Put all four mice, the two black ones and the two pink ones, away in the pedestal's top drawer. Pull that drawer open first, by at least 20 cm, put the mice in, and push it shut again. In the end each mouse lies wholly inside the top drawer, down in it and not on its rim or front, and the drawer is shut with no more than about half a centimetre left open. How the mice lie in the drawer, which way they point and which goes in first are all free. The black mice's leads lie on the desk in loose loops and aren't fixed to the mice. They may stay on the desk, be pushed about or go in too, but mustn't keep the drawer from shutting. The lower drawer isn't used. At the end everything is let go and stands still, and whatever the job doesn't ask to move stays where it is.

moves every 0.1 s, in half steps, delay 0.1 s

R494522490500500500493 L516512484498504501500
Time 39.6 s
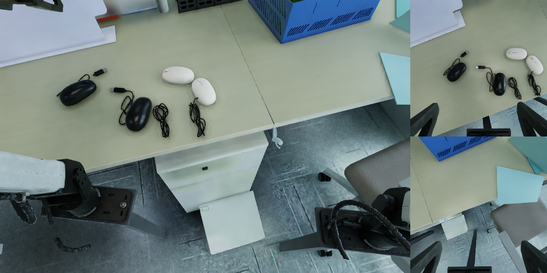C562 R598560330507588548599498488094 L421560349506588548599501487094

R488544479500500500493 L531526472497508503500
R475586458495506509480 L559546443495518507489
R465602446494514515484 L578552425498526510489
R458616441489524527476 L589558413497532513485
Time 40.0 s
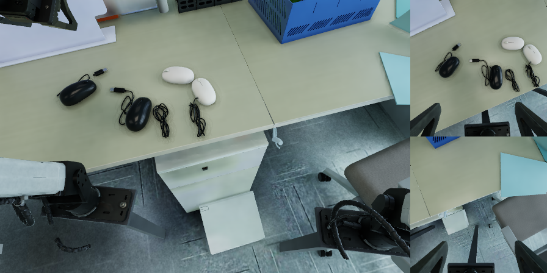C562 R596572324505591541599501487076 L428567343509591541598501478087

R454624442485530538484 L587560414496534514491
R452628446480538548476 L585566418493538514491
R450634443477544556484 L582570421492538515495
R451634447472550563492 L582572421490540516500
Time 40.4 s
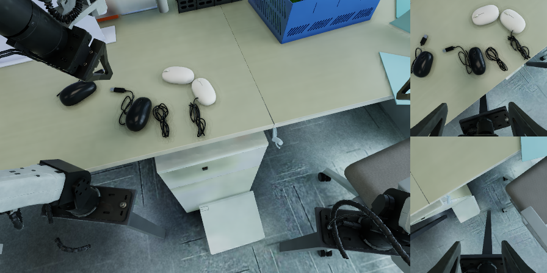C562 R589595312493596527595515473045 L445580326512594531587505452072

R450636450469554565500 L584570419490542516500
R448638460465556571500 L585570421490542516500
R449646467462556573500 L588574421487542516500
R452648480464558575500 L590580424487540516500
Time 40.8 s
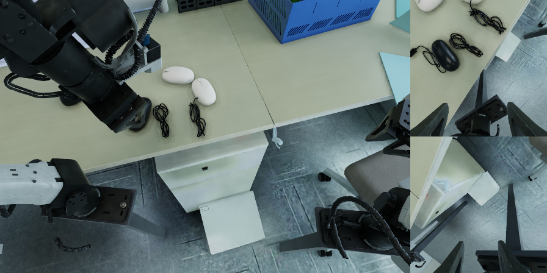C562 R583616302472595513579531447041 L458591312511597520570507429071

R455648493465558574500 L592584423486540514500
R459648511467558569500 L590594427486540512500
R462650526469558565500 L587604430485538510500
R456648544470556561500 L575622440484536506500
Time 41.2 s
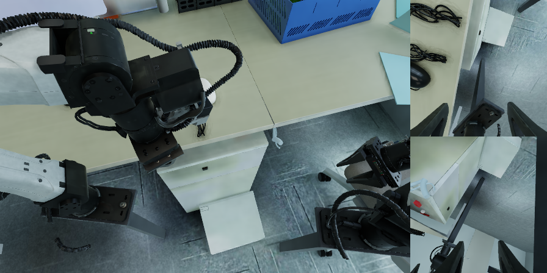C562 R575647296435576499542535416041 L473608298501600509544508410071

R455644564471558558500 L567632446483534504500
R445628596474556553500 L554640462486528499500
R426608608472554554500 L547644471489524496500
R399578613471548553500 L537620482491516492500
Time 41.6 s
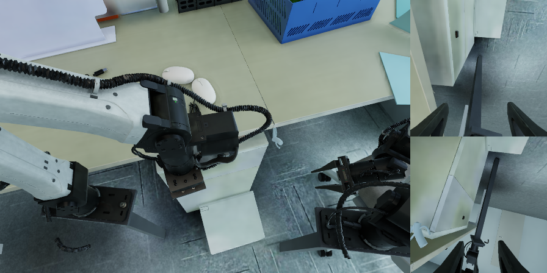C562 R568673302417555505511525404041 L480630291495600503530504405071

R389558614468548555500 L534594487494512490500
R396528597470542548500 L534550490496508485500
R414512587474536540500 L526522491495508488500
R438496573482528531500 L517506489495506494500
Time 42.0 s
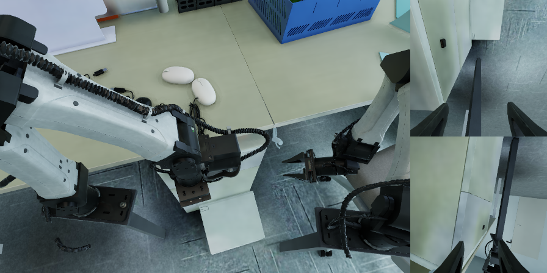C562 R551687317410541513493516402041 L483645291497600502527503404071

R451490554486520524500 L505502488494506499500
R470486523485514520500 L498504488494506502500
R481486503486510517500 L497502487494506502500
R488486489486506514500 L497502490495506504500
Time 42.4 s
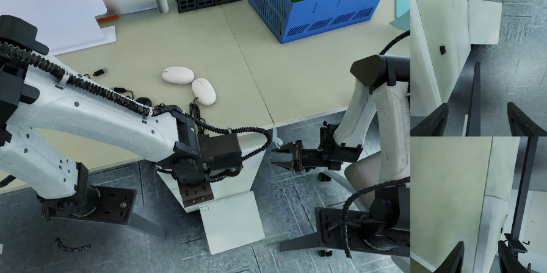C562 R545688327409536521484515403041 L485645290500600502526502403071

R488490479486502514500 L496502493
R487492472485500513500 L496500495
R486492470485498513500
R488492473488498510500
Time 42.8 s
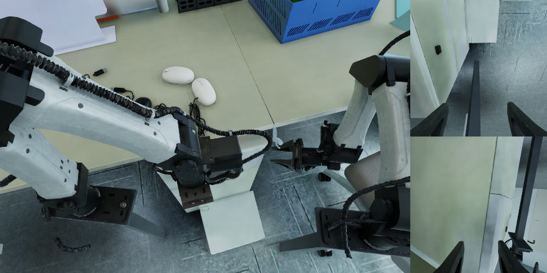C562 R545687328409534522481512403041 L485646289499600500524500403071

R490494482491498508500
R495496491497498505500
R498500494
hold
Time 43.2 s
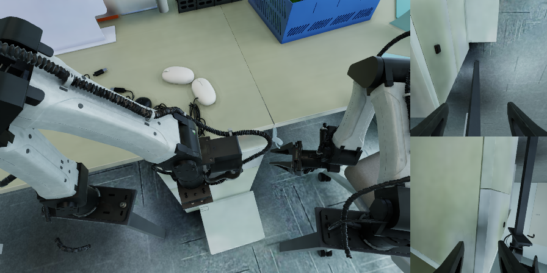C562 R544686326407531521481508402041 L484646289499600500524500403071

L503498500
L504498502
L504498502
L504498502
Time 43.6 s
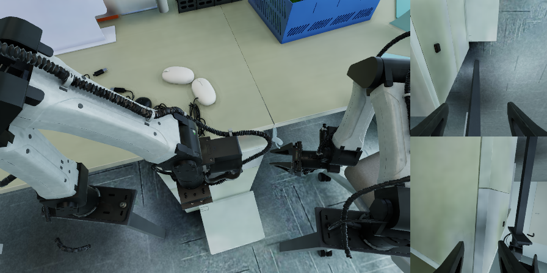C562 R544686325407531520481507402041 L484645289498600500524500403071

hold
hold
R501502504
R501500504
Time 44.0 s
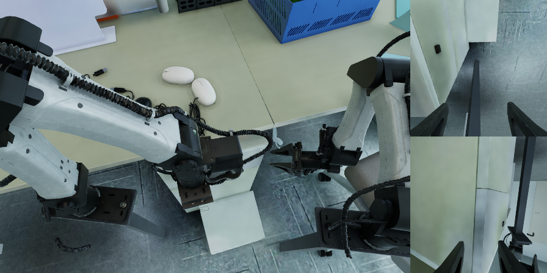C562 R544686325407531520481507402041 L485645289499600500524500403071

R501500504
R501500504
R501500504
R501500504
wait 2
R496500498499498498500
R491500495
R488500492499496498500
R485500489499494498500
R485500489499494498500
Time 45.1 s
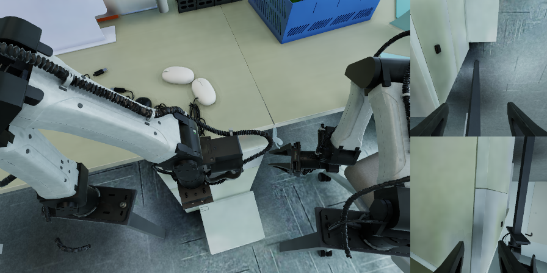C562 R542686324407531518483507402041 L485645289499600500524500403071

R488500489
R485500489499494498500
R485500489499494498500
R488500489
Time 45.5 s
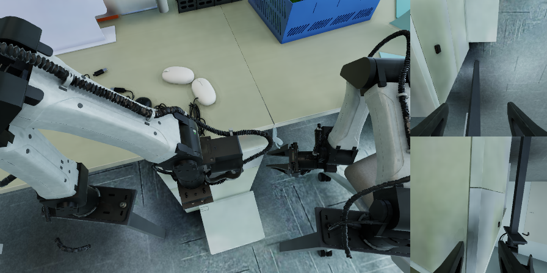C562 R540686323406531515487507401041 L485645289499600500524500403071

R488500489499494498500
R487500487
R488500489499494498500
R487500487499494498500
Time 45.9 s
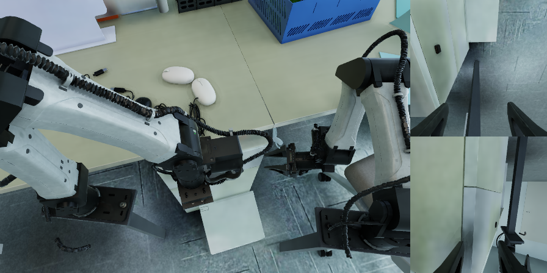C562 R538686322406531512490507401041 L485645289499600500524500403071

R487500487499494498500
R488500489
R500500500500500500500
hold
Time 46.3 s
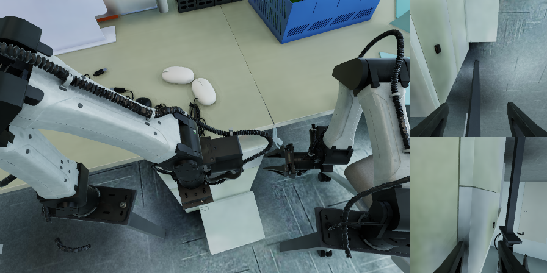C562 R537686321405531510491507401041 L485645289499600500524500403071

R502500499
R503500500
hold
hold
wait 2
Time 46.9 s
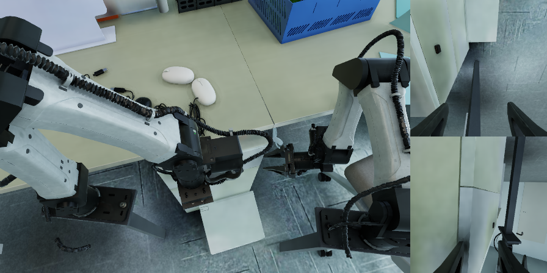C562 R537686321405531510492508401041 L485645289499600500524500403071

R489488478491496508500
R476480455484490516500
R468472430475486521500
R460464406463482528500
R463466387458482527500
R466466369452484527500
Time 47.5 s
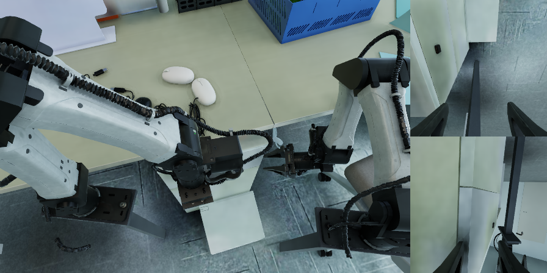C562 R537686321405531510492508401041 L485645289499600500524500403071

R473466353451486525500
R477466339451488523500
R484466318450490518500
R487466307448492515500
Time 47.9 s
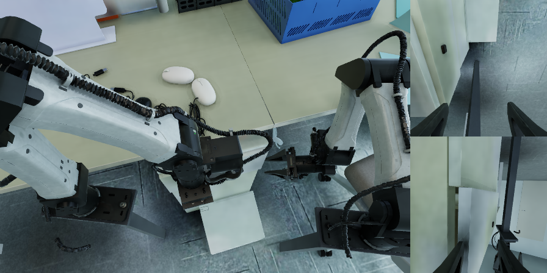C562 R538686318405530509493507401041 L485645289499600500524500403071

R487466307448490512500 L498514504
R485468314451488510500 L497528505
R483470342457488508500 L495554509
R482472364460488505500 L493578514
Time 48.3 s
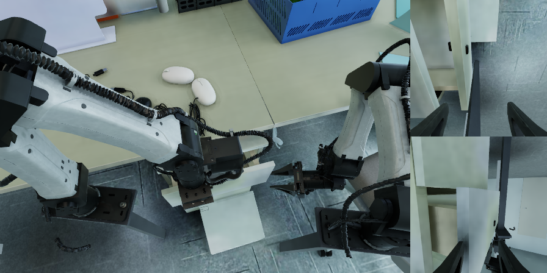C562 R541686305405529510491503400041 L485647289498600500524500403071

R488482414476490502500 L489594515
R494492455492494499500 L495598512
R518496485497498497500 L506586492501502492500
R543500508502500496500 L518572475501502489500
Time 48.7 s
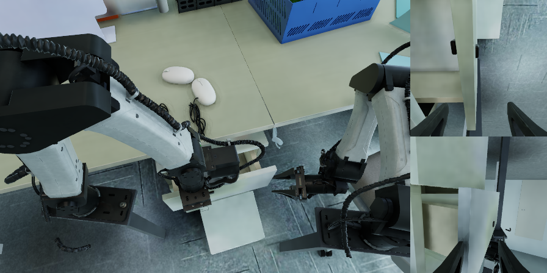C562 R542686302405529510492507401041 L482658290494600499525500403071

R563494513 L521544459503502487500
R574488514 L522524448502500490500
R553476489493492498500 L521512428502496493500
R536470478490488501500 L521508404497496497500
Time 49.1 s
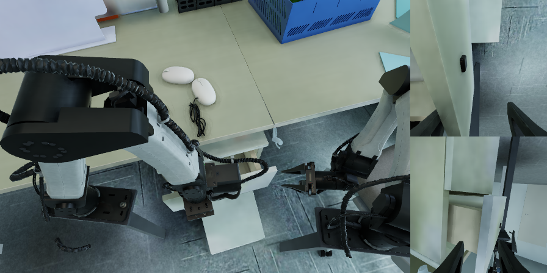C562 R551688307406531516487512402041 L485666286497600501522502402071

R515472474488486502500 L528506372493496495500
R507480484493488501500 L535504351489496496500
R505484491494490499500 L537502344486492496500
R505488493493494498500 L539500344486490499500
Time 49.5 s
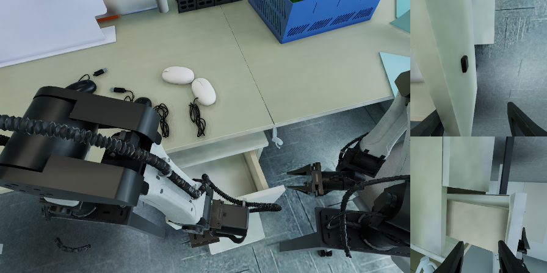C562 R555686305405530513490510401041 L488667272498600507520507402071

R507490496495494497500 L535500346486488499500
R507490496495496497500 L537500344486490499500
R507492499 L534498354485490497500
R504494499 L534498362485492497500
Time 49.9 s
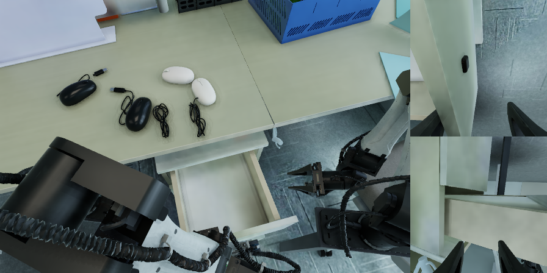C562 R555685305405531510492509401041 L493667249498600508520508402071

R517474489500496497500 L527498389485492497500
R531456481505492496500 L522500411486492499500
R552416472526466481500 L515500440487494497500
R560388460544442468500 L511500460489496499500
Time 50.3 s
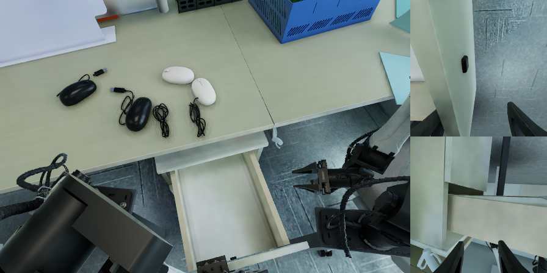C562 R560681305406534510494512401041 L497667236498600506522506403071

R551376455559418456500 L508474475490498498500
R542382454567408452500 L509446479490498498500
R530396454565402450506 L506394495490498498500
R518404456564400449506 L506344510489498496500
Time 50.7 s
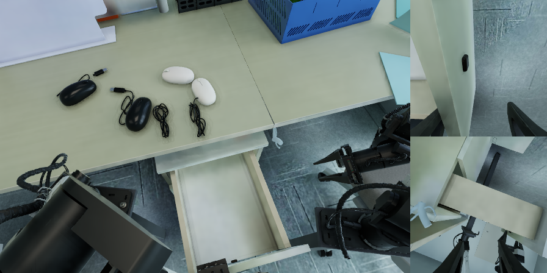C562 R570663304416553497527537411041 L497666235497600505523506403071

R511408467564400449514 L505326553492498494500
R511410475566402448511 L500338597497496497500
R510408487564404446517 L485374641503496503506
R509408495564406446511 L469400662509496508506
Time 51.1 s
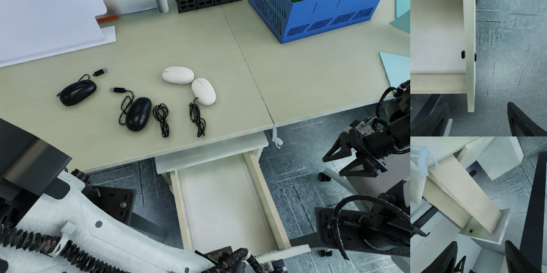C562 R572643301445583487579546461060 L502639241505600499528498404072

R503402503563408445518 L452416668511498509507
R501398510563410445513 L447420664511500507500
R496378529560416447514 L440426665513500503505
R495356556560424450508 L434434667514500501500
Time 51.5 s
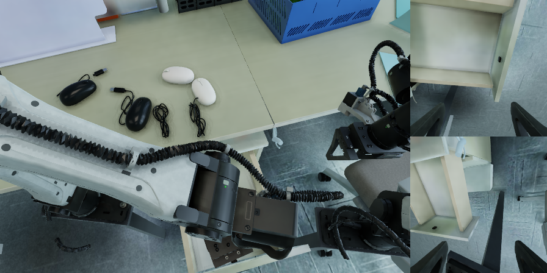C562 R571627300472596499595528512080 L501625264506600501535499406079

R453392587544452466500 L421446668515500503505
R412442597529476481500 L413456664515500503500
R380486606515498493500 L398472658515500503505
R367494622517514502500 L390482652515500503500
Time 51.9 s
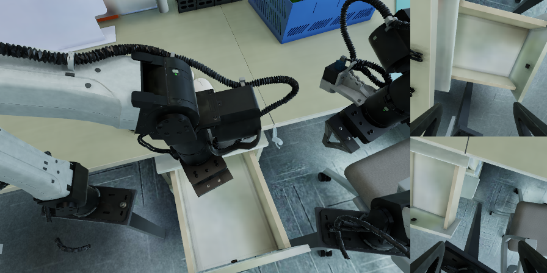C562 R561610306488599511585504552087 L491613295509599507545502411086

R355484645529520510500 L384492644515502503500
R341472656538522518500 L385496640516502500500
R331474657538522520500 L378498628516504500500
R327480652535520520500 L376498622516506497500
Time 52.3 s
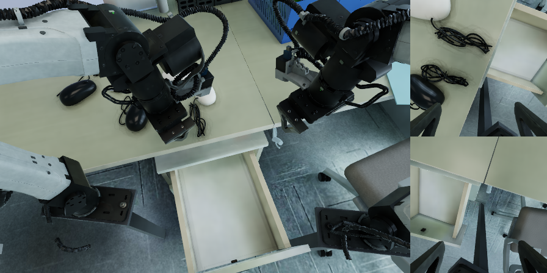C562 R543611318491599509586502552087 L472611320508599513555506417088

R325482646534518521500 L369496605516508494500
R323482643534516521500 L365496595516508492500
R323486640532516523500 L363496576517510489500
R320490637531514521500 L362496569517512489500
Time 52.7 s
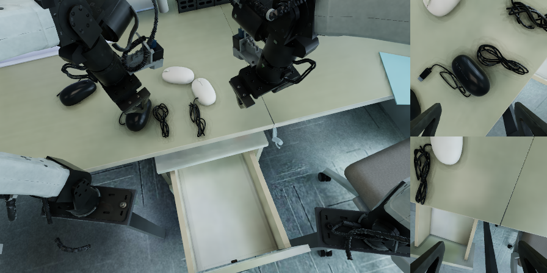C562 R521611334489598516587502548087 L446610338506598518563510423088

R337502623528512521500 L361496561518514490500
R353512608524512519500 L361494564518514490500
R389522580521510516500 L362494571519516492500
R413528565519508513500 L359490584520516493500
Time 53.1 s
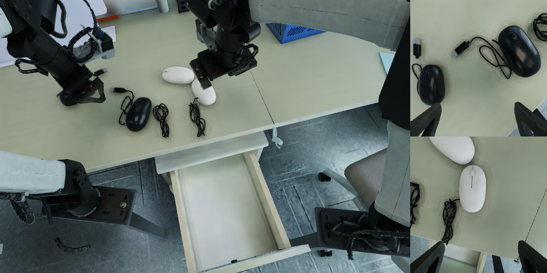C562 R501612348486597522589502546087 L419611345507598521569510429088

R438520547516508513500 L371492582522518495500
R442508546518506516500 L382500578520520496500
R445498543518506516500 L421518558517520496500
R445494543520504517500 L453528544516518497500
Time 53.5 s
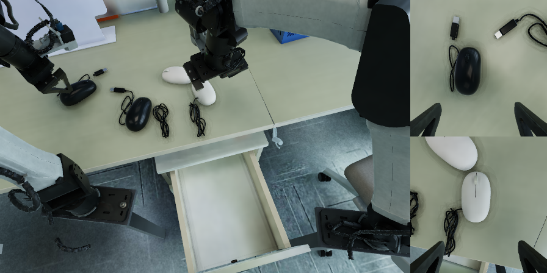C562 R498616350488597521589502545087 L396612355509597524570511429088

R445494543520504517500 L484520531513516497500
R447496542518504516500 L496506527513512497500
R450496540518504516500 L500500521513508497500
R459494532516502513500 L500498518510506497500
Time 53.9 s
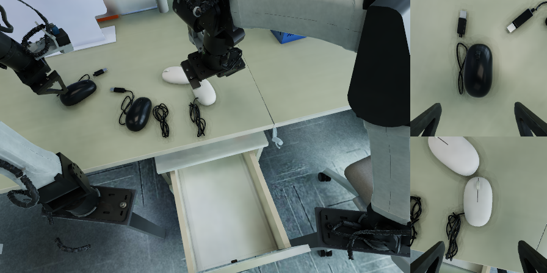C562 R496616351486596524590502544087 L393615357511596525566512426088

R471492527515502511500 L498498517510504497500
R478490524511502509500 L500500516510504497500
R487492519508500506500 L500500513507504496500
R491494511504500505500 L502502509506502498500
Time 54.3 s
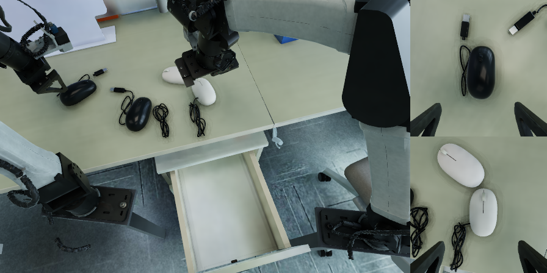C562 R492616354483594529590503543087 L392615359512595528565514425088

R498500504 L503504503
hold
L502504496
R503502497 L502504493
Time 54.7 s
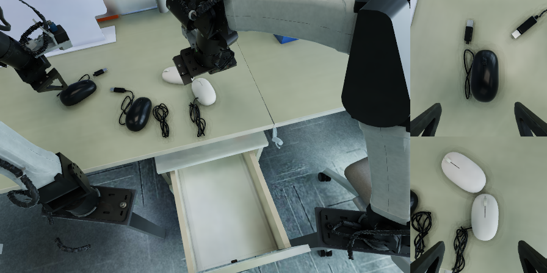C562 R491615355481593530590504543087 L392614360512594531565516425088

R503502497 L502504493
R503502497 L502504493
R503502497 L501504494
R503502497 L500502497
hold
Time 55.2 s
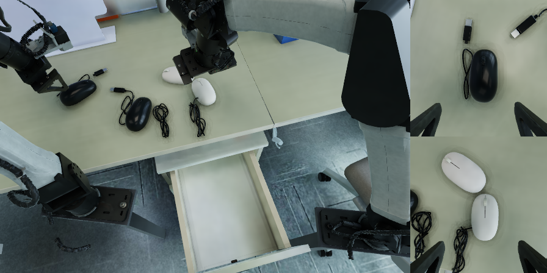C562 R491615355481593530590504543087 L392615360513594530565515425088

R503502497
R503502497
R503502497
hold
hold
R502502496
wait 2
R503518500496500495500 L501516502493502498500
R505536503495502494500 L504532505488502495500
R506562508489502491500 L505558509482502491500
R505576512488504489500 L506568516481504493500
R502572514488504489500 L504562523484504493500
R501562517489504491500 L504550530489504496500
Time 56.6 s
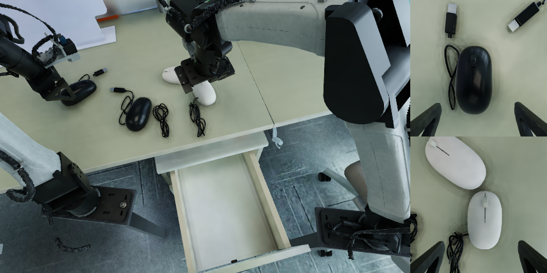C562 R491626355486596525590502543087 L394626358519596518565501424088

R503542516495504494500 L501532533
R506530513 L500524531
R508520509499504498483 L497514528504502505482
R506516510500504500483 L498514523504500505482
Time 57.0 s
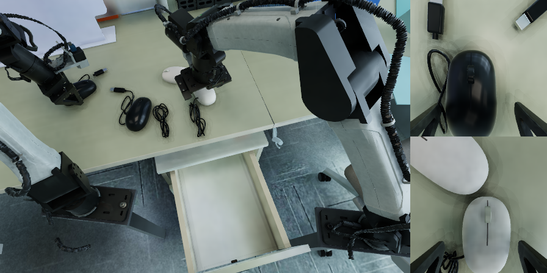C562 R490634357489597522590500543084 L394633360522597514564497423084

R506514510500504500490 L500508518503500503491
R505510509 L500504516
R505508509 L501502510
R503506510 L502502509
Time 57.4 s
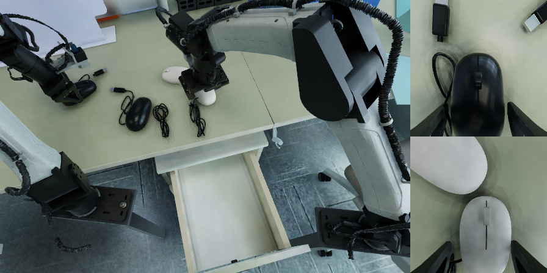C562 R491635357490597521591500542070 L394634361521597515563498423071

R503504510 L504502507
R503506510 L504502507
R502504509 L501502507
R501504507 L499502506
L497498505
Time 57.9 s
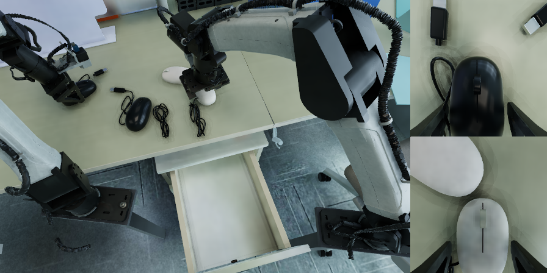C562 R491635358490597522591500542070 L395635362521597515563498423071

L497496505
L495496504
L494496505
L495496504
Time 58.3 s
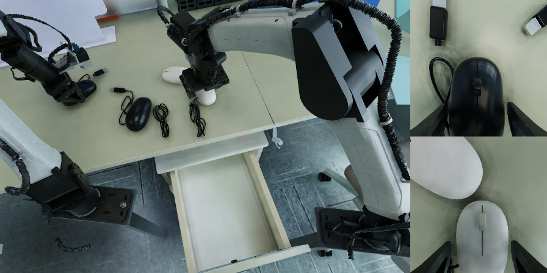C562 R491635358490597522591500541070 L395635362521597515564498423071

L495496504
hold
hold
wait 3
R502500499500500500470 L502500499500500500470
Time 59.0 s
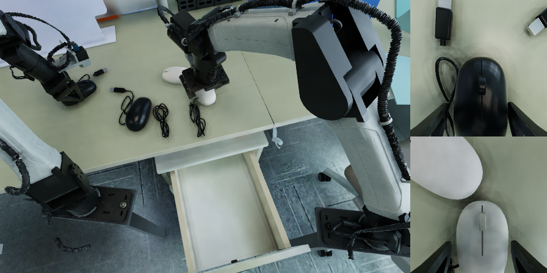C562 R491635358490597522591500541070 L394635363520597515564499423071

R502500499500500500470 L502500499500500500470
R502500499500500500484 L500500497500500500482
R502500499500500500486 L502500499500500500482
R502500499500500500486 L502500499500500500482
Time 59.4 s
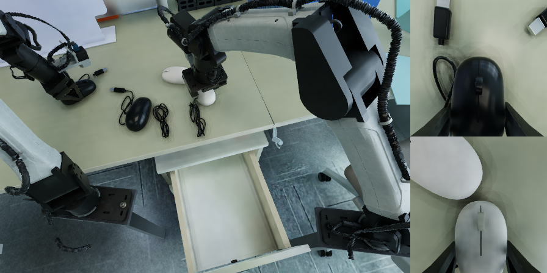C562 R491635358490597522591500541055 L394635363520597515564499423060

R502500499500500500486
R502478496
R503454495
R508408475499494498490
R512362456500488500490
R522346408500470500490
R528340372503454503490
R532376330500434503490
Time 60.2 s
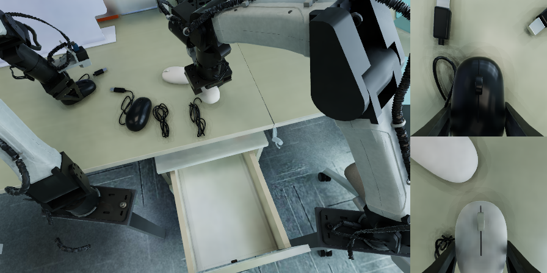C562 R495626353491597520590499544055 L394635363520597515564499423060

R531422310497422500490
R530458308494412499490
R529470317494408499490
R522464327498404504490
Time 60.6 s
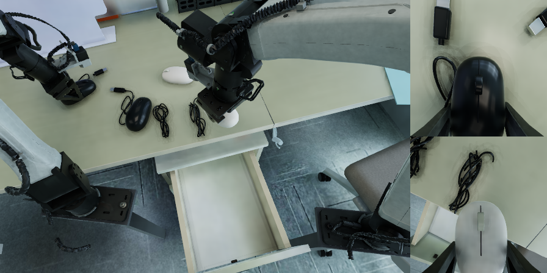C562 R504617323490599513570498571055 L394635363520597515564499423060

R518456328499402508490
R520468327501404510490
R524482326498406507490
R527526339498412504490
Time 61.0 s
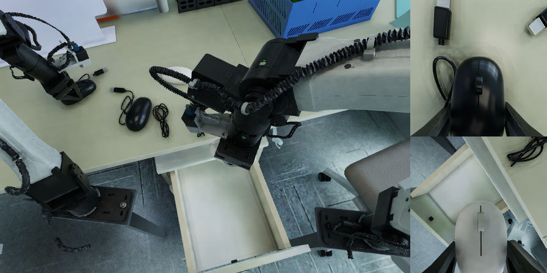C562 R509616296487599506531499595055 L394635363520597515564499423060

R524558355498418504490
R515602396498428504490
R499622430498436510490
R477636467500456516490
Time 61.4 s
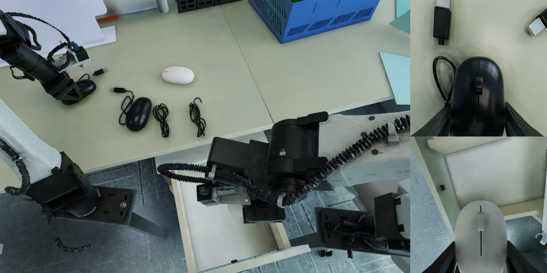C562 R517630275493600499493501600055 L394635363520597515564499423060

R465650483498470517490
R458652491500480521490
R455650496501484526490
R464642501500486528490
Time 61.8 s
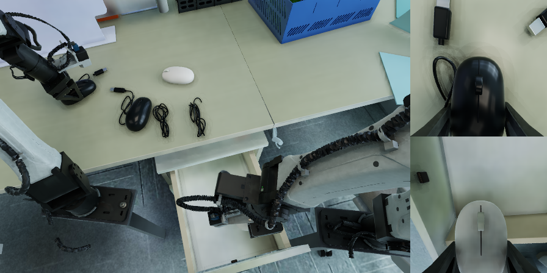C562 R522657272498600497482502598055 L394635363520597515564499423060

R471636506500488528490
R465608505500490528490
R457586508500492528490
R455556506499492524490
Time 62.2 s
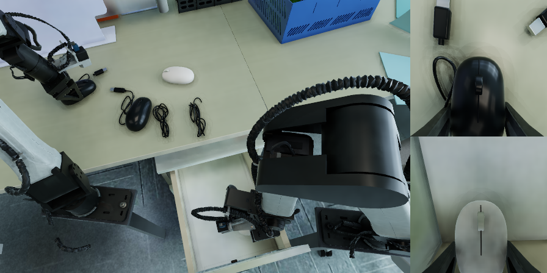C562 R525681272495600497480502598055 L394635363520597515564499423060

R459540503500492518490
R457518505498492517523 L499478498
R457506502499492514523 L497454497
R466498500497492513517 L511406485
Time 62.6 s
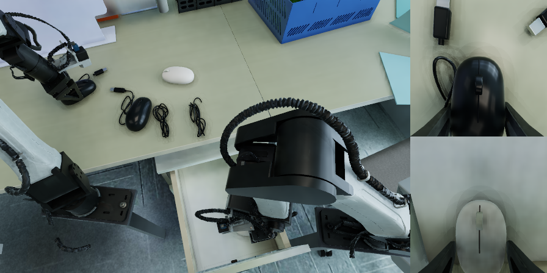C562 R524688273490599498480500598069 L394635362520597515564499423060

R473498496496492508500 L525358477
R481478495497492505500 L566356460504506502490
R482460494495492504500 L603378440503510500490
R472412492497494503500 L638432413497512497490
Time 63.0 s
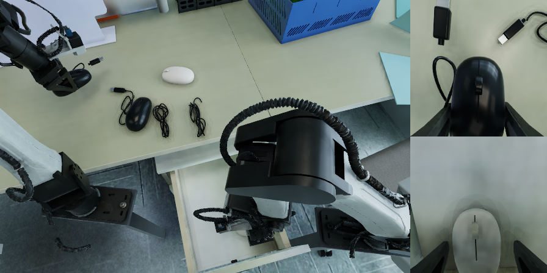C562 R521688273487599498479499598077 L400618359519597518562502421060

R465370490497494503500 L651476394489512493490
R476336486496496498500 L648494397489510496490
R505330478494496490500 L641492410493508498490
R543332477492496481500 L638488419497508500490
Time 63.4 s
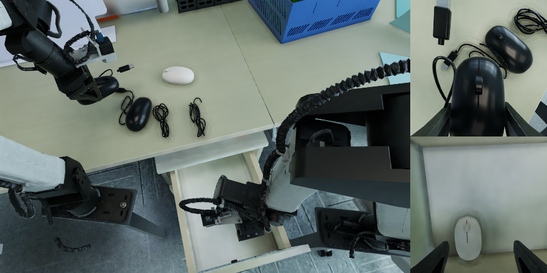C562 R511667276476597501478494597077 L427613344522597513551500414060

R564332483491498476500 L636488420499506498490
R596340503489514478500 L635488421497504500490
R620350519489528481500 L635490424500502500490
R651382543487548482506 L632488424500500500490
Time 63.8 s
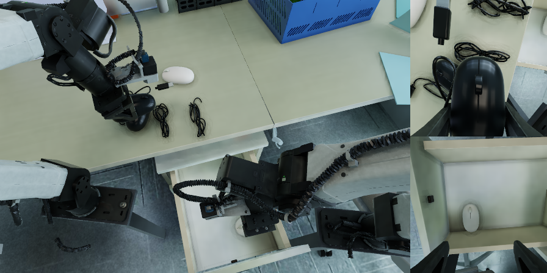C562 R514640277475597502482494598077 L452613328523597508537499407060

R664406553487558485506 L629490421502498499490
R671430561487566487507 L625488419504494499490
R669442559487566490500 L625486416507494496490
R660448554488556495500 L623490410506492495490
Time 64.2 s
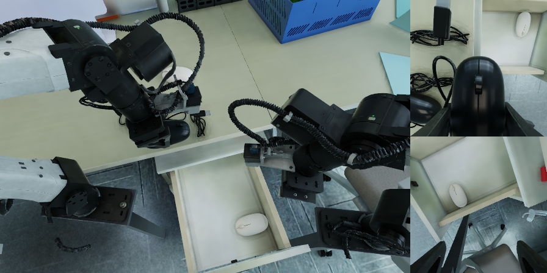C562 R538625293479597510522495597085 L472613309521598502525497403060

R646448553489546499500 L626488408508492491490
R607448541493524504500 L622518421510490487490
R575452531497508505500 L617554431508490485490
R532468504494492505500 L594602463508486485490
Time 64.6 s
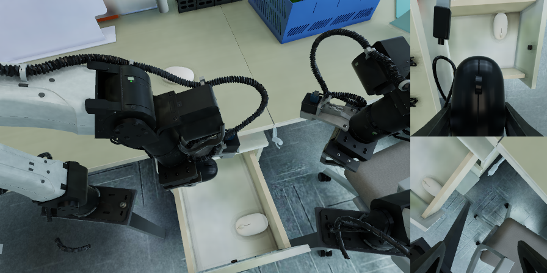C562 R563619305486598514557497582086 L487618289517598501518498402060

R506478492494486505500 L572638484506486485490
R493482485497486505500 L552656506506486485490
R491482486497490505500 L554656518506490479490
R491480489498492504500 L561652517507494474490
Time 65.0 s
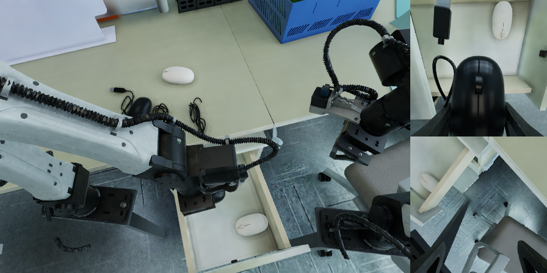C562 R567618307485598512555498584086 L489642284512599502522499402060

R493480488498494504500 L564652517507498471490
R492482491498496504500 L554648515507498471490
R495488491 L547642513507498471490
R496492493 L549616511507498471490
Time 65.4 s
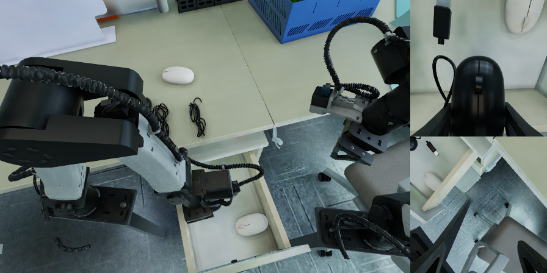C562 R566617306484598510553500585086 L487670284511599502523500403060

R497496497 L551592512507498471490
L551562512506498476490
L549546511506498479490
L550524510506498482518
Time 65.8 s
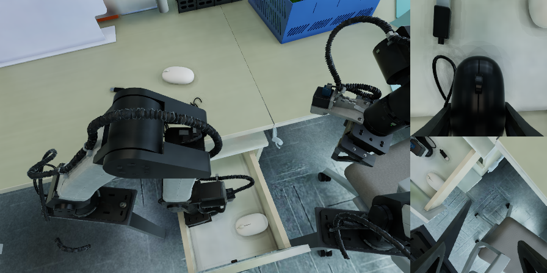C562 R566616305483598510552500585086 L486686284516599503523499403060

L546512511506500485518
L540506511505500488515
L533506511507500489500
L527506511506500492500
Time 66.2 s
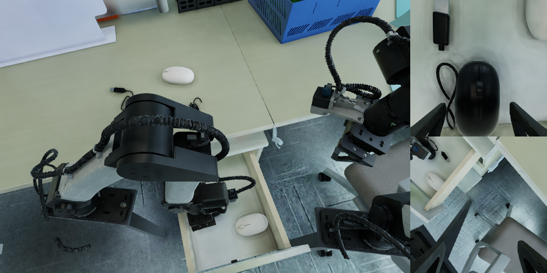C562 R566616305483598510552500585086 L489687284520598503524498403077

L522508510505500493500
L518506509503500495500
L511504507
L505502506
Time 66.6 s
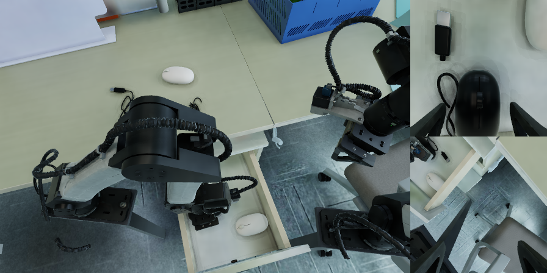C562 R566616305483598510552500585086 L492688284523597505524499403077

L503500503
L500500503
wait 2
L500482500
L500462500
L507416502
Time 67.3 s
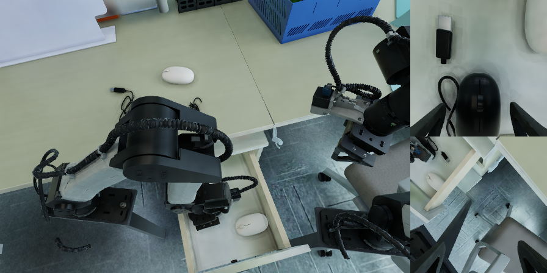C562 R566616305483598510552500585086 L492688285524597505524499403077

L514374504
L514340504
L501332504501500510500
L473336502500498518500
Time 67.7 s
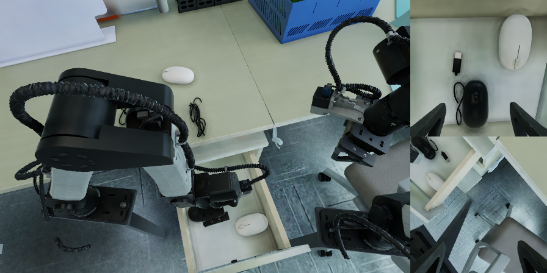C562 R566616305483598510552500585086 L501668285531595506523498403077

L460336499500498521500
L450334503498484520500
L444334505497470518500
L429342528497452515508
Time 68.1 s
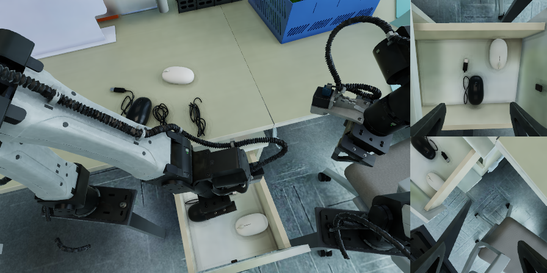C562 R566616305483598510552500585086 L503639286532594507525498403077

L413350552497438513508
L390382590498426510508
L377410618501420507500
L367448634501416504500
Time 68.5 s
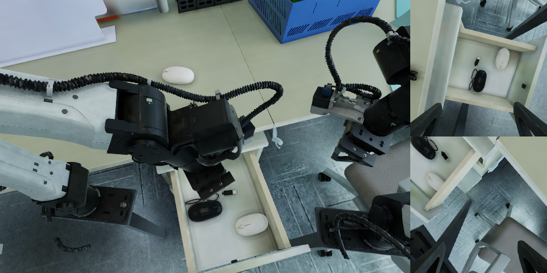C562 R566616305483598510552500585086 L496616296531594515551497414087

L371468636503420503500
L371480629504424499500
L365490619504428499500
L350494595504436499500
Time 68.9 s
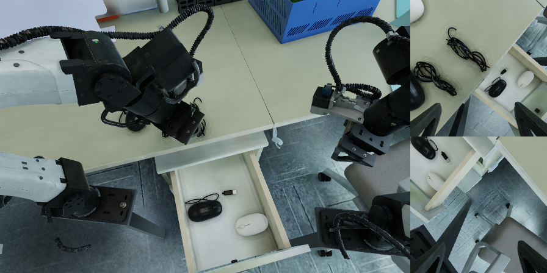C562 R566616305483598510552500585086 L478610321522593530583498445088

L341494575504444499500
L350502548504462499500
L366514526502478499500
L414532504
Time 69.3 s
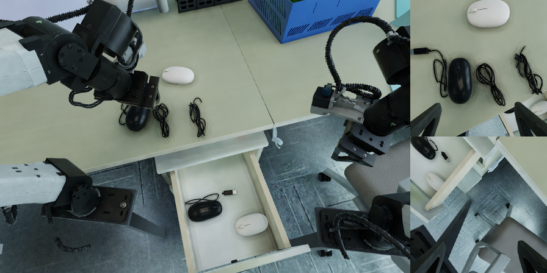C562 R566616305483598510552500585086 L452609336509591540598500478088

L458542496497508497500
L496528495501514494500
L512510498504512492500
L513498503505508491500
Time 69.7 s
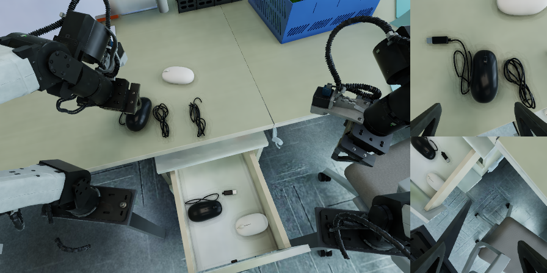C562 R566616305483598510552500585086 L442615336506593537598502481088

L512498498504506492500
L509500495502504490500
L508500494501504492500
L506498495502502493500
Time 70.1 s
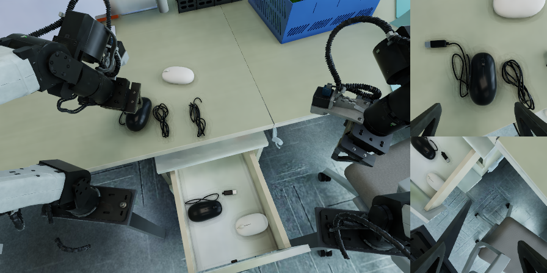C562 R566616305483598510552500585086 L442615337508592538598501479088

L506496498503502495500
L504498499
hold
hold
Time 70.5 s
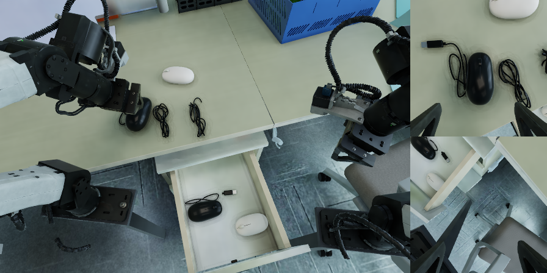C562 R566616305483598510552500585086 L443615336511591539597498478088

hold
hold
L503518503494500502476
L505534509488500505476
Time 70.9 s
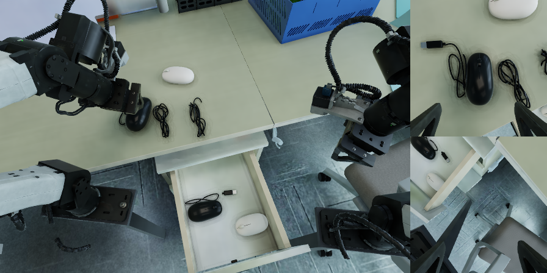C562 R566616305483598510552500585086 L443615337511591539597498478083

L507562515480498507488
L510580518476498509500
L510576518478498508500
L510568518482498507500
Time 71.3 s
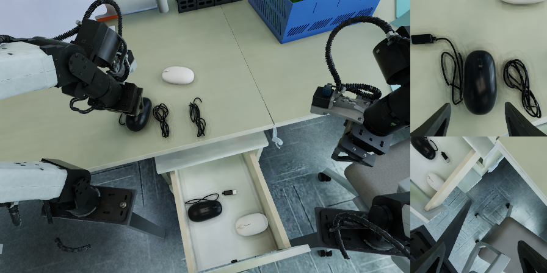C562 R566616305483598510552500585086 L444624338507595529597500478065

L506552516490498503500
L504540515
L503528510
L504526505
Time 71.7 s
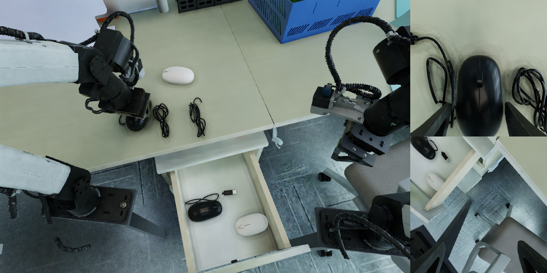C562 R566616305483598510552500585086 L445632340505597524597500478065

L503520500
L500516497
L501512494
L499512493
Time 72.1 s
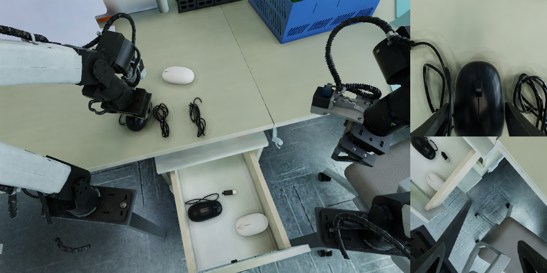C562 R566616305483598510552500585086 L445633342506597525597500478065

L498512491494498502500
L498512491494498502500
L498510491
L498506494
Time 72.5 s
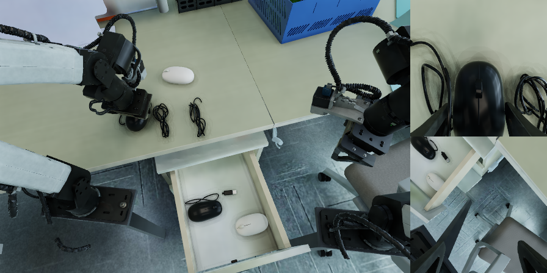C562 R566616305483598510552500585086 L445634341505597525597500478065

L499504496
hold
hold
hold
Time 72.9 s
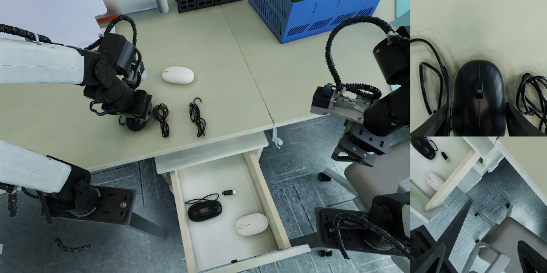C562 R566616305483598510552500585086 L445635341505597524598500478065

L499500498498500501476
L499500498498500501476
L499500498498500501482
L499500498500500500482
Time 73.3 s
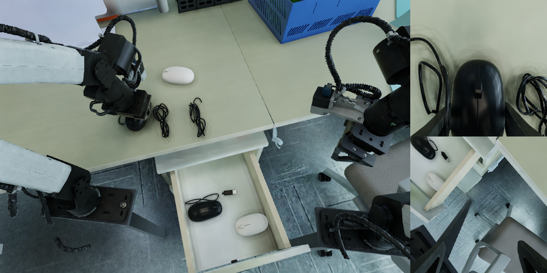C562 R566616305483598510552500585086 L445635341505597524598500479059

L499500498498500501482
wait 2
L497478497
L498454494
L513406487500504500490
L528360484504508499490
L577358470510520497490
L608386446507528496490
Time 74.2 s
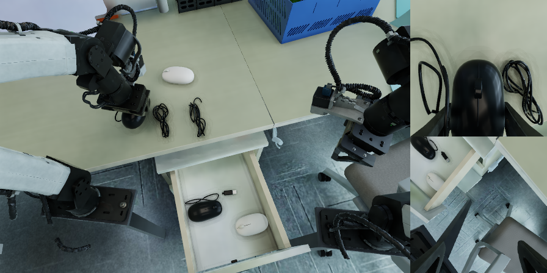C562 R566616305483598510552500585086 L446627338504598520597500477059

L619438408498536501490
L611466396498536504490
L601474390503538503490
L597474388507540499490
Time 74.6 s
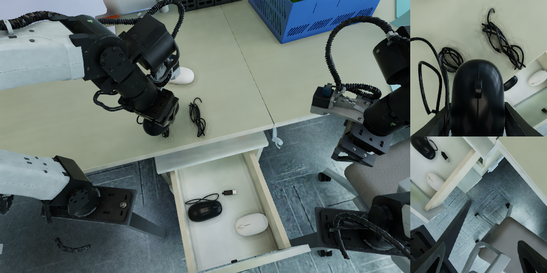C562 R566616305483598510552500585086 L469615323511598518587499450059

L587472380507542496490
L582472377509544495490
L579472374508546494490
L581474372508546494490
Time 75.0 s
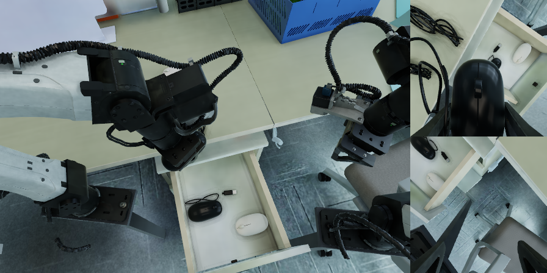C562 R566616305483598510552500585086 L483615299515598513567500426059

L584486373506544492490
L585500371505542491490
L581540388505538491490
L583570402504536486490
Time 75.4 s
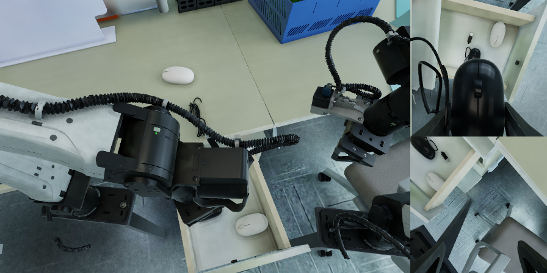C562 R566616305483598510552500585086 L491617278515598509545501411059

L574604436503530482490
L562630461500526479490
L545648486502518480490
L545652491500512479490
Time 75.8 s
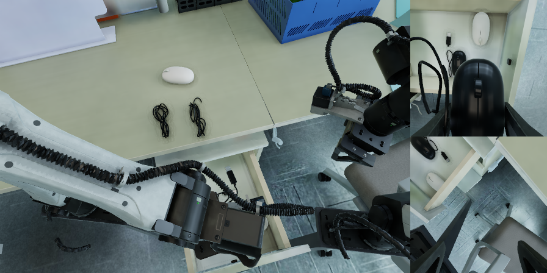C562 R566616305483598510552500585086 L496638265513599507528503404059

L552648488498510476490
L552646485498508473490
L544640484497508471490
L534636482497506471490
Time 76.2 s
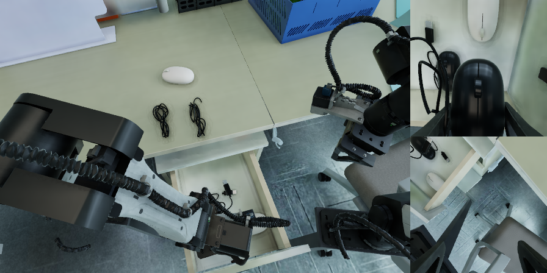C562 R566616305483598510552500585086 L494666266511599508526505404059

L536608483498506473490
L542584485498504473490
L552552488498502473490
L552536490499502477490
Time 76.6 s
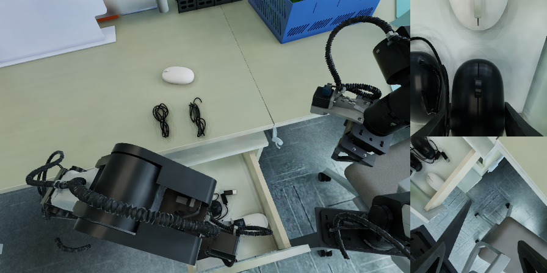C562 R566616305483598510552500585086 L491687265513599507524504403059

L552514490499502480519
L548500491500502482519
L542492494500502484515
L533494496501502489500
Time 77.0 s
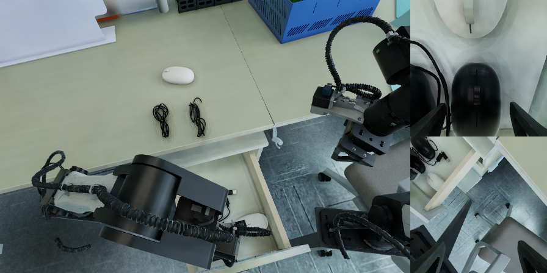C562 R566616305483598510552500585086 L494691264518598506524501403077

L529494497501502489500
L529496497502502490500
L523496499502500490500
L516498500502500493500
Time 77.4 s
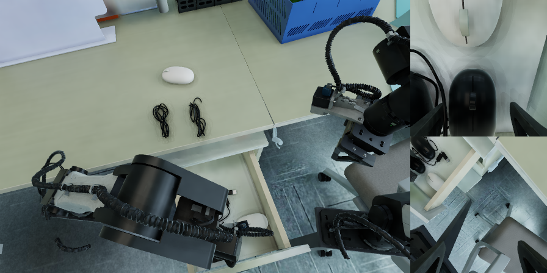C562 R566616305483598510552500585086 L496690263521598505524500403077

L506480501
L501462502
L505418503
L509376505
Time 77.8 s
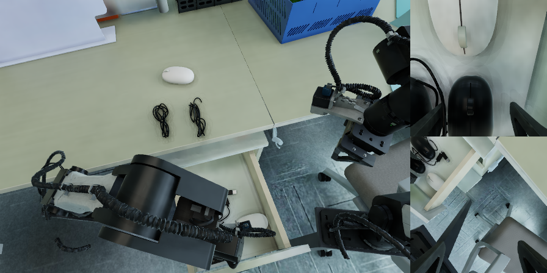C562 R566616305483598510552500585086 L498688263524597506524500403077

L514338507
L506328513502502506500
L480332517504502515500
L465336521505502519500
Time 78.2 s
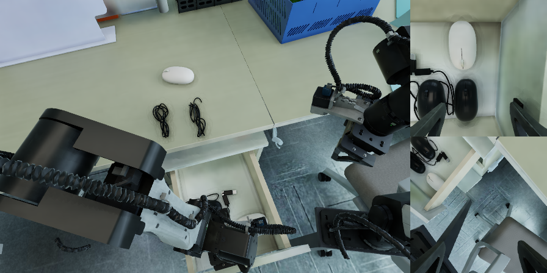C562 R566616305483598510552500585086 L506663261532595504524496403077

L461334522507500520500
L459330526505502519500
L450334550508504519500
L438342573508508519500
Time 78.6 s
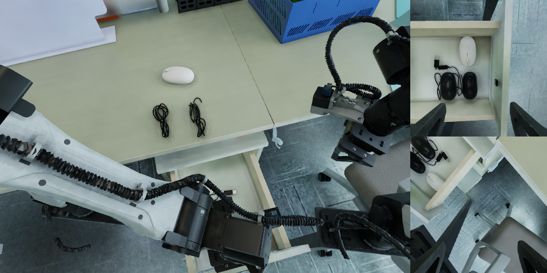C562 R566616305483598510552500585086 L507636262531595504523497403077

L421372611510512521506
L411398634511518519506
L406438649508524519506
L410462648506532516500
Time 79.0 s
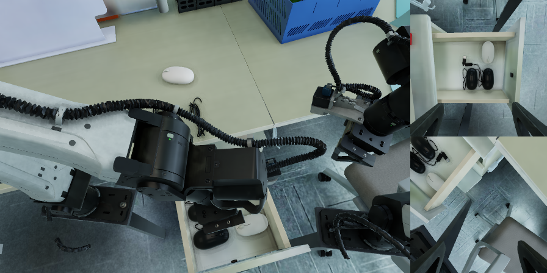C562 R566616305483598510552500585086 L501615281529595511524504403083

L418478642505538512505
L421488636502542509500
L426492630502546506500
L432492627500548503500
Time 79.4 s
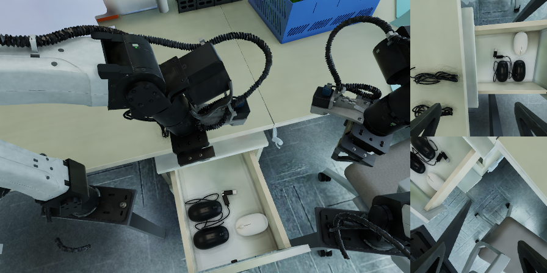C562 R566616305483598510552500585086 L490612310524596515518511402088

L440490628500550500500
L451488632500550497500
L458486634501548494500
L460484633501546492500
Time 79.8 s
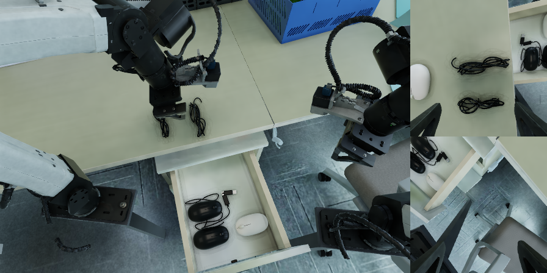C562 R566616305483598510552500585086 L478612337522596515506514401088

L461484631499542490500
L461484631499538490500
L466496615497532490500
L469506597494528490500
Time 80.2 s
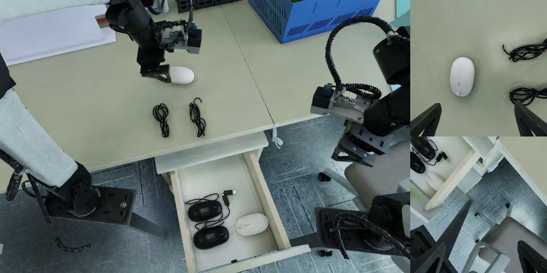C562 R566616305483598510552500585086 L470611364524596517494519402088

L482522554489522491500
L491530523489518491500
L502518496489514491500
L508504488491510489500
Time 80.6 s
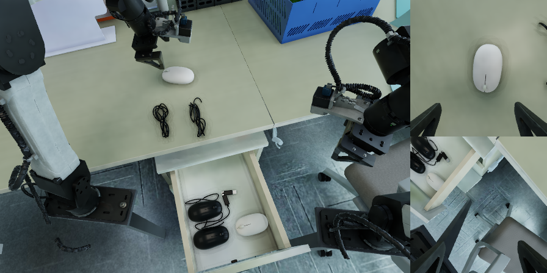C562 R566616305483598510552500585086 L465615377524596515488518402088

L508494488493506488500
L508492488493504488500
L507492489493504488500
L507492489493502488500
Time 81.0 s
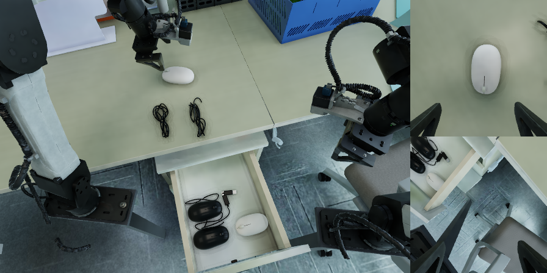C562 R566616305483598510552500585086 L465616377525596513484518403088

L505494491494502490500
L505494491495502494500
L504496492
L503496495
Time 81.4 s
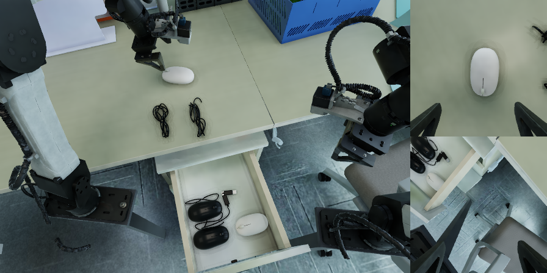C562 R566616305483598510552500585086 L466616376529595511484516403088

hold
hold
hold
hold
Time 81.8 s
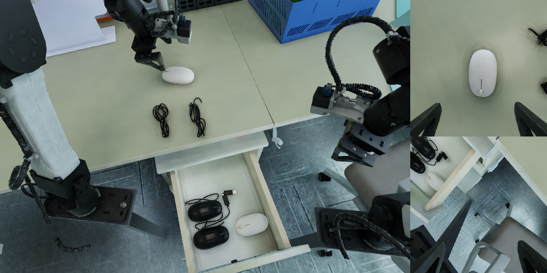C562 R566616305483598510552500585086 L466615376530595510484515403088

hold
L504516502496500501500
L508534504490502503500
L515560503482502507500
L519582497476502509500
L516584492476504509500
L518574487478504508500
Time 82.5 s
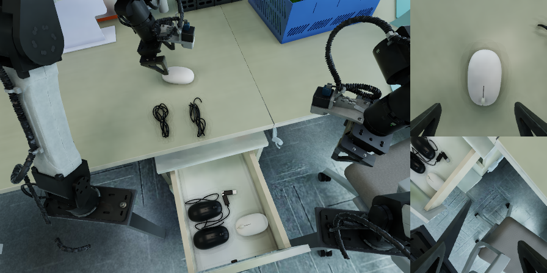C562 R566616305483598510552500585086 L467624377527596502483507402088

L517554489485502504500
L514542491493500504500
L511530491496500501482
L510528494498500501482
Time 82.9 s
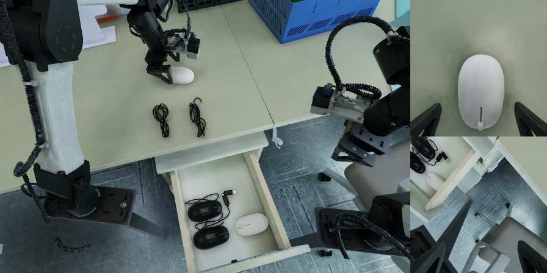C562 R566616305483598510552500585086 L469632377525597495481500402084

L508526494498500501490
L506524492
L508522491
L507522489
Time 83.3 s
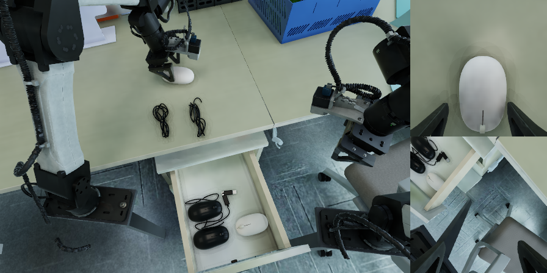C562 R566616305483598510552500585086 L469632377525597496481501402071

L507522489
L504522489
L499516490
L499508496
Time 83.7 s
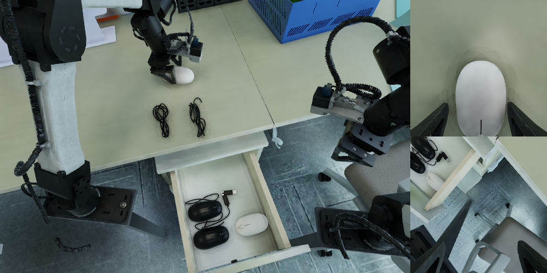C562 R566616305483598510552500585086 L470635376525597495480500402071

hold
hold
hold
hold
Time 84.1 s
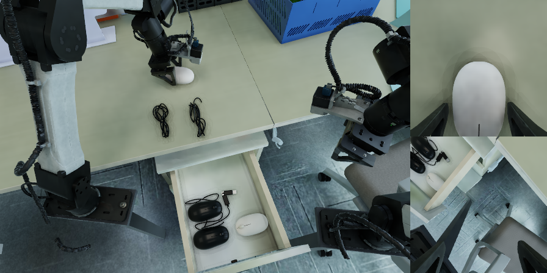C562 R566616305483598510552500585086 L470635376525597494481499402071

L497500500498500501470
L497500500498500501470
L498500501500500500485
L498498501500500500486
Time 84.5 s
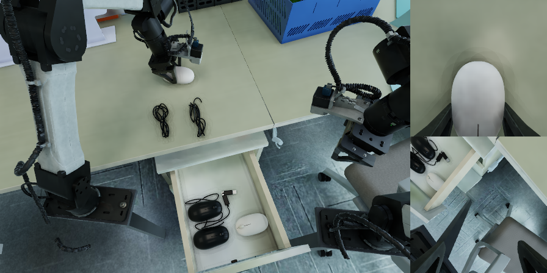C562 R566616305483598510552500585086 L470635376525597494481499402056

L498500501500500500486
L498498501
L499500498
L497474500
L494450499
L499400480500498500490
L503356463502496499490
L521352412503490495490
L537360370506486492490
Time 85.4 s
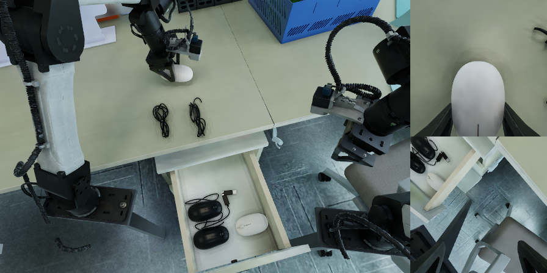C562 R566616305483598510552500585086 L470628373524597491483496402056

L549402331504482489490
L553444320500478487490
L556470333502470483490
L563474348506464479490
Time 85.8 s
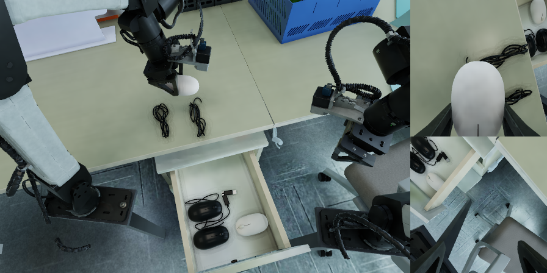C562 R566616305483598510552500585086 L477616344525597492487495401056

L570466356511462475490
L572464362511460473490
L572470364512456474490
L570480368511454475490
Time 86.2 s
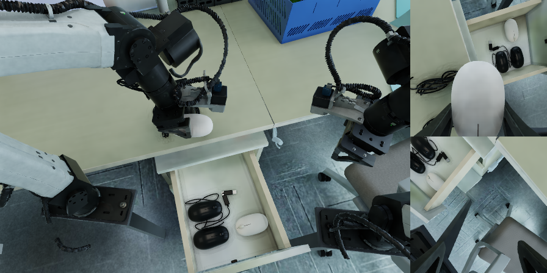C562 R566616305483598510552500585086 L485615314530595493495494400056

L574514383511452475490
L581542401511450475490
L584586448511450473490
L592614485511452470490
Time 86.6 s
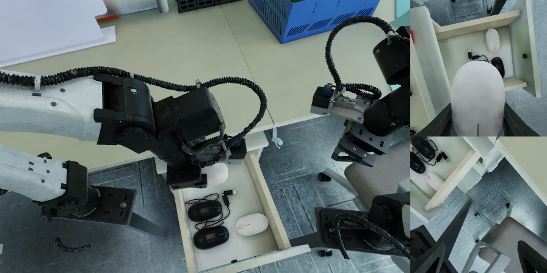C562 R566616305483598510552500585086 L492622288531595498505496400056

L593632527511460470490
L600630544511472467490
L614622548512484461490
L619620549511490460490
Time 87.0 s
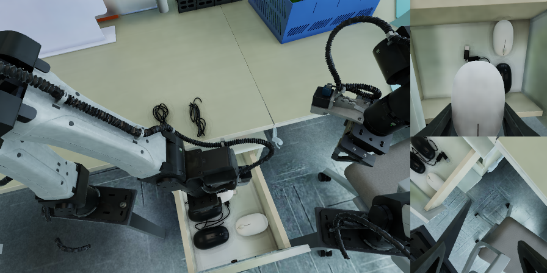C562 R566616305483598510552500585086 L496651287526597504519499402056

L626614551511492460490
L639604551511494460490
L644574544511496457490
L625552537512498458490
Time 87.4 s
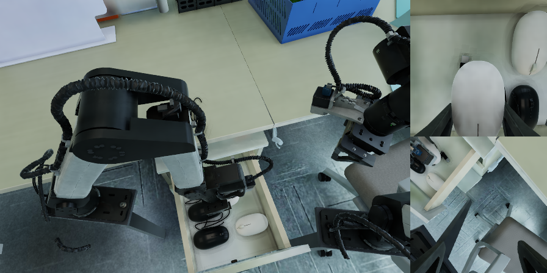C562 R566616305483598510552500585086 L503678290527596505523499403056

L590528529510500465490
L565518524511500473490
L550498523509500477522
L548484523509500479522
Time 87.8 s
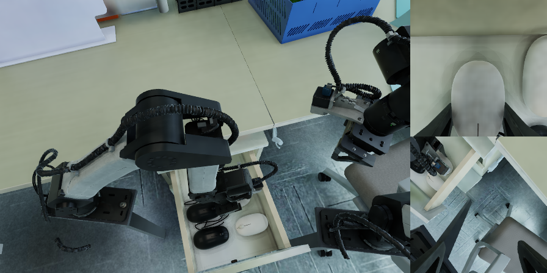C562 R566616305483598510552500585086 L511689291534594506523498403058

L548474523509500479517
L545476522509500482500
L541478521508500485500
L539478522508500485500
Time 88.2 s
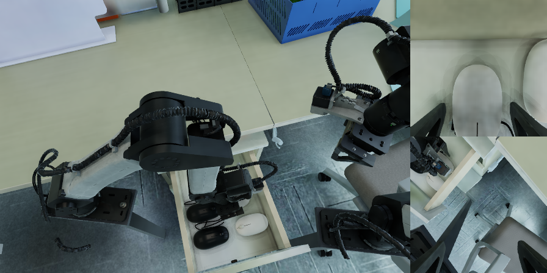C562 R566616305483598510552500585086 L512689292536593506523498403077

L532480520507500486500
L521484516507498489500
L513470510505498493500
L507456505
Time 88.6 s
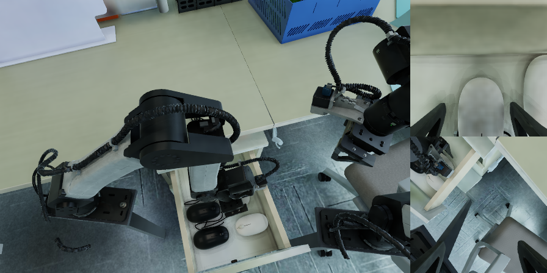C562 R566616305483598510552500585086 L516687294541591508523498403077

L490416498
L471382493
L437364475
L411366459499500508500
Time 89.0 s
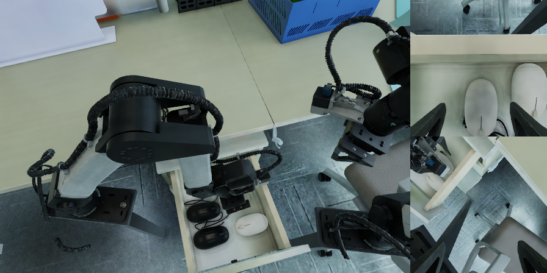C562 R566616305483598510552500585086 L517673295546588510524499403077

L388382435499500514500
L380398413496498517500
L388424388507494528481
L392446374518486537481
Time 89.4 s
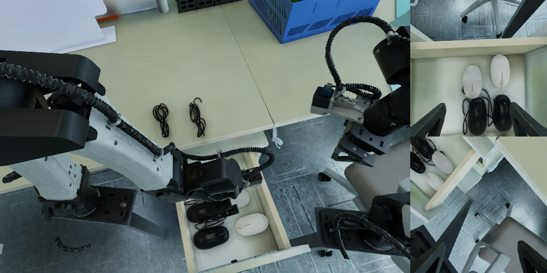C562 R566616305483598510552500585086 L508649284550586510520500402073

L409484363535478551464
L426500371550470557474
L447514383563462557463
L440524397573460559475
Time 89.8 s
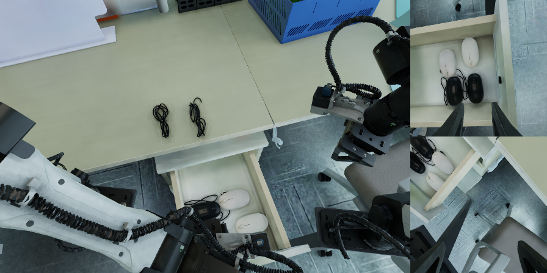C562 R566616305483598510552500585086 L504644253536591519515514402027

L432522413576462556480
L430510423576466554493
L429494455568472544500
L429482484559478536500
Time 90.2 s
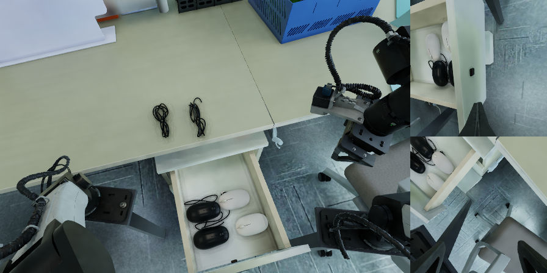C562 R566616305483598510552500585086 L505651228517590540519537409000

L427472528550484531500
L435470547540488526500
L443476553532490523500
L451482544528492518500
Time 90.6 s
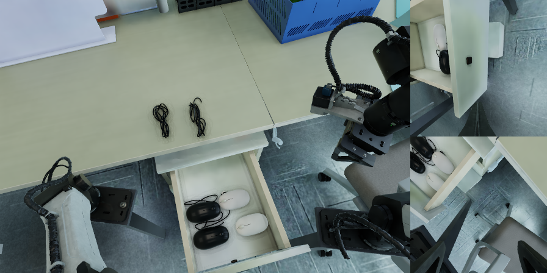C562 R566616305483598510552500585086 L502650221506584554520552417000

L458488537523494515500
L460488533522494513500
L465490530519496513500
L469492526516498513500
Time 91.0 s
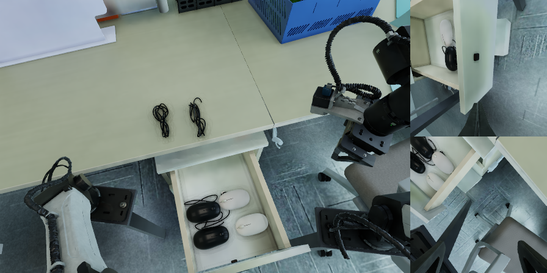C562 R566616305483598510552500585086 L500650223503582558521556420000

L475492521513500510500
L483490514509500508500
L488492510507500505500
L494496508
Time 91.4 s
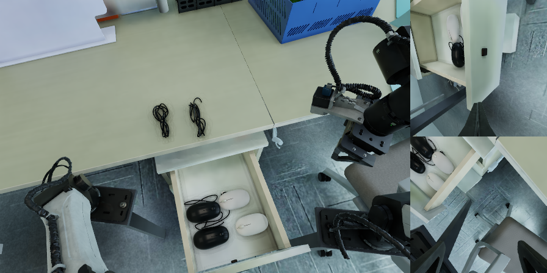C562 R566616305483598510552500585086 L497649225499579562520561423000

hold
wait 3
L500522500
L500542503
L500584503
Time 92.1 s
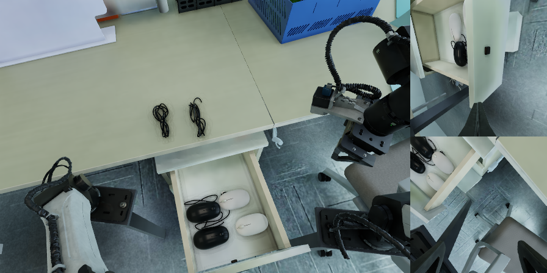C562 R566616305483598510552500585086 L497648226498578563519562424000

L503618503497502500500
L503630516
L502626527493502495500
L505586535492502494500
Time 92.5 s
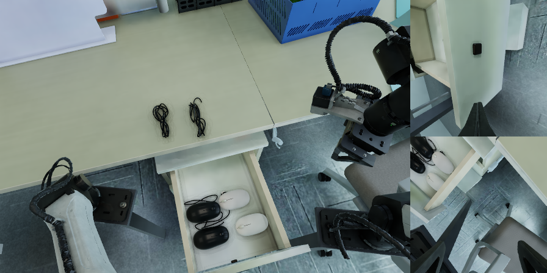C562 R566616305483598510552500585086 L494662228495575566517565426000

L513556534489502491500
L520528536489502491500
L524512532488504489500
L527494527488504489500
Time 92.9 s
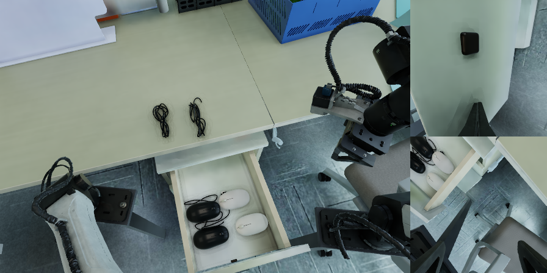C562 R566616305483598510552500585086 L489675237494574566516566427000

L524484535491504492500
L518482558494504492500
L513480581495504494500
L506480613498504494500
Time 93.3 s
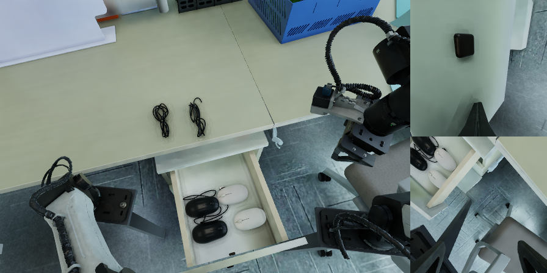C562 R566616305483598510552500585086 L488676242496578563518562424000

L501480635501504494500
L496480652503506495500
L497480659506508495500
L496478657509512495500
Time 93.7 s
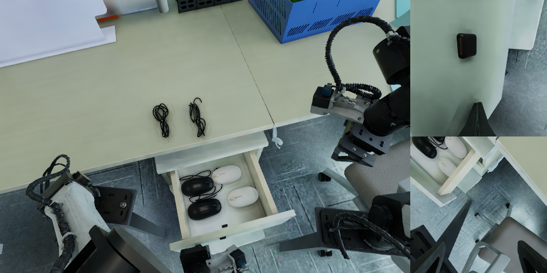C562 R566616305483598510552500585086 L484676261494580559521559422000

L498478653508514494500
L498478650508514494500
L501478651506516492500
L503480644509516492500
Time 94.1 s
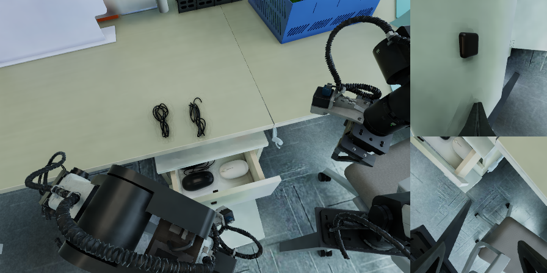C562 R566616305483598510552500585086 L478675284492581558522558422000

L505480637512518493500
L511480610512518493500
L519478588511518491500
L530476567511516488500
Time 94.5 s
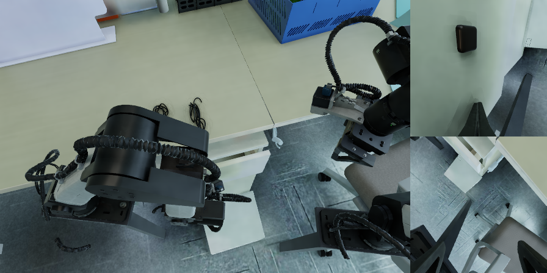C562 R566616305483598510552500585086 L472676302491581558520559421000

L539476556511514485500
L539476553510510484500
L538476554511508483500
L541474546513506481500
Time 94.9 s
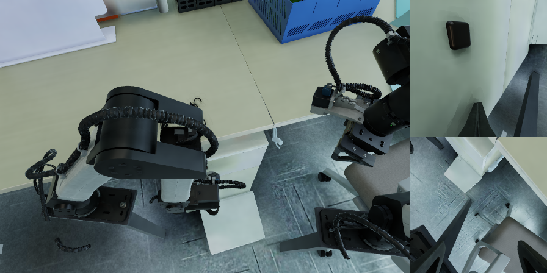C562 R566616305483598510552500585086 L471676308492582557515557419000

L539472546517504483500
L544456521520502483500
L547442497521498482500
L555418451520498483540
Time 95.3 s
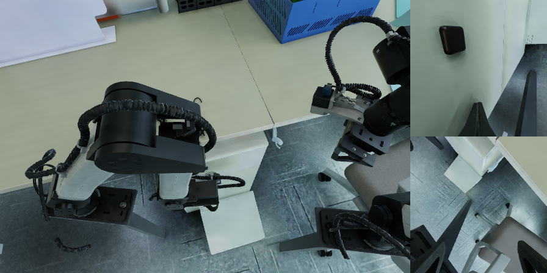C562 R566616305483598510552500585086 L471676308493583555513556418000

L562404409517498483540
L560414403510494484540
L537426420507488486540
L508450462505484493533
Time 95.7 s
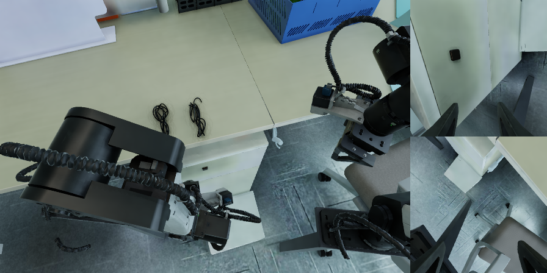C562 R566616305483598510552500585086 L480665293500579561511560421057

L499468490503486495513
L507478499501490492500
L522482495497494487500
L529484494497496484500
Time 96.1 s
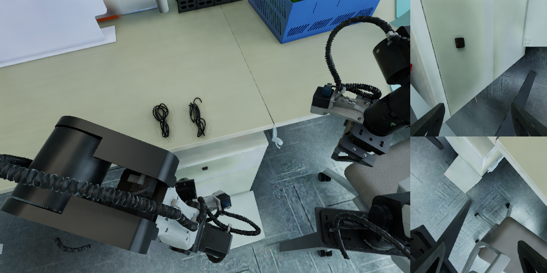C562 R566616305483598510552500585086 L477662291494577564512564424080

L532484491497496484500
L530488493496498485500
L525492495497500490500
L513496497498500494500
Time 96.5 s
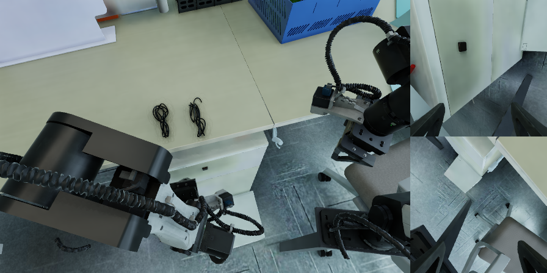C562 R566616305483598510552500585086 L479661291496578563517562424080

L507500499
L507502499
L507502499
L506502498
L506502498
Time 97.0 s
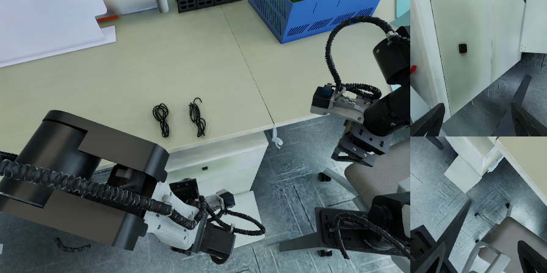C562 R566616305483598510552500585086 L480660291497578563517562423080

L504502499
hold
hold
hold
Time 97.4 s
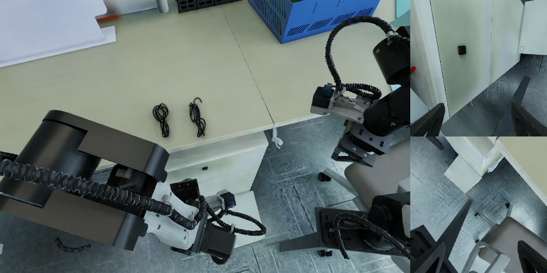C562 R566616305483598510552500585086 L481660290498578562518561423080

hold
hold
hold
hold
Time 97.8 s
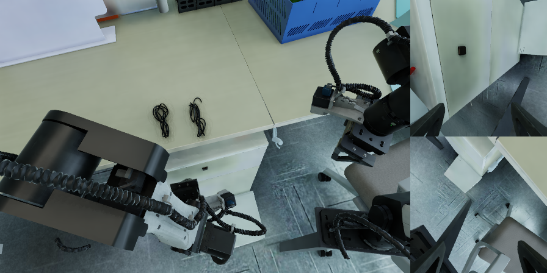C562 R566616305483598510552500585086 L481660290499578562518561423080

hold
hold
hold
hold
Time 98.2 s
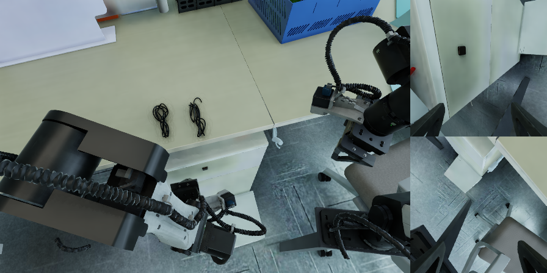C562 R566616305483598510552500585086 L481660290499578562518561423080

hold
hold
hold
hold
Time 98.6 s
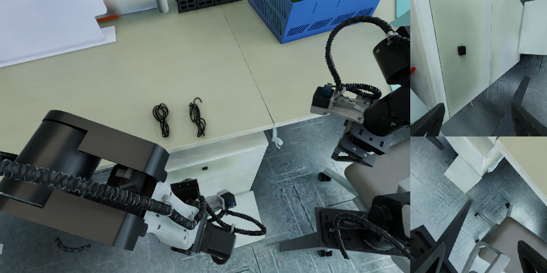C562 R566616305483598510552500585086 L481660290499578562518561423080

done
